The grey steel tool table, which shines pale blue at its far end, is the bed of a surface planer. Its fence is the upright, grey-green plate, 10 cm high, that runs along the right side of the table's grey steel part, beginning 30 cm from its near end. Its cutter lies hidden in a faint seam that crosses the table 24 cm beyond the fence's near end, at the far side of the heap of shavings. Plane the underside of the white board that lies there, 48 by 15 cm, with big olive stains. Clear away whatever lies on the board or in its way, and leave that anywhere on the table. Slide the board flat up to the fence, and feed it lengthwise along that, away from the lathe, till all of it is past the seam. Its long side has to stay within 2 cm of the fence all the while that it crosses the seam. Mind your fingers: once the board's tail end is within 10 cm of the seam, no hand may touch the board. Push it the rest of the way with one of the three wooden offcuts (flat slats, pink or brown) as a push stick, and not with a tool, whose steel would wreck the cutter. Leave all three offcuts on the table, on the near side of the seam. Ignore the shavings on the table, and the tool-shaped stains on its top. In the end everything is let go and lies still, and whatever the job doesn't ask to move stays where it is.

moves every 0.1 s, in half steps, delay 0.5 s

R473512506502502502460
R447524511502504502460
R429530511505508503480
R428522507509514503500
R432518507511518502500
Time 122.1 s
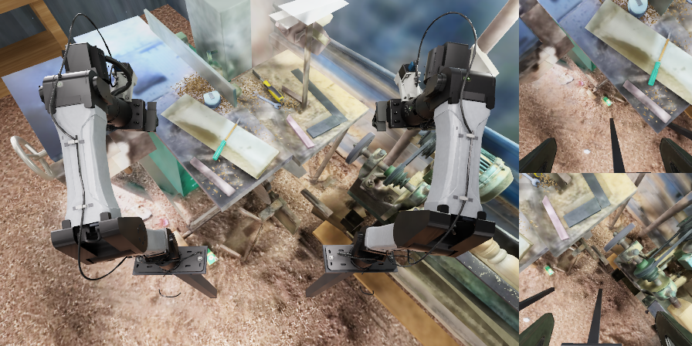C560 R585639368497588547600501504092 L426638367501587550600500498093

R458510503508518501500
R458512505508518501500
R451514510510518500500
R435520512510516500500
R459514509508516501500
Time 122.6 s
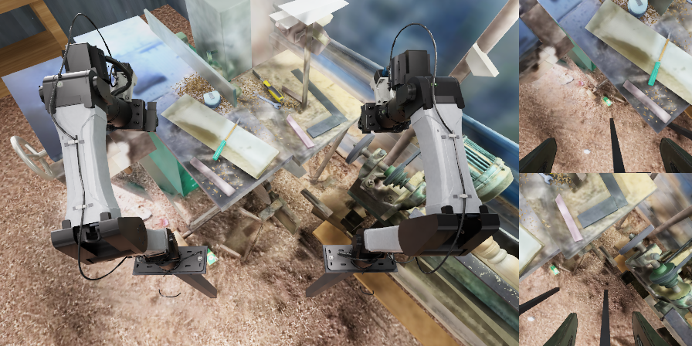C560 R570646371495588547600503505051 L426638367501587550600500498093

R459518513506518501500
R450526518506518501500
R432534519506516501500
R456526513504514499500
R456524515504516499500
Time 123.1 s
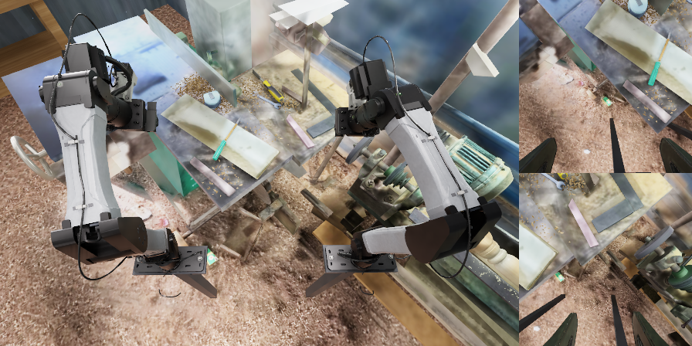C560 R557651373496586551600504501051 L426638367501587550600500498093

R448524518508516501500
R432530521508514501500
R454524515506512499500
R456524515506514499500
R446522519508514501500
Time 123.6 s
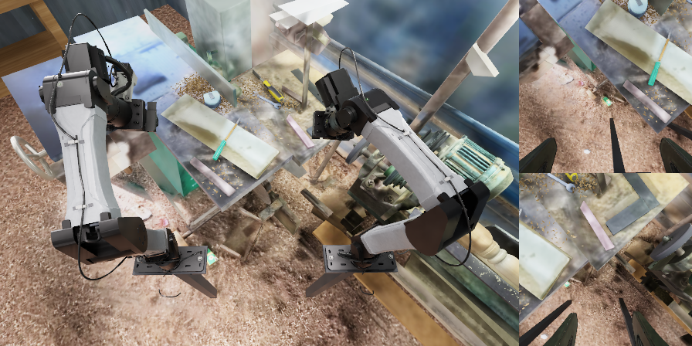C560 R545656375498585552600505495051 L426638367501587550600500498093

R430528521508514501500
R449516520508512501500
R445506525513512504500
R436498531515512506500
R422504531515512506500
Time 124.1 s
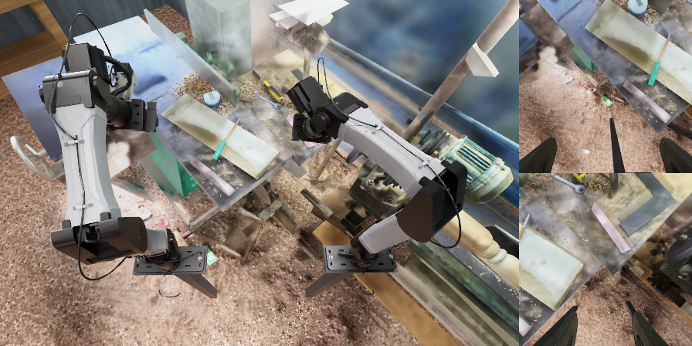C560 R532663378500584554599506491051 L426638367501587550600500498093

R441502526513512504500
R441502526513512506500
R434500529515512506500
R418506531515512506500
R439504524513510504500
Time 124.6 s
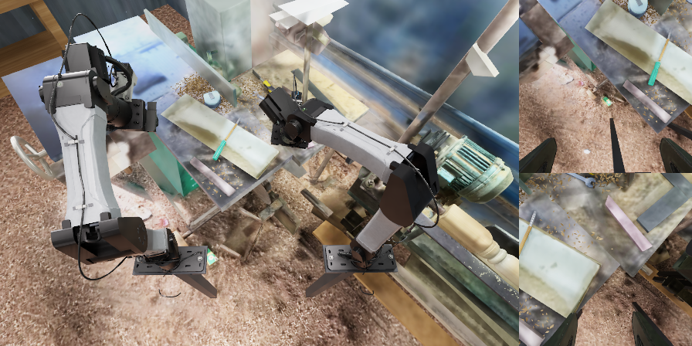C560 R519671380502584555599506487051 L426638367501587550600500498093

R439504526513510506500
R432502529515512508500
R416508530515512508500
R437508522513510504500
R439508522513510504500
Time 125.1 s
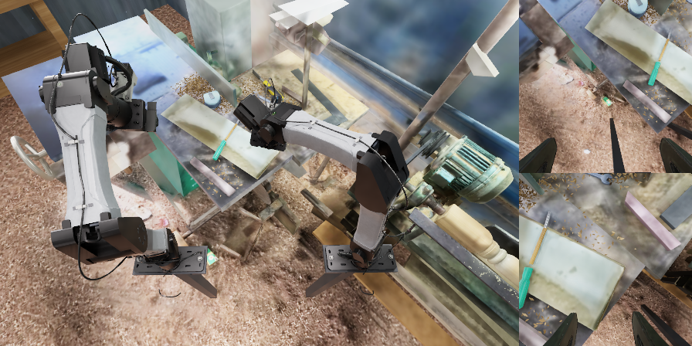C560 R506678383504583556598506483051 L426638367501587550600500498093

R433504527513510504500
R421510527513510504500
R440512518511508502500
R440514518512510502500
R435510523513510504500
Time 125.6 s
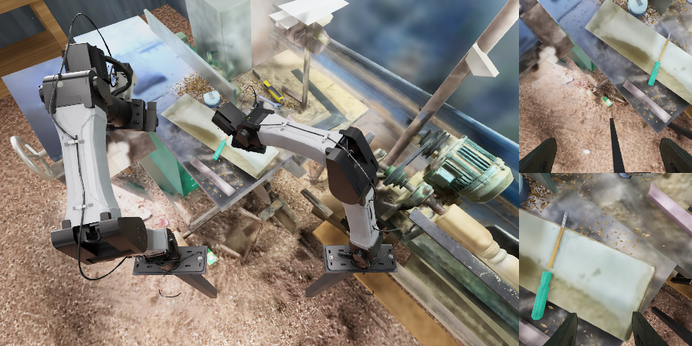C560 R494683387505581559597510479051 L426638367501587550600500498093

R421516527515510504500
R444514517511508502500
R450526516511508502500
R452534516511508504500
R454534517511506502500
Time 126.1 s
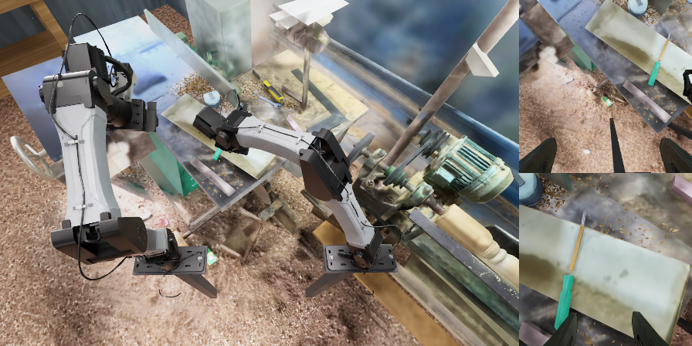C560 R480688390506579561596512475051 L426638367501587550600500498093

R469544509508504499500
R481540507508504501500
R485532508511504502500
R493524505508502499500
R500532500505502493500
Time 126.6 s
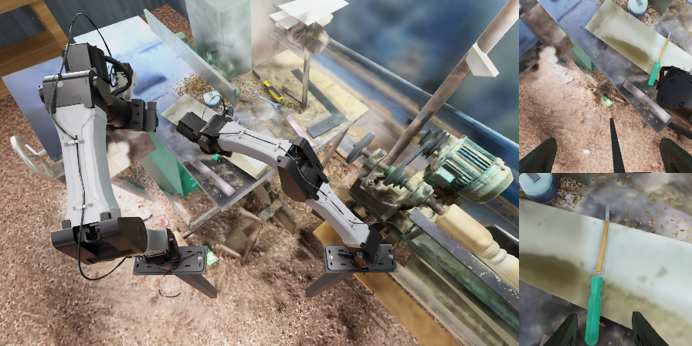C560 R469696393507577563595514472051 L426638367501587550600500498093

R500536500503502493500
R500536500503500493500
R500534500503500495500
R500532500503500495500
R502530498503500495500
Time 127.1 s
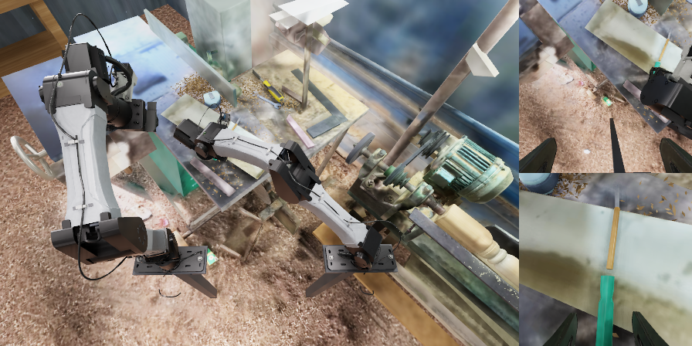C560 R466702394506576564594517471051 L426638367501587550600500498093

R500530500503500495500
R502526498503500493500
R500518500503500495500
R500516498503500495500
R502516498503500493500
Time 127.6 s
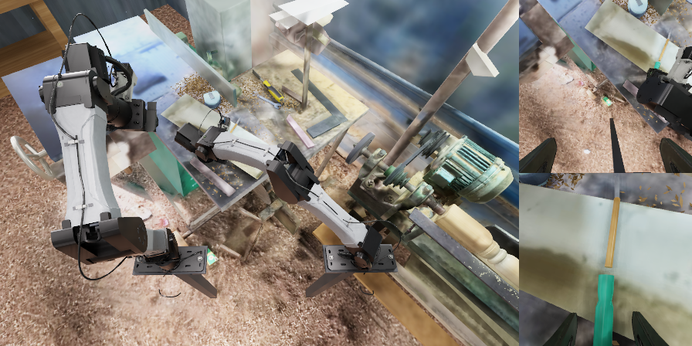C560 R466706394506576565594517471051 L426638367501587550600500498093

R502516498503500493500
R502516498503500493500
R502516498503500493500
R502516498503500493500
R502516498503500493500
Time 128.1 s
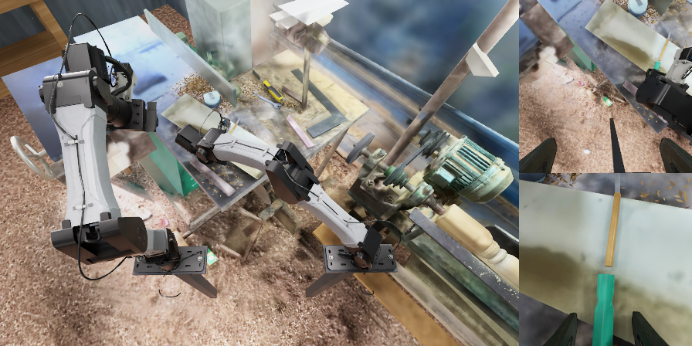C560 R466708394506576565594517471051 L426638367501587550600500498093

R502516498503500493500
R502516498
R500514498
R500514498
R500512498
R500512498
R500512498
R500512498
R500512498
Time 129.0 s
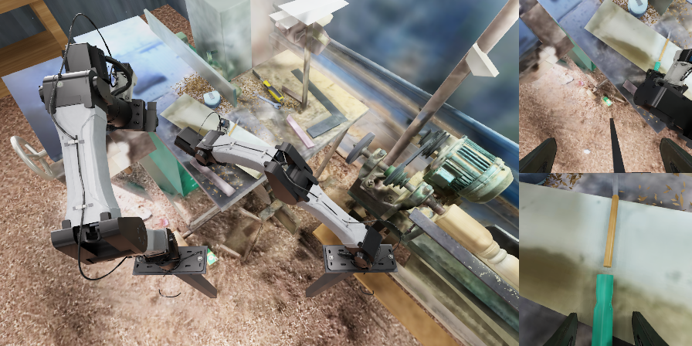C560 R466708394508574567594515471051 L426638367501587550600500498093

R500512498
R500512498
R500512498
R500510498
R500510498
R498510498498500500460 L508514523502504500500
R498510498498500500460 L513526544504508499500
R498508498498500502472 L520538564504510497500
R498504498496500503484 L525544569504512497500
R498506498496500503484 L527544569505514495500
R498504498496500503484 L529544566505514495500
R498506498 L533542566505514493500
R498504498 L535544567505516493500
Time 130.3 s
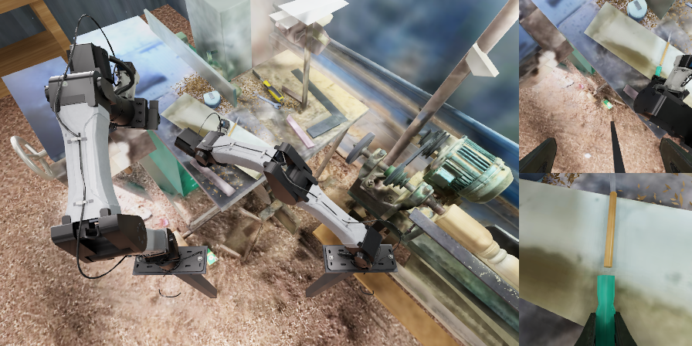C560 R466709394509574567594515471017 L426642373502586552600500496093

R501486496 L535544569505518493500
R505466495 L537544569503518495500
R507448495 L537544569503518495500
R524428496499494504490 L537544569505518495500
R537408502501486508490 L535544569505518493500
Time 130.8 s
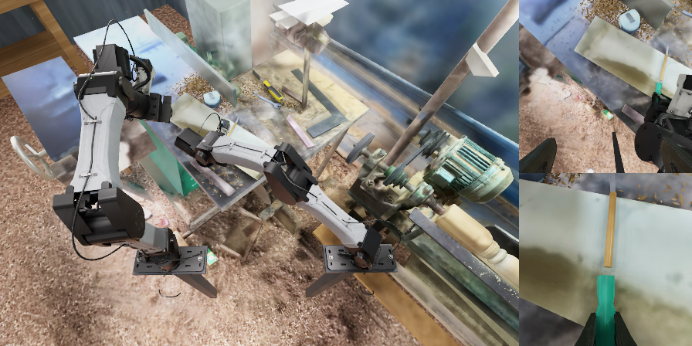C560 R466709394509574567594515471017 L430651388506583555599500488093

R549390500501480508490 L537546567505520493500
R560394511503474508490 L539544569505520493500
R568398521508470509490 L540540571507520495500
R574406523509466507490 L540534573509520494500
R576412520509462505490 L539526577511520494500
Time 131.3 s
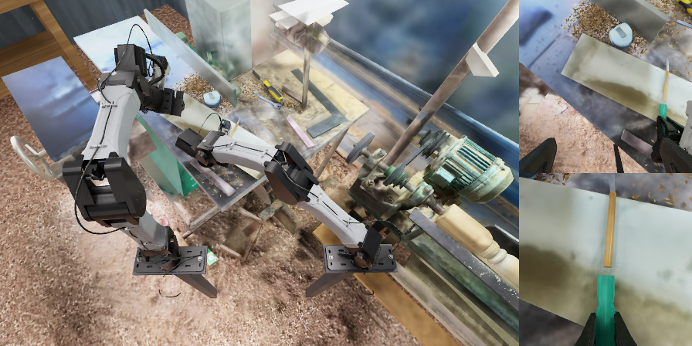C560 R469709392509576565596512473016 L434660404512581558598500480093

R574418517509460505490 L539518581513520494500
R571420515509460505490 L542516582513520494500
R569420515511458504490 L544518582513520494500
R567422516511458506490 L544518582513520494500
R565424514511458506490 L542518582513520494500
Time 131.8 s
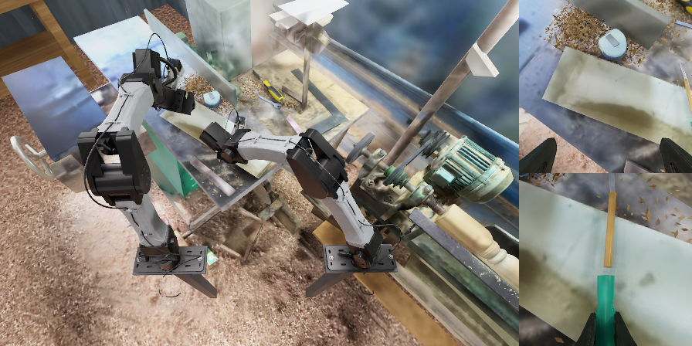C560 R484705392496578562598513489016 L439674417519580557596498471093

R563426514511458506490 L542518582515522495500
R561428515513456508490 L544520582515522495500
R559428515514456510490 L543520580513522494500
R561428513514454510490 L543524580513520494500
R559428513516452510490 L543526580513520494500
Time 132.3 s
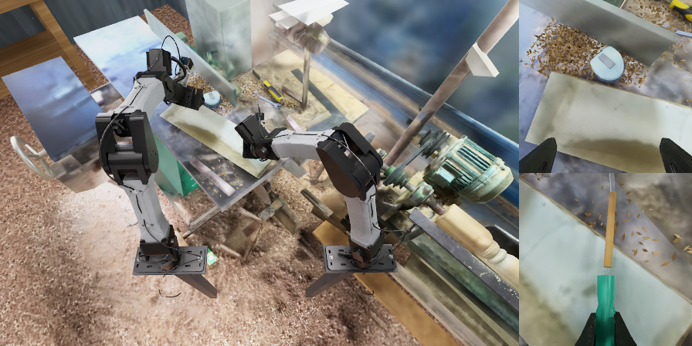C560 R500705393483580558598514511016 L444683432525577558593497463093

R555428512518454511490 L542524574513520494500
R556430511518452511490 L538532561513518494500
R558432511518448511490 L534538549511516494500
R552432510520452511490 L528534538509514494500
R546452507520452509490 L526540524508512497500
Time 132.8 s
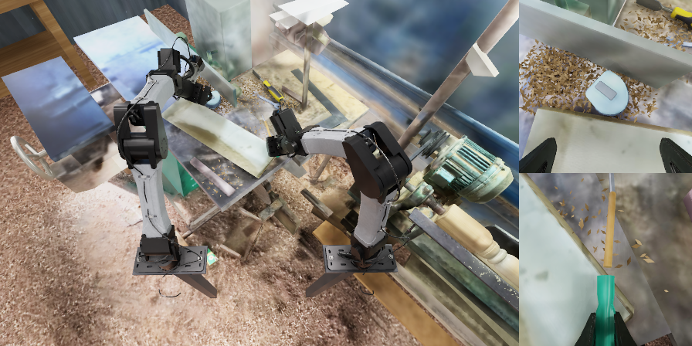C560 R517705395470581549594516531016 L449692447532574559589498454093

R537468504520454509490 L527538514508510497500
R525472504520462509490 L525528506508508497500
R508490501515472508490 L518544499501508496500
R493504497511480506490 L512554496497506496500
R492508499509488507490 L508552499497506496500
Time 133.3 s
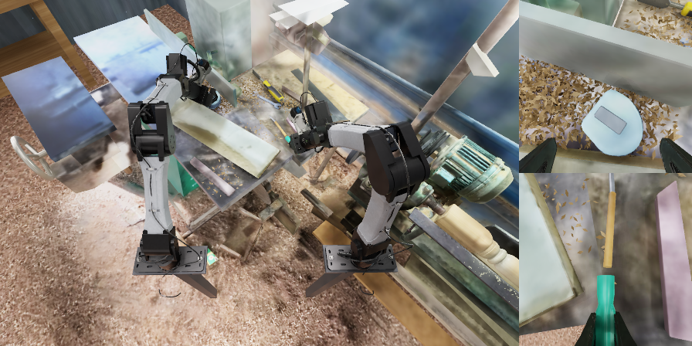C560 R533704396457581541584519551016 L452703456536572559586499449093

R496498501509492505490 L508544497497506496500
R497490505509494505490 L510530496497506496500
R497486507511496504490 L512518498499506496500
R497490507509496505490 L512512498499506496500
R496492503507496505490 L512510498499506496500
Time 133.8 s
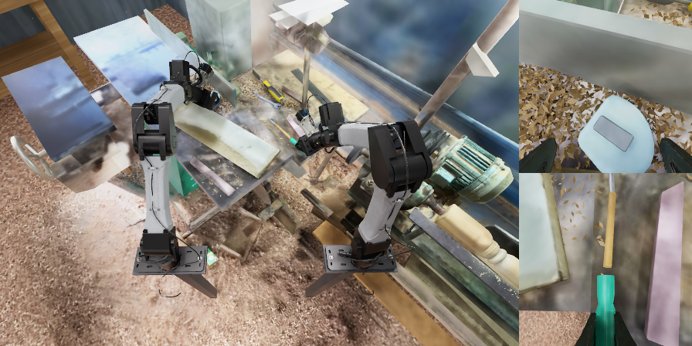C560 R536709396449578537575519563016 L452709457537570561585501448093

R498496502507496503490 L512512498499506496500
R500500500505498503490 L512510498499506496500
R500498498 L512512498499506496500
R503496495 L510512498499504496500
R503494493 L510512498499504496500
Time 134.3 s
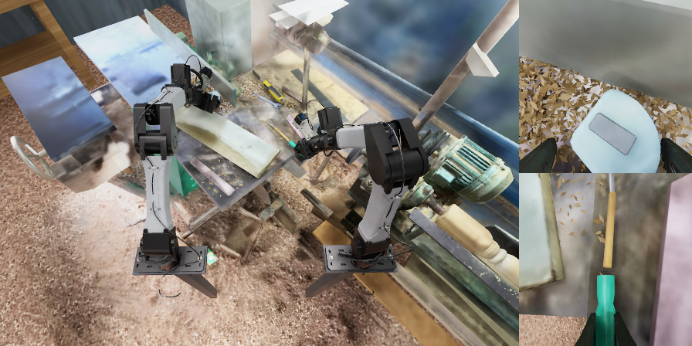C560 R536711397448577538574519564017 L453711457537570561585500447093

R503494493 L510512498499504496500
R503494493 L510512498499504496500
R503494495 L510512498499504496500
R503494495 L510512498
R503494495 L508510497
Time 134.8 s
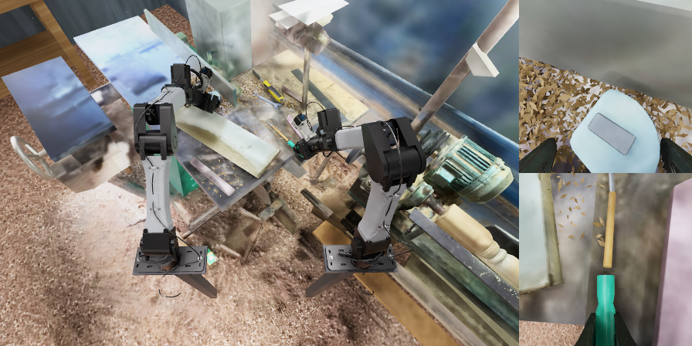C560 R535712397447575539574519565017 L453711457537570561585500447093

R503494493 L504504499
R503494495
R503494495
R503492495
R503492495
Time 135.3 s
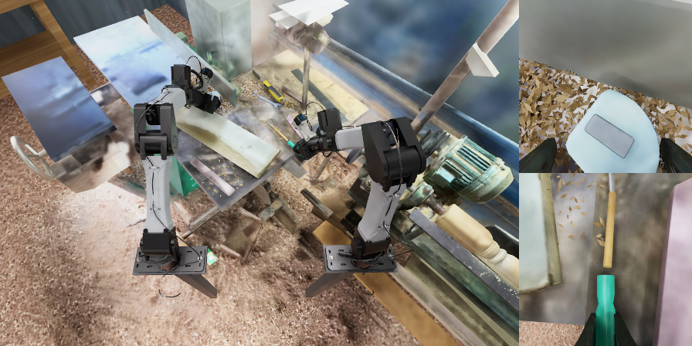C560 R535712397447575539574518565017 L453712457539570560584499446093

R503492495
R503492495502500500526 L503502506
R503492495502500500526 L508504511
R506494497502500498519 L508502515
R510496500 L509494519
R510496500 L508492515
R510496500 L508492509
R510496500 L507492507
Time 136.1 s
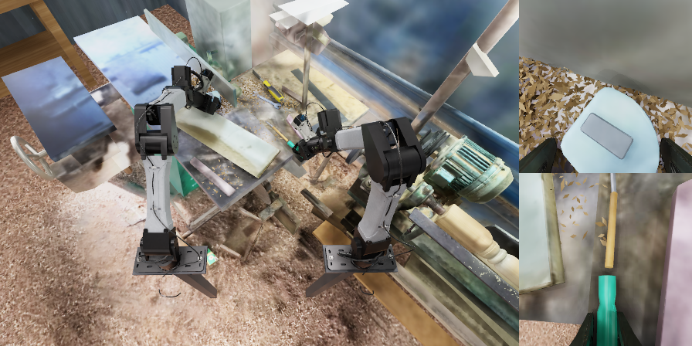C560 R534712397444574538572521566041 L454714456540570559584498446093

R510496500 L507492505
R510496500 L507492505
R511496502 L507492505
R507494503 L507492505
R505496503 L507492505
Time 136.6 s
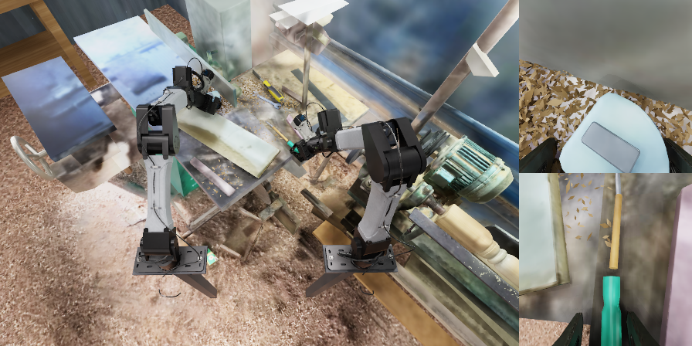C560 R534712396444574537572520567041 L454714458540570560584499446093

R505496503 L505492505
R503496504 L503492504
R503496504 L497492505
R503496504 L495492505
R503496504 L495492505
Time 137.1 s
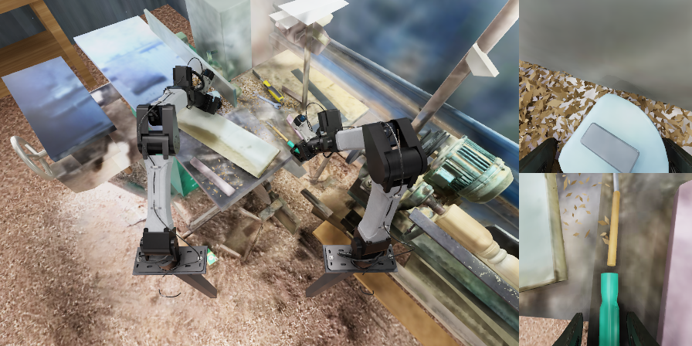C560 R535712396446575538573519566041 L455714458540570559584499445093

R503496504 L497492505
R502496502 L496494503
R502496502 L494492503
R500496502 L494494503
R500496502 L494494503
R500496502 L496492503502498502460
R500496502 L494494503502498500460
R500496502 L496494503502498500460
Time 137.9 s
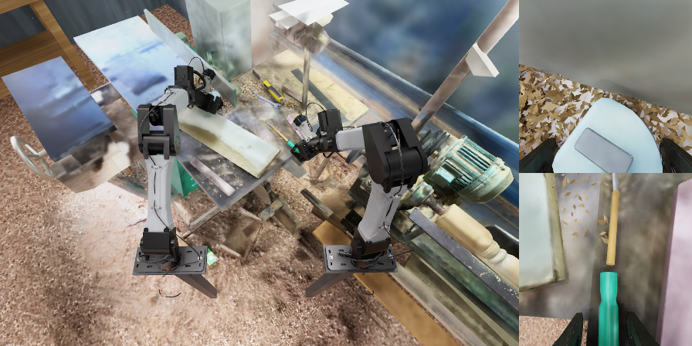C560 R535712396446575538573518566041 L456714458540570559584498445093

R500496502 L496494503502498500460
R500496502 L496494503502498500460
R502470502 L496468501
R507446503 L497442496
R492418491511500506500 L516418475
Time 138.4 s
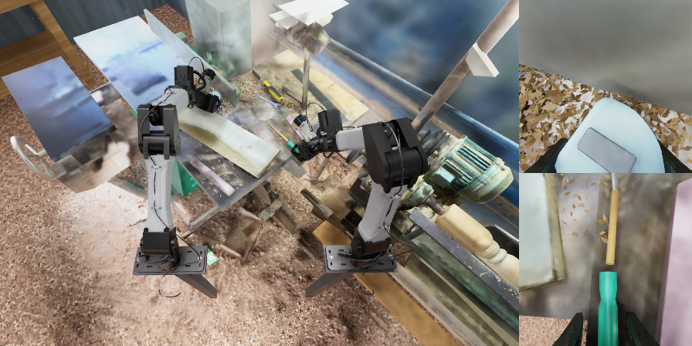C560 R535712396447575538573518566041 L455714458540570559584498445071

R474394488526498510500 L535396454
R454412467532498513500 L551398441508500501490
R439452451533498515500 L558404442512500502490
R435488435525500514500 L552418447514498502490
R440500431520502513500 L546432444512496500490
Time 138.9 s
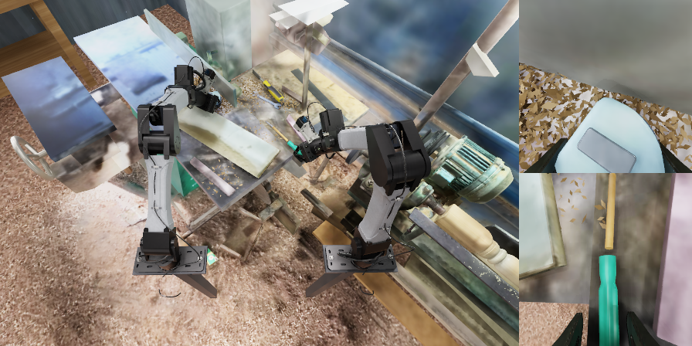C560 R538710393450579536575519563041 L456714457540571557584496446071

R443494434522504513500 L543438442510494500490
R444488440522504513500 L542436445512494500490
R449500445520506513500 L552432457514494500490
R454508453520506511500 L561434466514494500490
R460518456516506510500 L561436474514494500490
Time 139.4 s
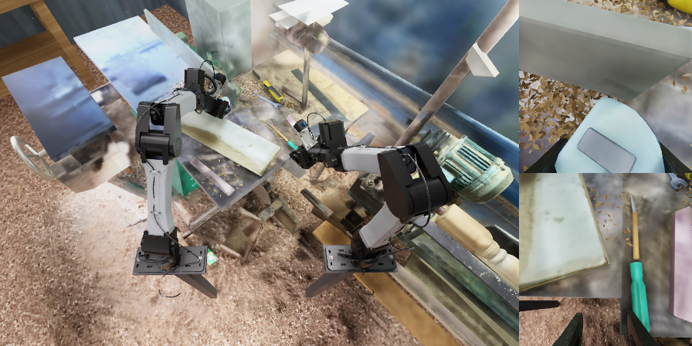C560 R530702382445566552574508567041 L469709443541573555582496444071

R474540474507506505500 L561442500512492500490
R484556490 L559442529512492498490
R486556500 L557440552514492498490
R477536508 L558454570514492498490
R468520515 L551478567508492501490
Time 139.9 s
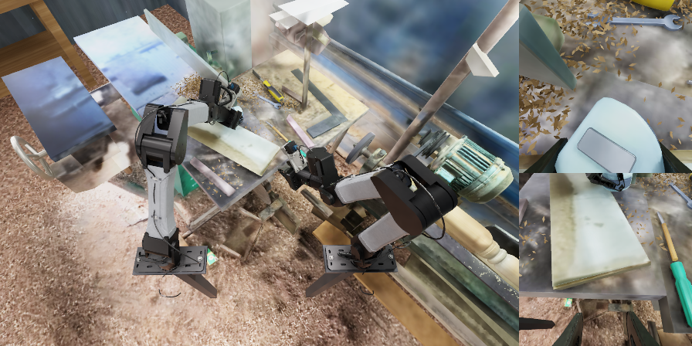C560 R520702370441550563573501568041 L483709431541573554582497443071

R459502525501496506500 L546488561506492501490
R456488527504496510500 L528482546508492501490
R460484518506494509500 L517482540510494500490
R467486511504494510500 L508486535510494500490
R467486509503494508500 L505494534508494501490
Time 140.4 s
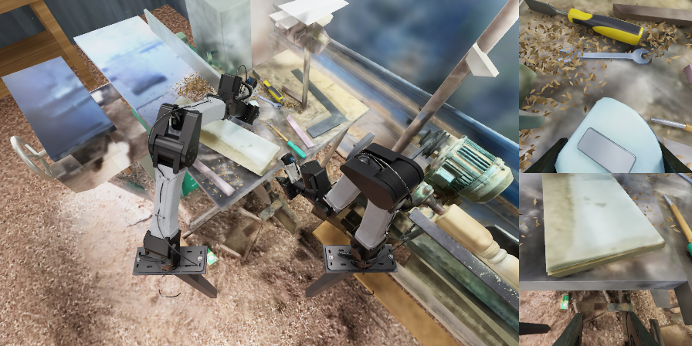C560 R521714369445554564576500565041 L497705438541571557582498443071

R469486509503494508500 L506496527508496501490
R467486509503494508500 L504492524508496499490
R469486509503494508500 L501484520510496498490
R469486509503494508500 L500476522512496498490
R469486509503494508500 L499480520510496498490
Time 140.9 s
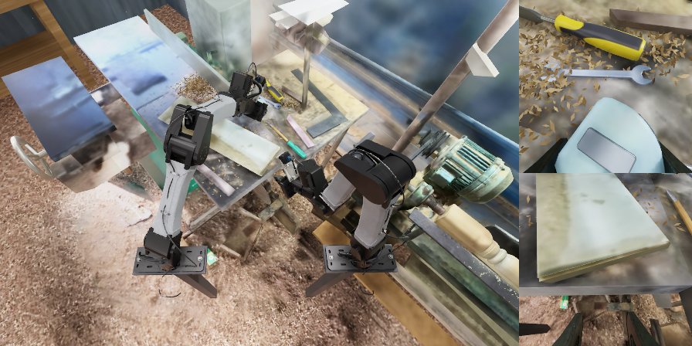C560 R519714371445553565576500565041 L502710443540572557583498444071

R469486509503494508500 L497488517508496499490
R469486509503494508500 L497492517508496499490
R475490506503494508500 L496490515508496501490
R482494501501496506500 L496490513506498501490
R490498500 L494490511504498501490
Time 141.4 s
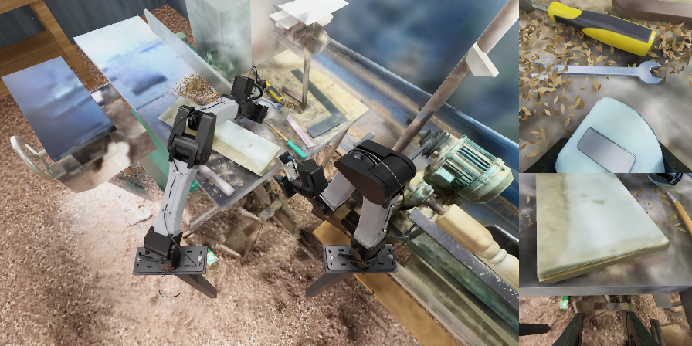C560 R519714371445553565576500565041 L502714444540572557583498445071

R491498497 L494490511506496501490
R492498499 L494490511506498501490
R492498499 L493490509
R492498499 L493490509
R494498499 L493490507
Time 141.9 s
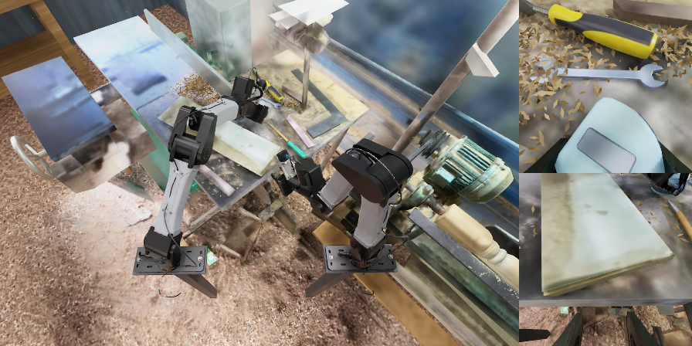C560 R516712373443550565576501565041 L503714445540571558583498445071

R493500497 L493490509
R493500497 L493490509
R493500497 L493490509
R493500497 L493490509
R493500497 L493490509
R493500497 L493490507
R494498499 L495490507
R496498501 L495492505
L497492505
L496492503
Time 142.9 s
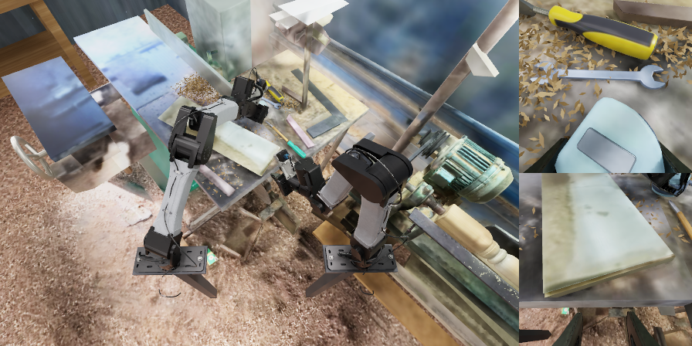C560 R516712373443550565576501565041 L503714445540570558583498445071

L496492503
L496492503
L496492503
L496492503
L496492503
L496492503
L498492502
L498492502
L500492500
L500492500
L500492500
L498492500
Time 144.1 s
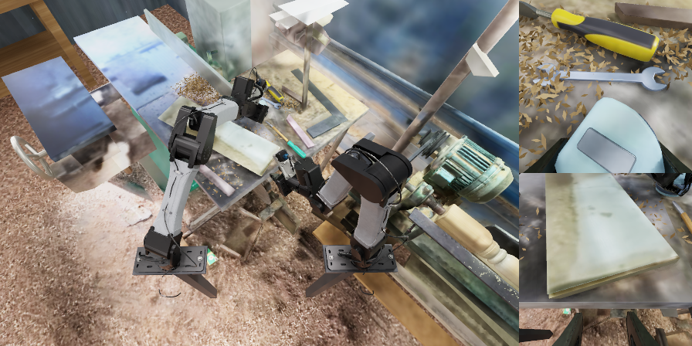C560 R515712372442550564575502566041 L503714446540570559584499445071

L500494500
L500494500
L500494500
L500494500500500500522
L498494500500500500522
L500494500500500500518
L500494500
L500494500
L500494500
L500466500
L500440500
L494396499
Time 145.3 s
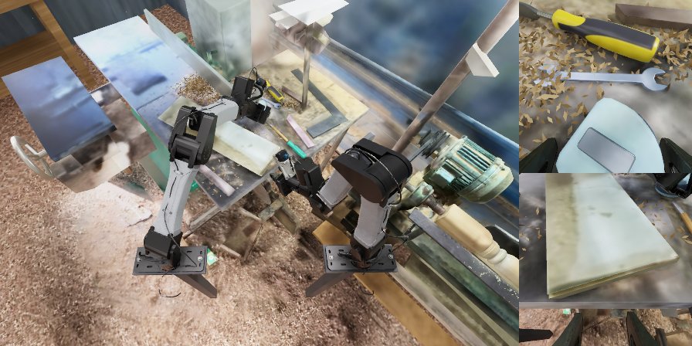C560 R515712372442550564575502566041 L503714446540570559584499445092

L488354500508500497500
L470358491515502494500
L447382484519504491500
L428434465511506494500
L419486450499510496500
L426508441497512496500
L434502440499514496500
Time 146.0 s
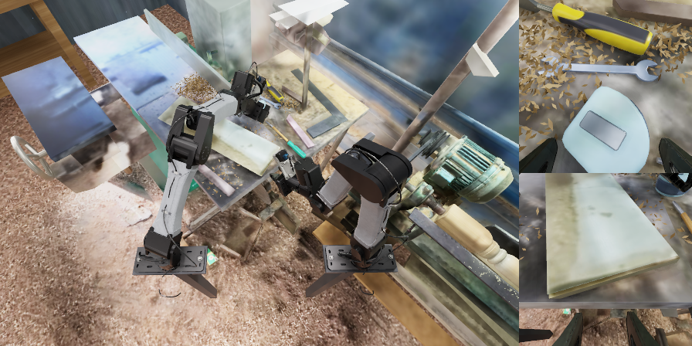C560 R515712372442550564575502566041 L501703443539572557583499445092

L438488441503516493500
L436478443505516493500
L436480443505516493500
L436486441505516493500
L438490441505516493500
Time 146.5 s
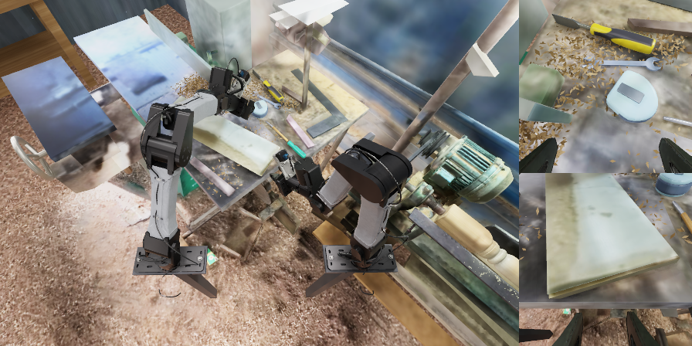C560 R515712372442550564575502566041 L485699436541569560583500444092

L440490441505516493500
L440488441505516493500
L442488440507518493500
L442488440507518493500
L442490440507518491500
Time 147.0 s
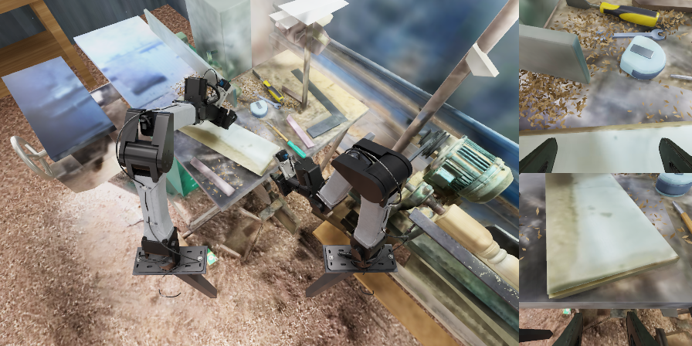C560 R515712372442550564575502566041 L469698426545567559580500440092

L444490440507518491500
L445492438505518491500
L447498436505518491500
L447502436507520493500
L456504442507518493500
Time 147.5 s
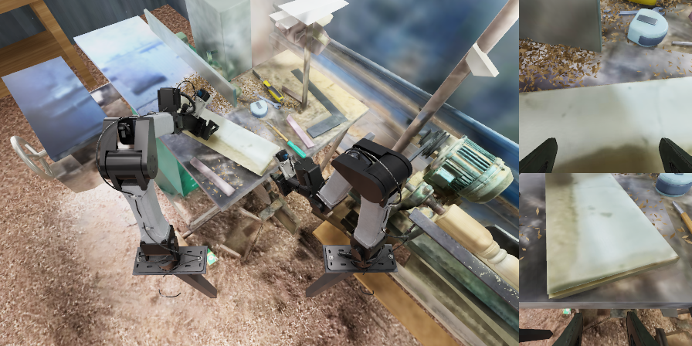C560 R515712372442550564575502566041 L454698416549565559577499436092

L474520453507518493500
L490530463507516493500
L501532471505514491500
L508542476500510490500
L513548480496508490500
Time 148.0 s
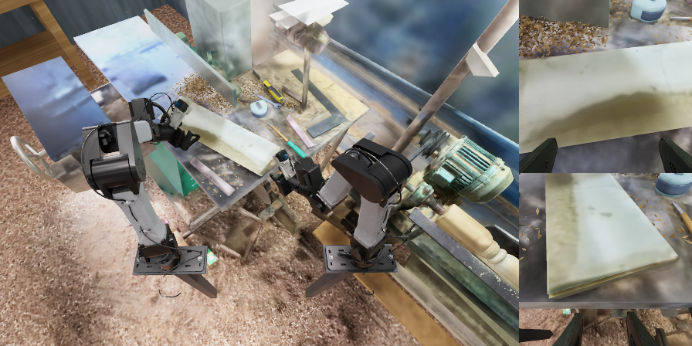C560 R515712372442550564575502566041 L438700407552563557574498433092

L513548480494506491500
L513538480494504491500
L513532482494504489500
L513530482492504489500
L513534482492504489500
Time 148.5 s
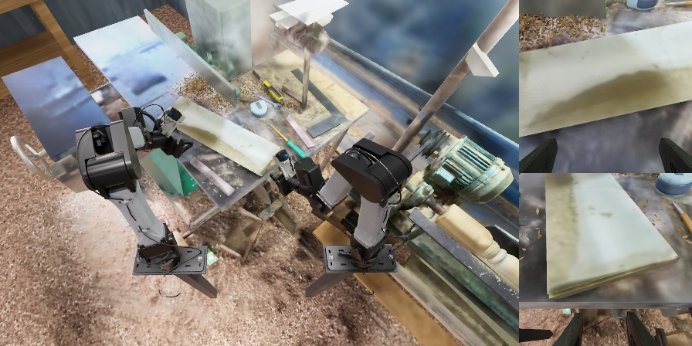C560 R515712372442550564575502566041 L436705404555560558571503429092

L513532482494502491500
L513532482494502491500
L515534479492502489500
L515530479490504489500
L515524479490504489500
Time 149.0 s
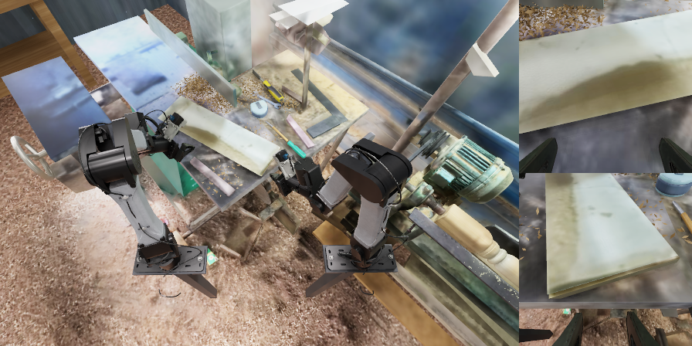C560 R515712372442550564575502566041 L436709404556560557570503429092

L515516481492502491500
L513514482492502491500
L513514482492502491500
L513514482492502491500
L513514482492502491500
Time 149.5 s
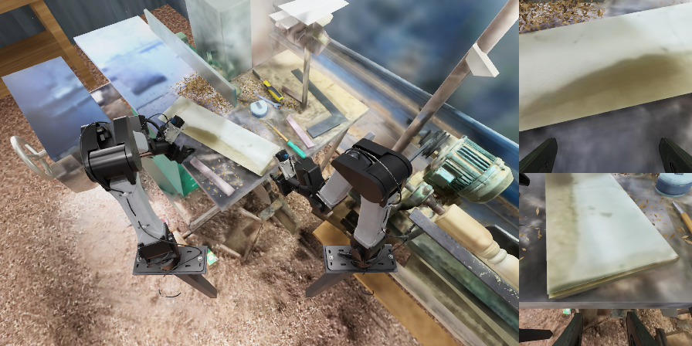C560 R515712372442550564575502566041 L436712404555560558570503429092

L513514482492502491500
L513514482492502491500
L512512484494502491500
L508510489495502493500
L507506493497502494500
L505502495
L503502495
L503502495
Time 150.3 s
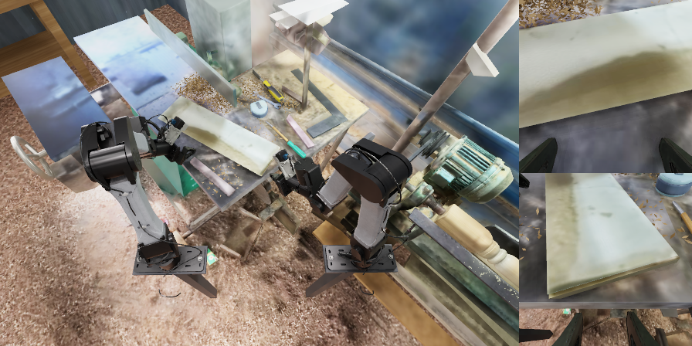C560 R515712372442550564575502566041 L437713403557560556570501428092

L503502495
L501502496
L501502496
L501502496
L501502496
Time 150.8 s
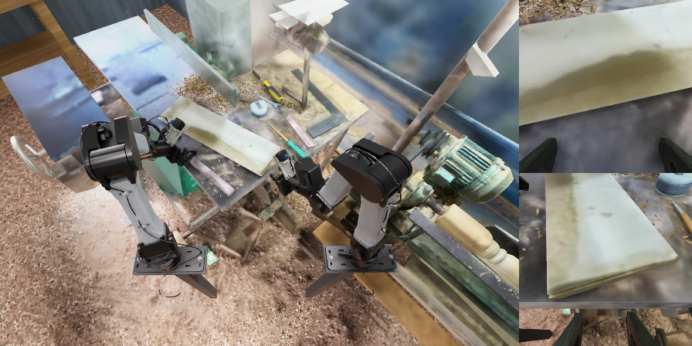C560 R515712372442550564575502566041 L437713403558559556569500428092

L501502496
L501504496
L502504498
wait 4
L510504511498500500484
L522506521500500500484
L528504538500500500493
L538504549498502500500
L538504559496502503500
L535504565497502505500
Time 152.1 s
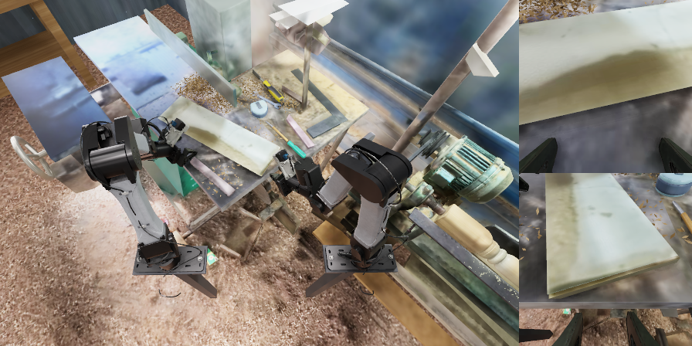C560 R515712372442550564575502566041 L438714402559559555569499428084

L533504570497504505500
L529504570499504504500
L526502571499504504500
L527502569499504504500
L527504556
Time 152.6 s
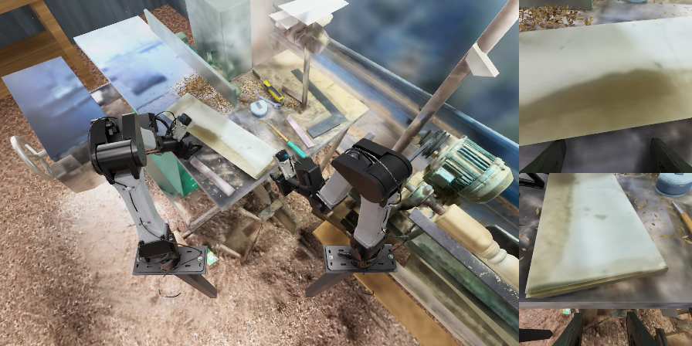C560 R515712372442550564575502566041 L445714410562558553566498425077

L527504542
L528504534
L529504532
L524502526
L522500521
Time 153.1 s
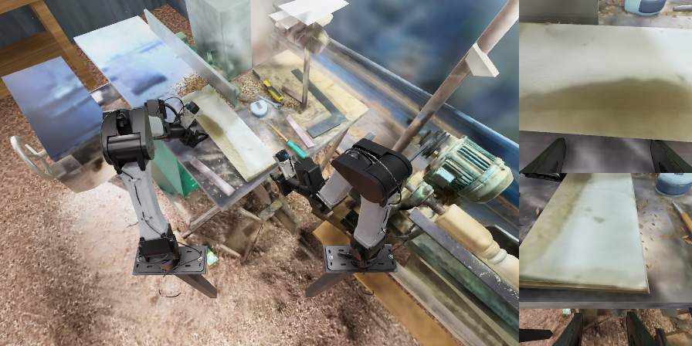C560 R515712372442550564575502566041 L449714422564558550563498422077

L500494502
L479486481
L472482476
L466446455501490504500
L457410444503478506500
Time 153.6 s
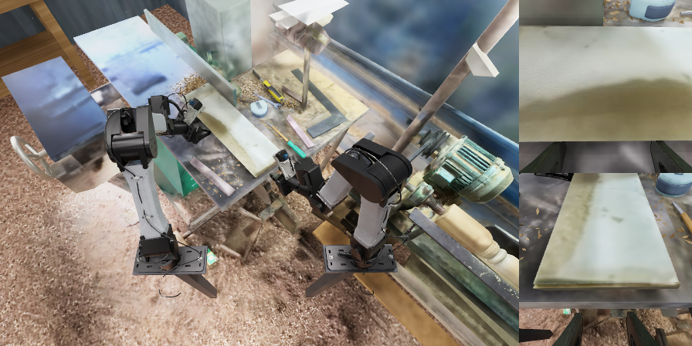C560 R515712372442550564575502566041 L450714425564558550563497423076

L470398442507464505500
L485398454511454508500
L503434455507446505500
L513468453501442504500
L518488450498438502500
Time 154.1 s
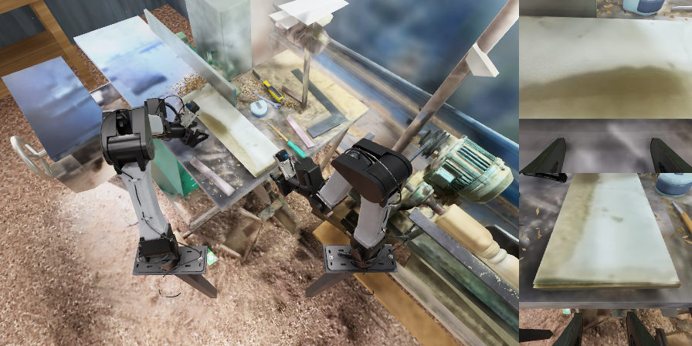C560 R515712372442550564575502566041 L447712415563560549565493425076

L513488453498434502500
L505484457500432502500
L502480461505430503500
L498478462507428503500
L496478460509426505500
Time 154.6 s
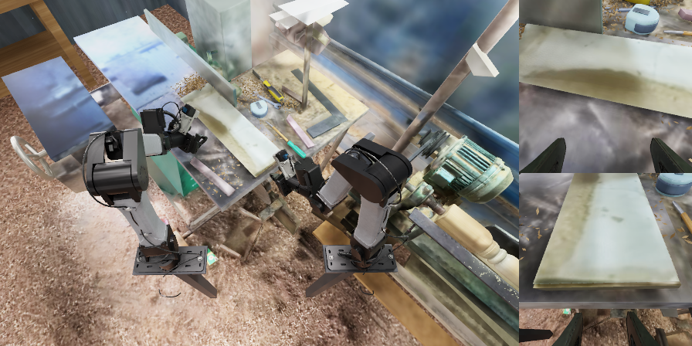C560 R515712372442550564575502566041 L451700403546558567583499444076

L492474461511424504500
L488470461515422504500
L485470460515422504500
L485470458517420503500
L487464458521420503500
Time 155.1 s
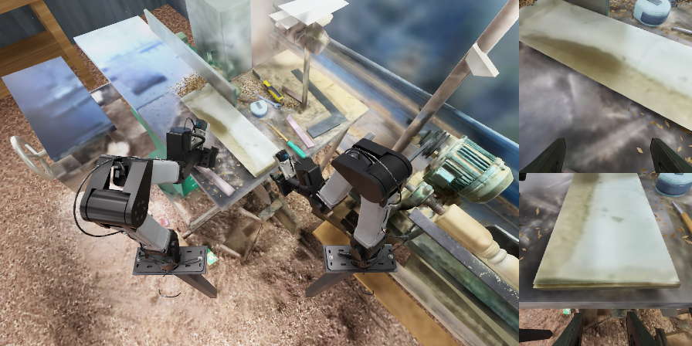C560 R515712372442550564575502566041 L459702390523562575596499472076

L492450465528420500500
L504440475536420496500
L511440478538422494500
L519442477543424489500
L531444479548428484500
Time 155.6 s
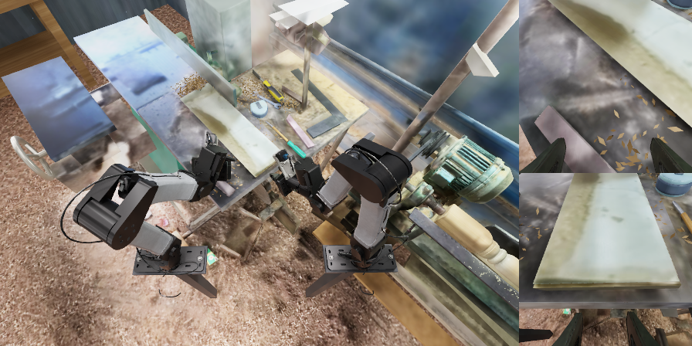C560 R515712372442550564575502566041 L463706375491566574600507505076

L540466483552434482500
L544488487551440478500
L536492500545458477500
L530504513541474477500
L523508519532486483500
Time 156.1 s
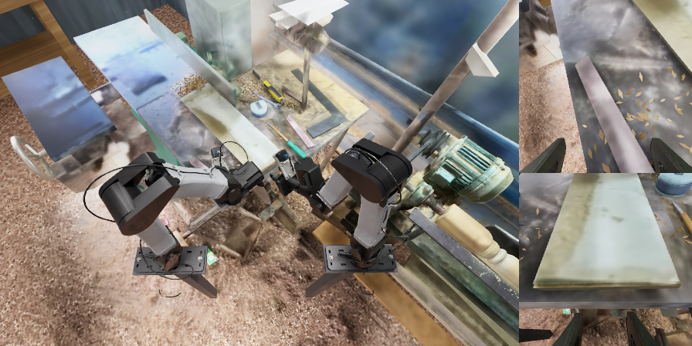C560 R515712372442550564575502566041 L465703361454562563588521543076

L519516517523494492500
L519506517519500495500
L517502518516504497500
L517500516514504498500
L512502514512506502500
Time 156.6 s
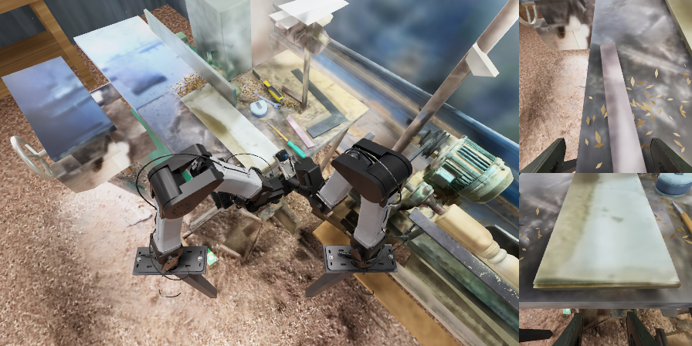C560 R515712372442550564575502566041 L468707357440556558574509567076

L510502513512506502500
L508502513512506502500
L506502511511506504500
L504502512511506504500
L504500510509504505500
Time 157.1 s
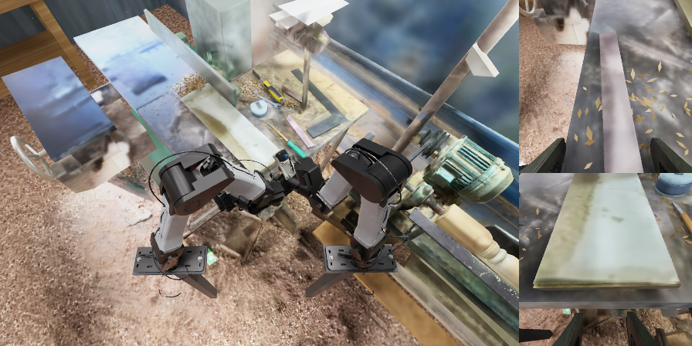C560 R515712372442550564575502566041 L469712358441556558572505569076

L503500506507504505500
L503500504505504505500
L503500504503504504500
L505500503
L503498504
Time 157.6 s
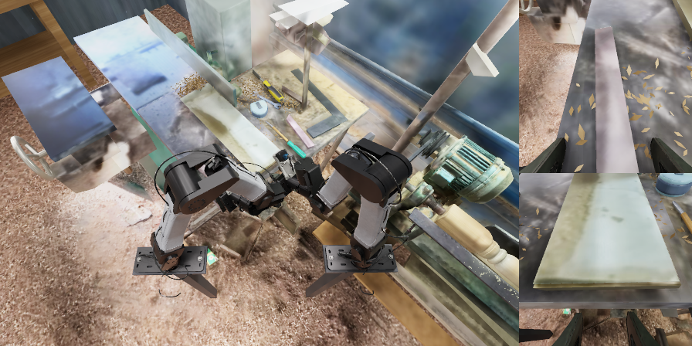C560 R515712372442550564575502566041 L470714359442555560573502569076

L503500504
L505500503
L505498503
L503500504
L505500503
L505498503
L503498504
R492500511500502500540 L505500503503504504460
R483500523500502500540 L505500503503504504460
R482508527500502500521 L505500503502504502460
R483516523 L505498503502504502463
R487520520 L502498502503504504470
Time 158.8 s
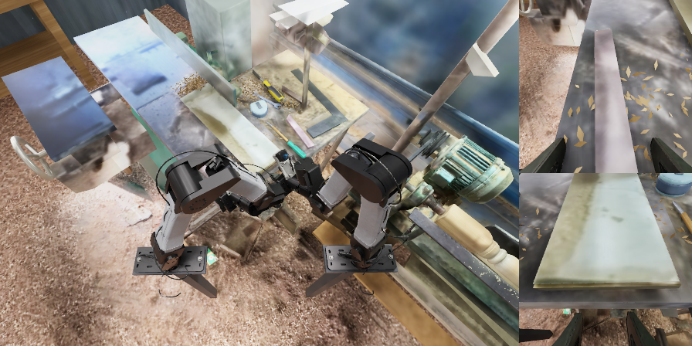C560 R515712372442550564575502566041 L470714359441554561573502569076

R485516523 L504498501501504504470
R482518527 L505498503502504502470
R478518530 L505500503
R476518530495500497500 L505498503
R476518530495502497500 L502498502
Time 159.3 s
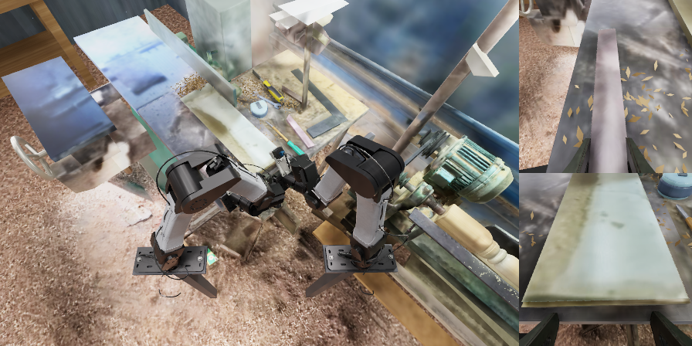C560 R512713377442549565575502566084 L470714359441553561573501569031

R476518530495502497500 L500482502
R479518532495502497500 L498468500
R479518532495502495500 L498452500
R479518532495502495500 L500438502
R479518532495502497500 L504432510508506499490
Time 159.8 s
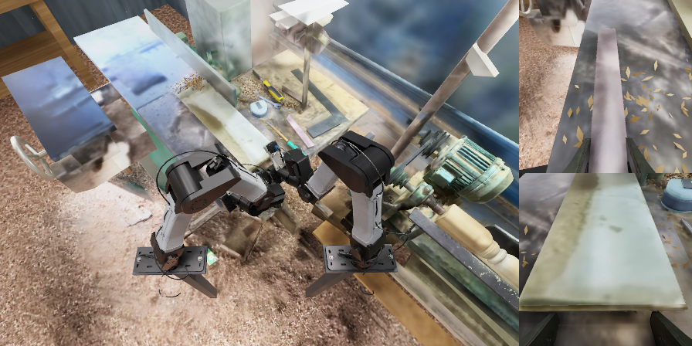C560 R506713384441547565575501567084 L470714359441553561573501569031

R479518534 L502432514510506498490
R479520534495502497500 L499440520510506498490
R477520534495502497500 L498444527510506498490
R470520541495502497500 L493454532510504500490
R461520549495502497500 L489458532511506502490
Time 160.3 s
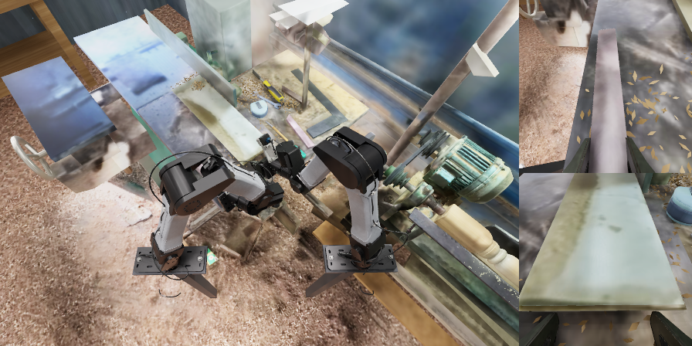C560 R501713391441548565574501567084 L468709357440555558572505569031

R455520558495502497500 L489462532511506502490
R453520562495502497500 L489462532511506502490
R467520546495502497500 L490464528511506504490
R467522546 L490464528513506504490
R460522553 L489464530513506504490
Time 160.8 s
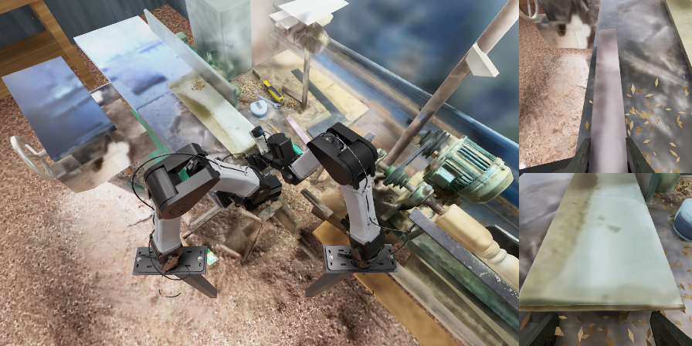C560 R494713399441548565574501567084 L466704359441556558572504569031

R465522546 L490462528513506504490
R465522546 L494464523513506506490
R460524553 L497466519513506506490
R465524546 L497466519515504506490
R463524546 L497466519515504506490
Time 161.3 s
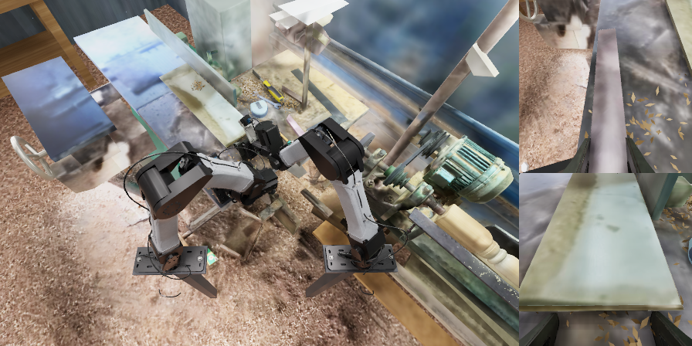C560 R484713412441548565574501567084 L464703361442557558572504569031

R460524551 L497466519515504504490
R465524544 L497466519515504504490
R463526544 L497468519515504504490
R458526551 L499466518517504503490
R464526542 L499466518517504503490
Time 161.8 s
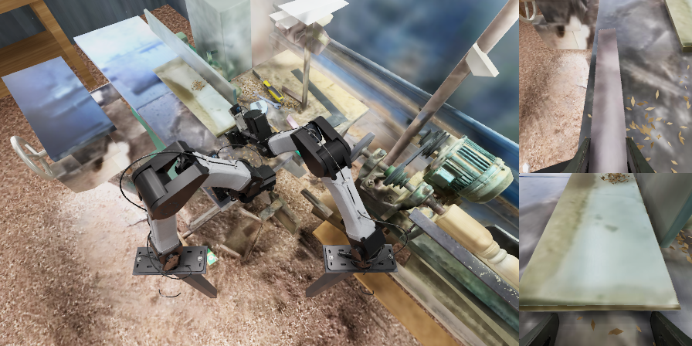C560 R476713422441549564574501567084 L464703362442558557573505568031

R473526533 L499466518517502503490
R474528530 L497466519517502503490
R478526526 L499466518517504503490
R483524519 L499466518517504503490
R505504491 L499466518517504503490
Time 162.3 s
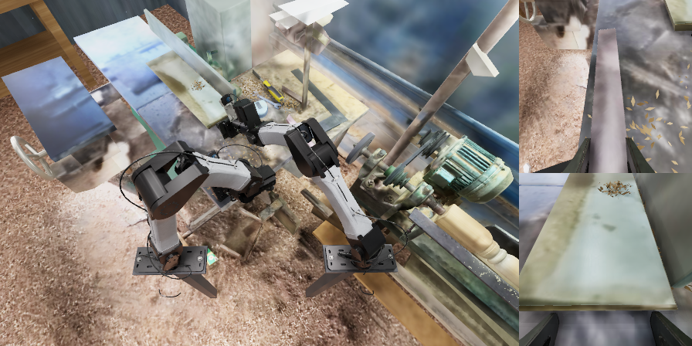C560 R467713433441549564574501567084 L464703362442558557573506568031

R524484470 L499466518517504503490
R525486468 L499466518517502503490
R534466462495504497500 L499466518517502503490
R545446462498506498500 L499466518517504503490
R554426459498508498500 L499466518517504503490
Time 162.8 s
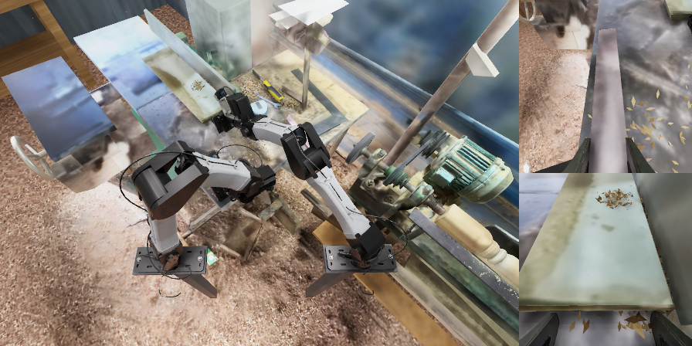C560 R463713439441549565574501567084 L464703362442558557573506568031

R539424476502506502500 L499466518515504504490
R542410481505508503500 L499466518517504503490
R551406480504510501500 L499464518517504503490
R565404477502512502500 L499464518517502503490
R555414491504512501500 L499464518517502503490
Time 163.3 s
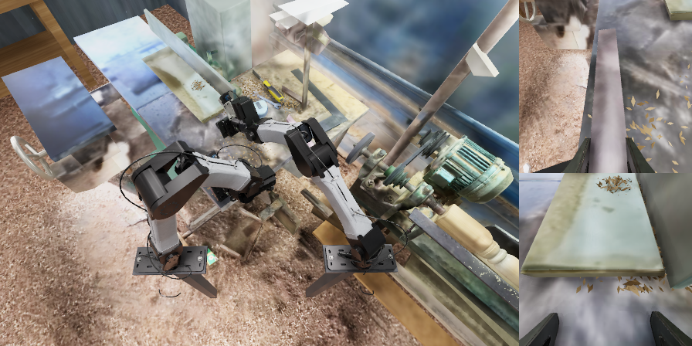C560 R470712430444554562575502566084 L464703362442558557573506568031

R564418494502512502500 L499466520517504503490
R573428486500512500500 L501466520517504503490
R582428481500514498500 L499464518517504503490
R563430490502512502500 L499464518517502503490
R566428494504512501500 L507464531514504502490
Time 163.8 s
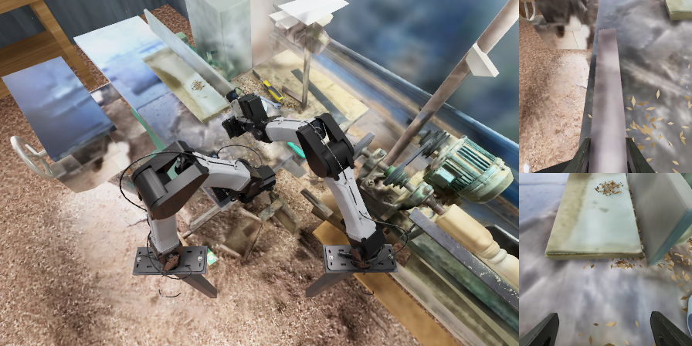C560 R478700424445555564577502564084 L464703362442558557573506568031

R575436490500510500500 L515462544512506500490
R589438488500512498500 L523460553510506498490
R570440493502510500500 L524460549510506498490
R567438491502508500500 L533464555508508497490
R571444487500506500500 L539468565503510495490
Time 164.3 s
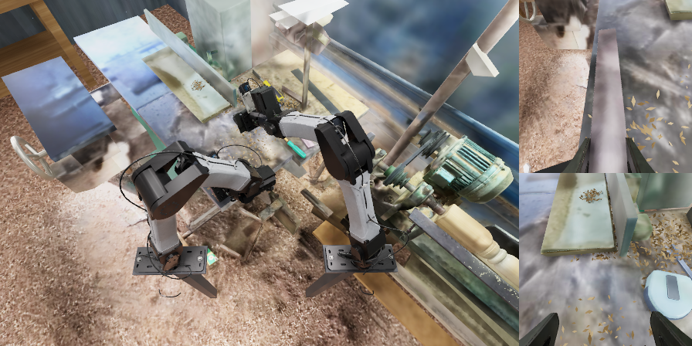C560 R489691422449556565580503560084 L464703362442558557573506568031

R585442488500508498500 L545468576499510496490
R567446491504506499500 L532472562500508500490
R563444488504504499500 L534474561500510500490
R568450481502502498500 L539472567500510498490
R578448481500504498500 L543470576499510496490
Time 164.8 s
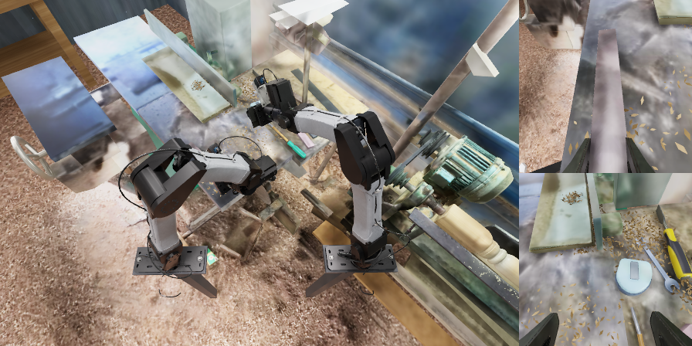C560 R503685421456560567585503553084 L468701370446561558574502567031

R565450488 L534470563500508498490
R553452488504502499500 L529480556499508496490
R544462483 L529486552497508496490
R544468483502500498500 L525488553497508496490
R540466483 L524488549499508496490
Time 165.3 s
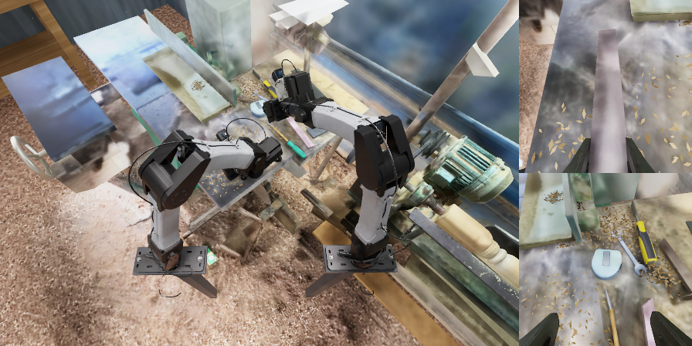C560 R518678420461562568588503547084 L475700380451567556577503564031

R528472485502498498500 L516484538504506497490
R518478485 L513486530504504499490
R510480488 L508488525506504499490
R509478491 L506492525506504499490
R509478491 L503496522
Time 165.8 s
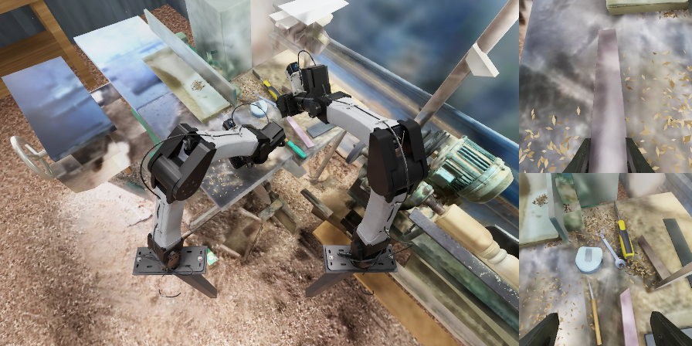C560 R526672420463562569589503545084 L480702387456573553579504561031

R509478491 L499500516502502502490
R509478491 L498506512500502500490
R509478491 L498506512
R507482491 L497506509
R503492493 L497504507
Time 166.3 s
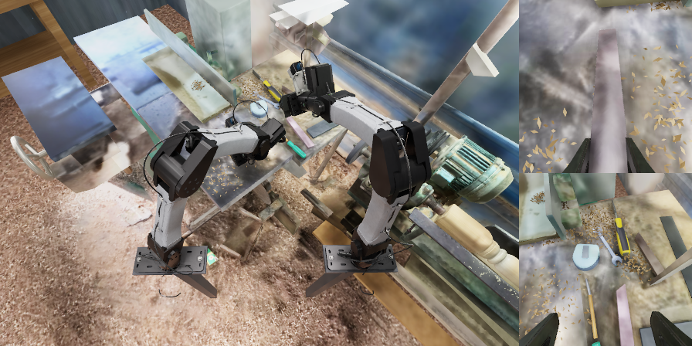C560 R527672419464563568589503545084 L482703389460575553581502559031

R501502496 L499504506
R502506498 L497504507
R502506498 L497504507
R502506500 L497504507
R502504500 L499504506
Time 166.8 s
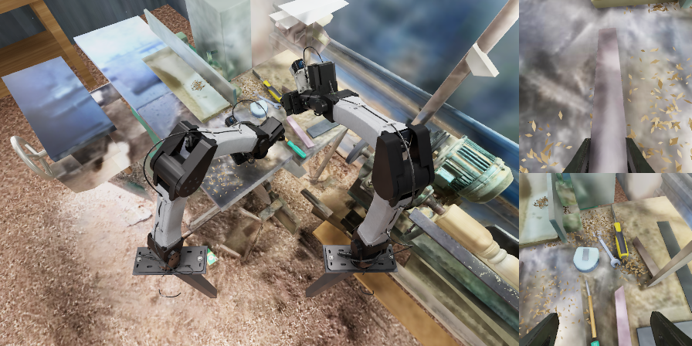C560 R528668418463561570589502546084 L482704390461575553581501559031

R502504500 L499504506
R502504500 L499504504
R500504500 L499502504
R500504500 L499502504
R500504500 L499502504
R500504500 L499502504
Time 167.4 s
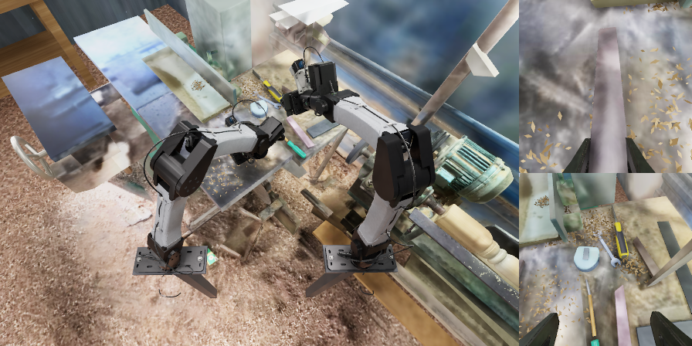C560 R528669418463562569589502546084 L482704391461575553581501559031

L499502504
R500504500 L499502504
R500504500
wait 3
L488498516500500502504
L479498532
L472498541
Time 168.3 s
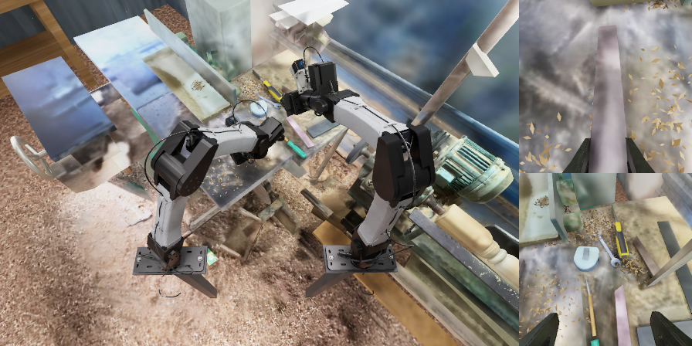C560 R528669418463562569589502546084 L482704391461575553581502558031

L473492545500502500500
L477488548
L480484552
L473484557
L465482562
L449478575506500501500
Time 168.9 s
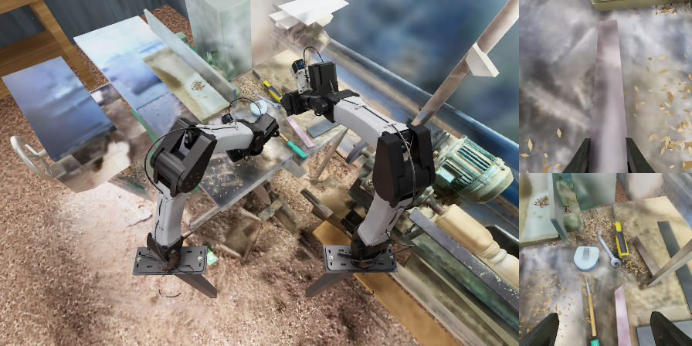C560 R528669418463562569589502546084 L476707395459576551581504559031

L438476583507498503500
L435472587509498505500
L433470588509498507500
L433468588511498508500
L431466588511498508500
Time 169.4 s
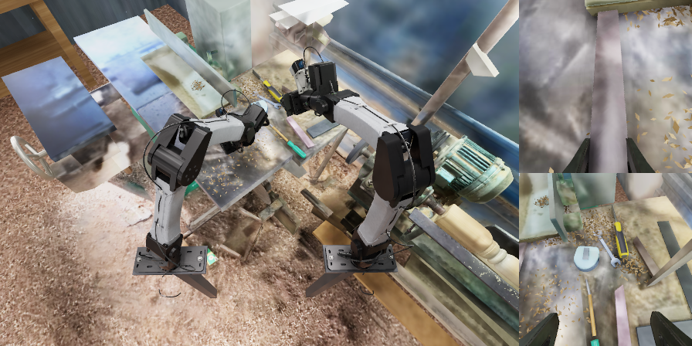C560 R528669418463562569589502546084 L471708404463579549582503557031

L429466588511498508500
L427462589511496508500
L427462589511496508500
L429462588511496508500
L427462587511496508500
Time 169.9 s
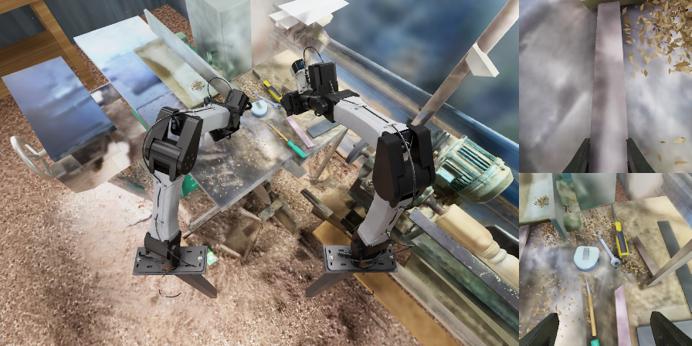C560 R528669418463562569589502546084 L460710418465580548583502556031

L424460585511496508500
L424460585511496508500
L422460583511494508500
L422460583511494508500
L422460581509494509500
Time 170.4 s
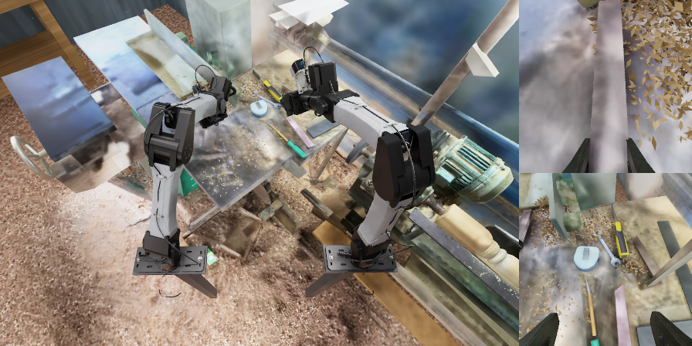C560 R528669418463562569589502546084 L449710433466580549583502556031

L429460572509494509500
L435460563511494508500
L447460549511494508500
L454458542511494508500
L471456519513494508500
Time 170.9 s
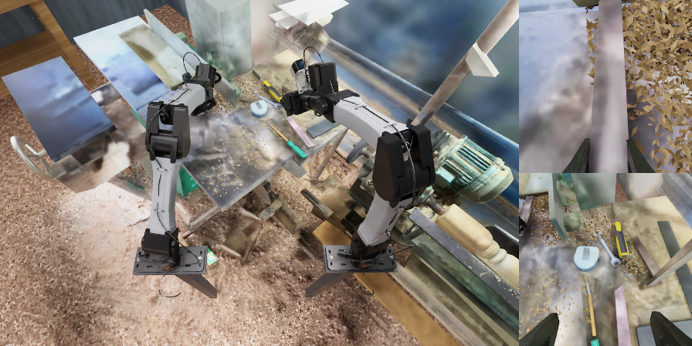C560 R528669418463562569589502546084 L438711447466581549583501555031

L484456501514492510500
L505454471514492510500
L522438446514492512500
L533430440514492510500
L551434441518494511500
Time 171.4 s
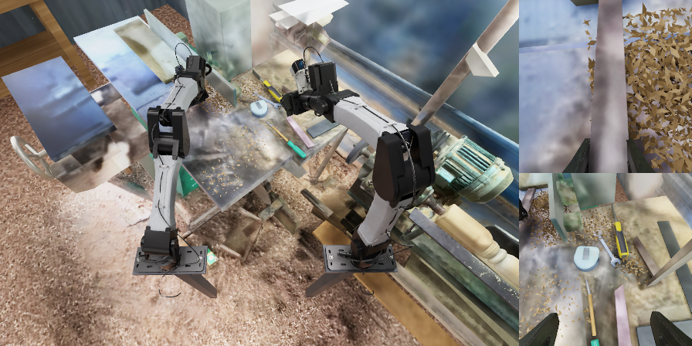C560 R528669418463562569589502546084 L432711455466580549584501555031

L554440445522494511500
L541442453520492511500
L528452461520492509500
L520462471520490509500
L516468471518492509500
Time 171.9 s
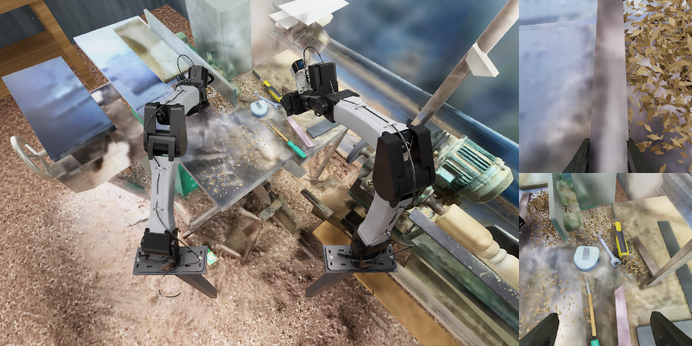C560 R528669418463562569589502546084 L435714445463578551583503555031

L515470477513492508500
L515474477509494507500
L515478479509496507500
L517484479507496505500
L519488477505496505500
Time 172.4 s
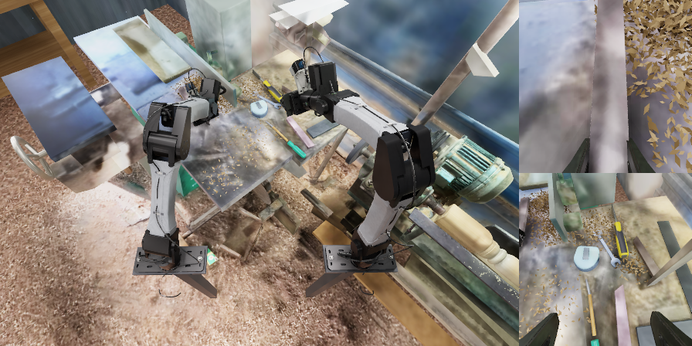C560 R528669418463562569589502546084 L442714438460572557583502556031

L519492477505498505500
L520496474505498503500
L522500474
L521502476
L519500479
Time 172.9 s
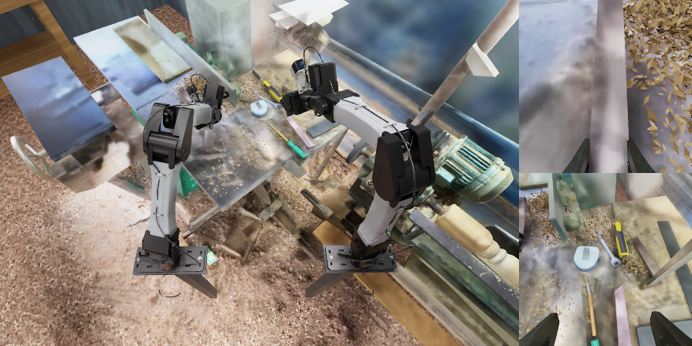C560 R528669418463562569589502546084 L443714436457569559582502558031

L519500479
L519500479
L519500481
L517500481
L517500481
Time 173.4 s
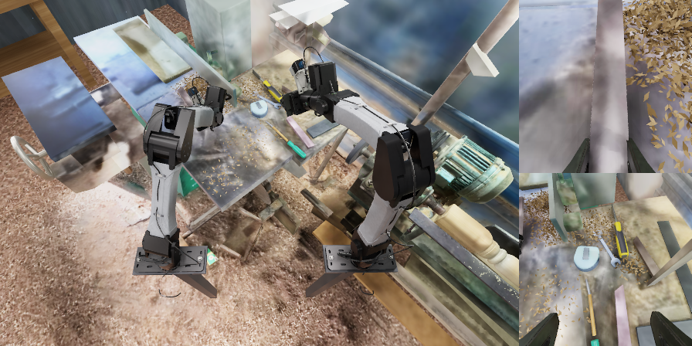C560 R528669418463562569589502546084 L443714435455566560581501559031

L517500481
L517500481
L517500481
L516500485
L509500491
L503498495
L501498496
L502498498
L502498498
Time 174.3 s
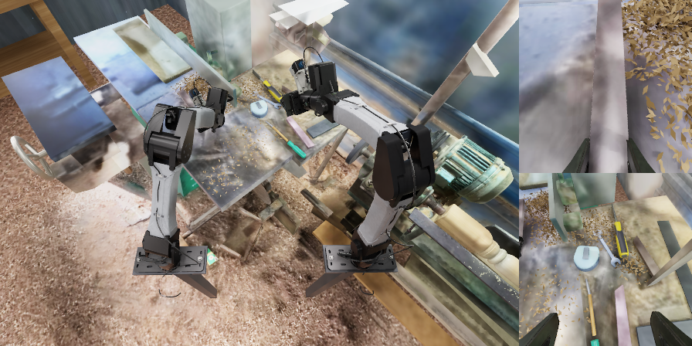C560 R528669418463562569589502546084 L445714433456566560581501558031

L502498498
L502496498
L502498498
L502498498
L502498498
L502498498
L502496498
L502472498500500502540
L502448500500500500540
L500410498504502499520
L499372504510500498500
L491342495518500497500
L486328486522498497500
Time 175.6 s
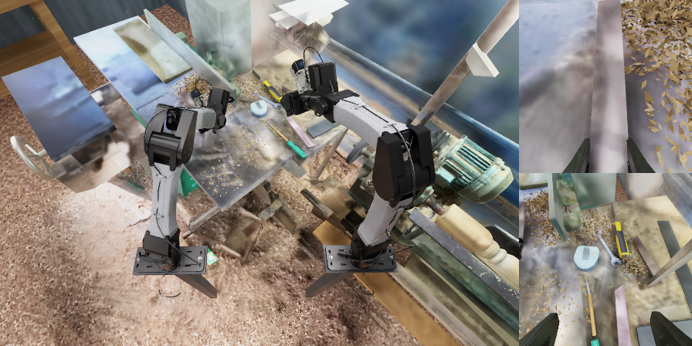C560 R528669418463562569589502546084 L445714432455567559581503559049

L481334469522498497500
L476354453516498499500
L477384457514498500500
L479400467514498500500
L486428486512498500500
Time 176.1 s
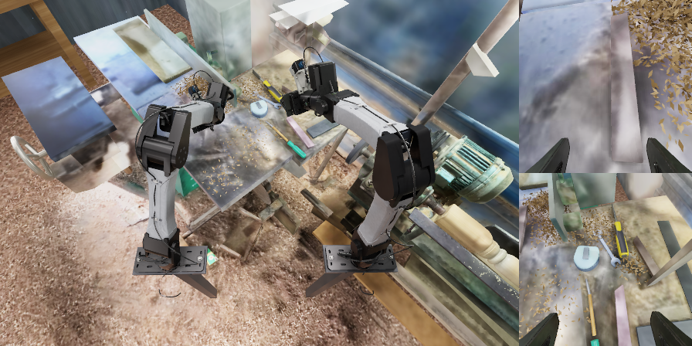C560 R528669418463562569589502546084 L445699425456570555582507557070

L490450500510498500500
L491464508510498500500
L491468509510498500500
L492466511510498500500
L492466511510498500500
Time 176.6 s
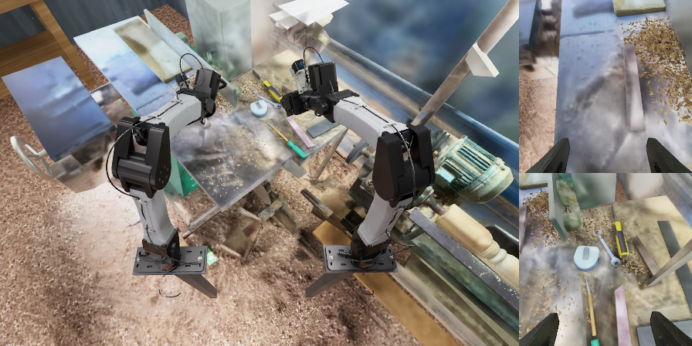C560 R528669418463562569589502546084 L442681415456569558582504557070

L492464511510498500500
L492464511510498500500
L492464511510498500500
L492464513510498500500
L492464513510498500500
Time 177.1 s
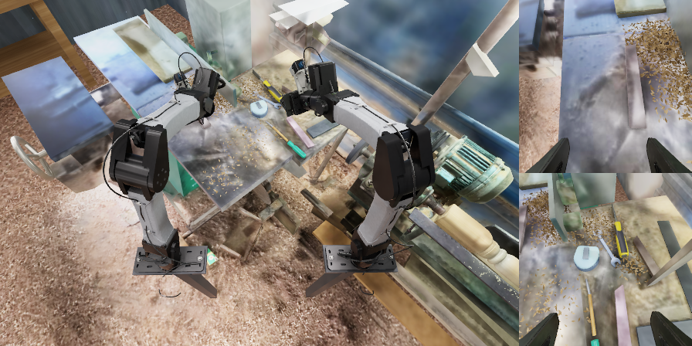C560 R528669418463562569589502546084 L442681414456569557582505557070

L492464513510498500500
L492464513510498500500
L492464513510498500500
L494464513512498500500
L492464513510498500500
L494466511510498500500
L494468513510498500500
L494468513510498500500
L494468513510498500500
L494468513510498500500
L494468513510498500500
L496470513510498500500
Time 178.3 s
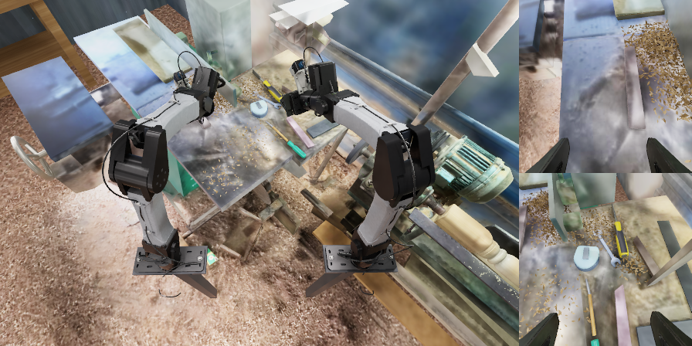C560 R528669418463562569589502546084 L442680414456569558582504557070

done
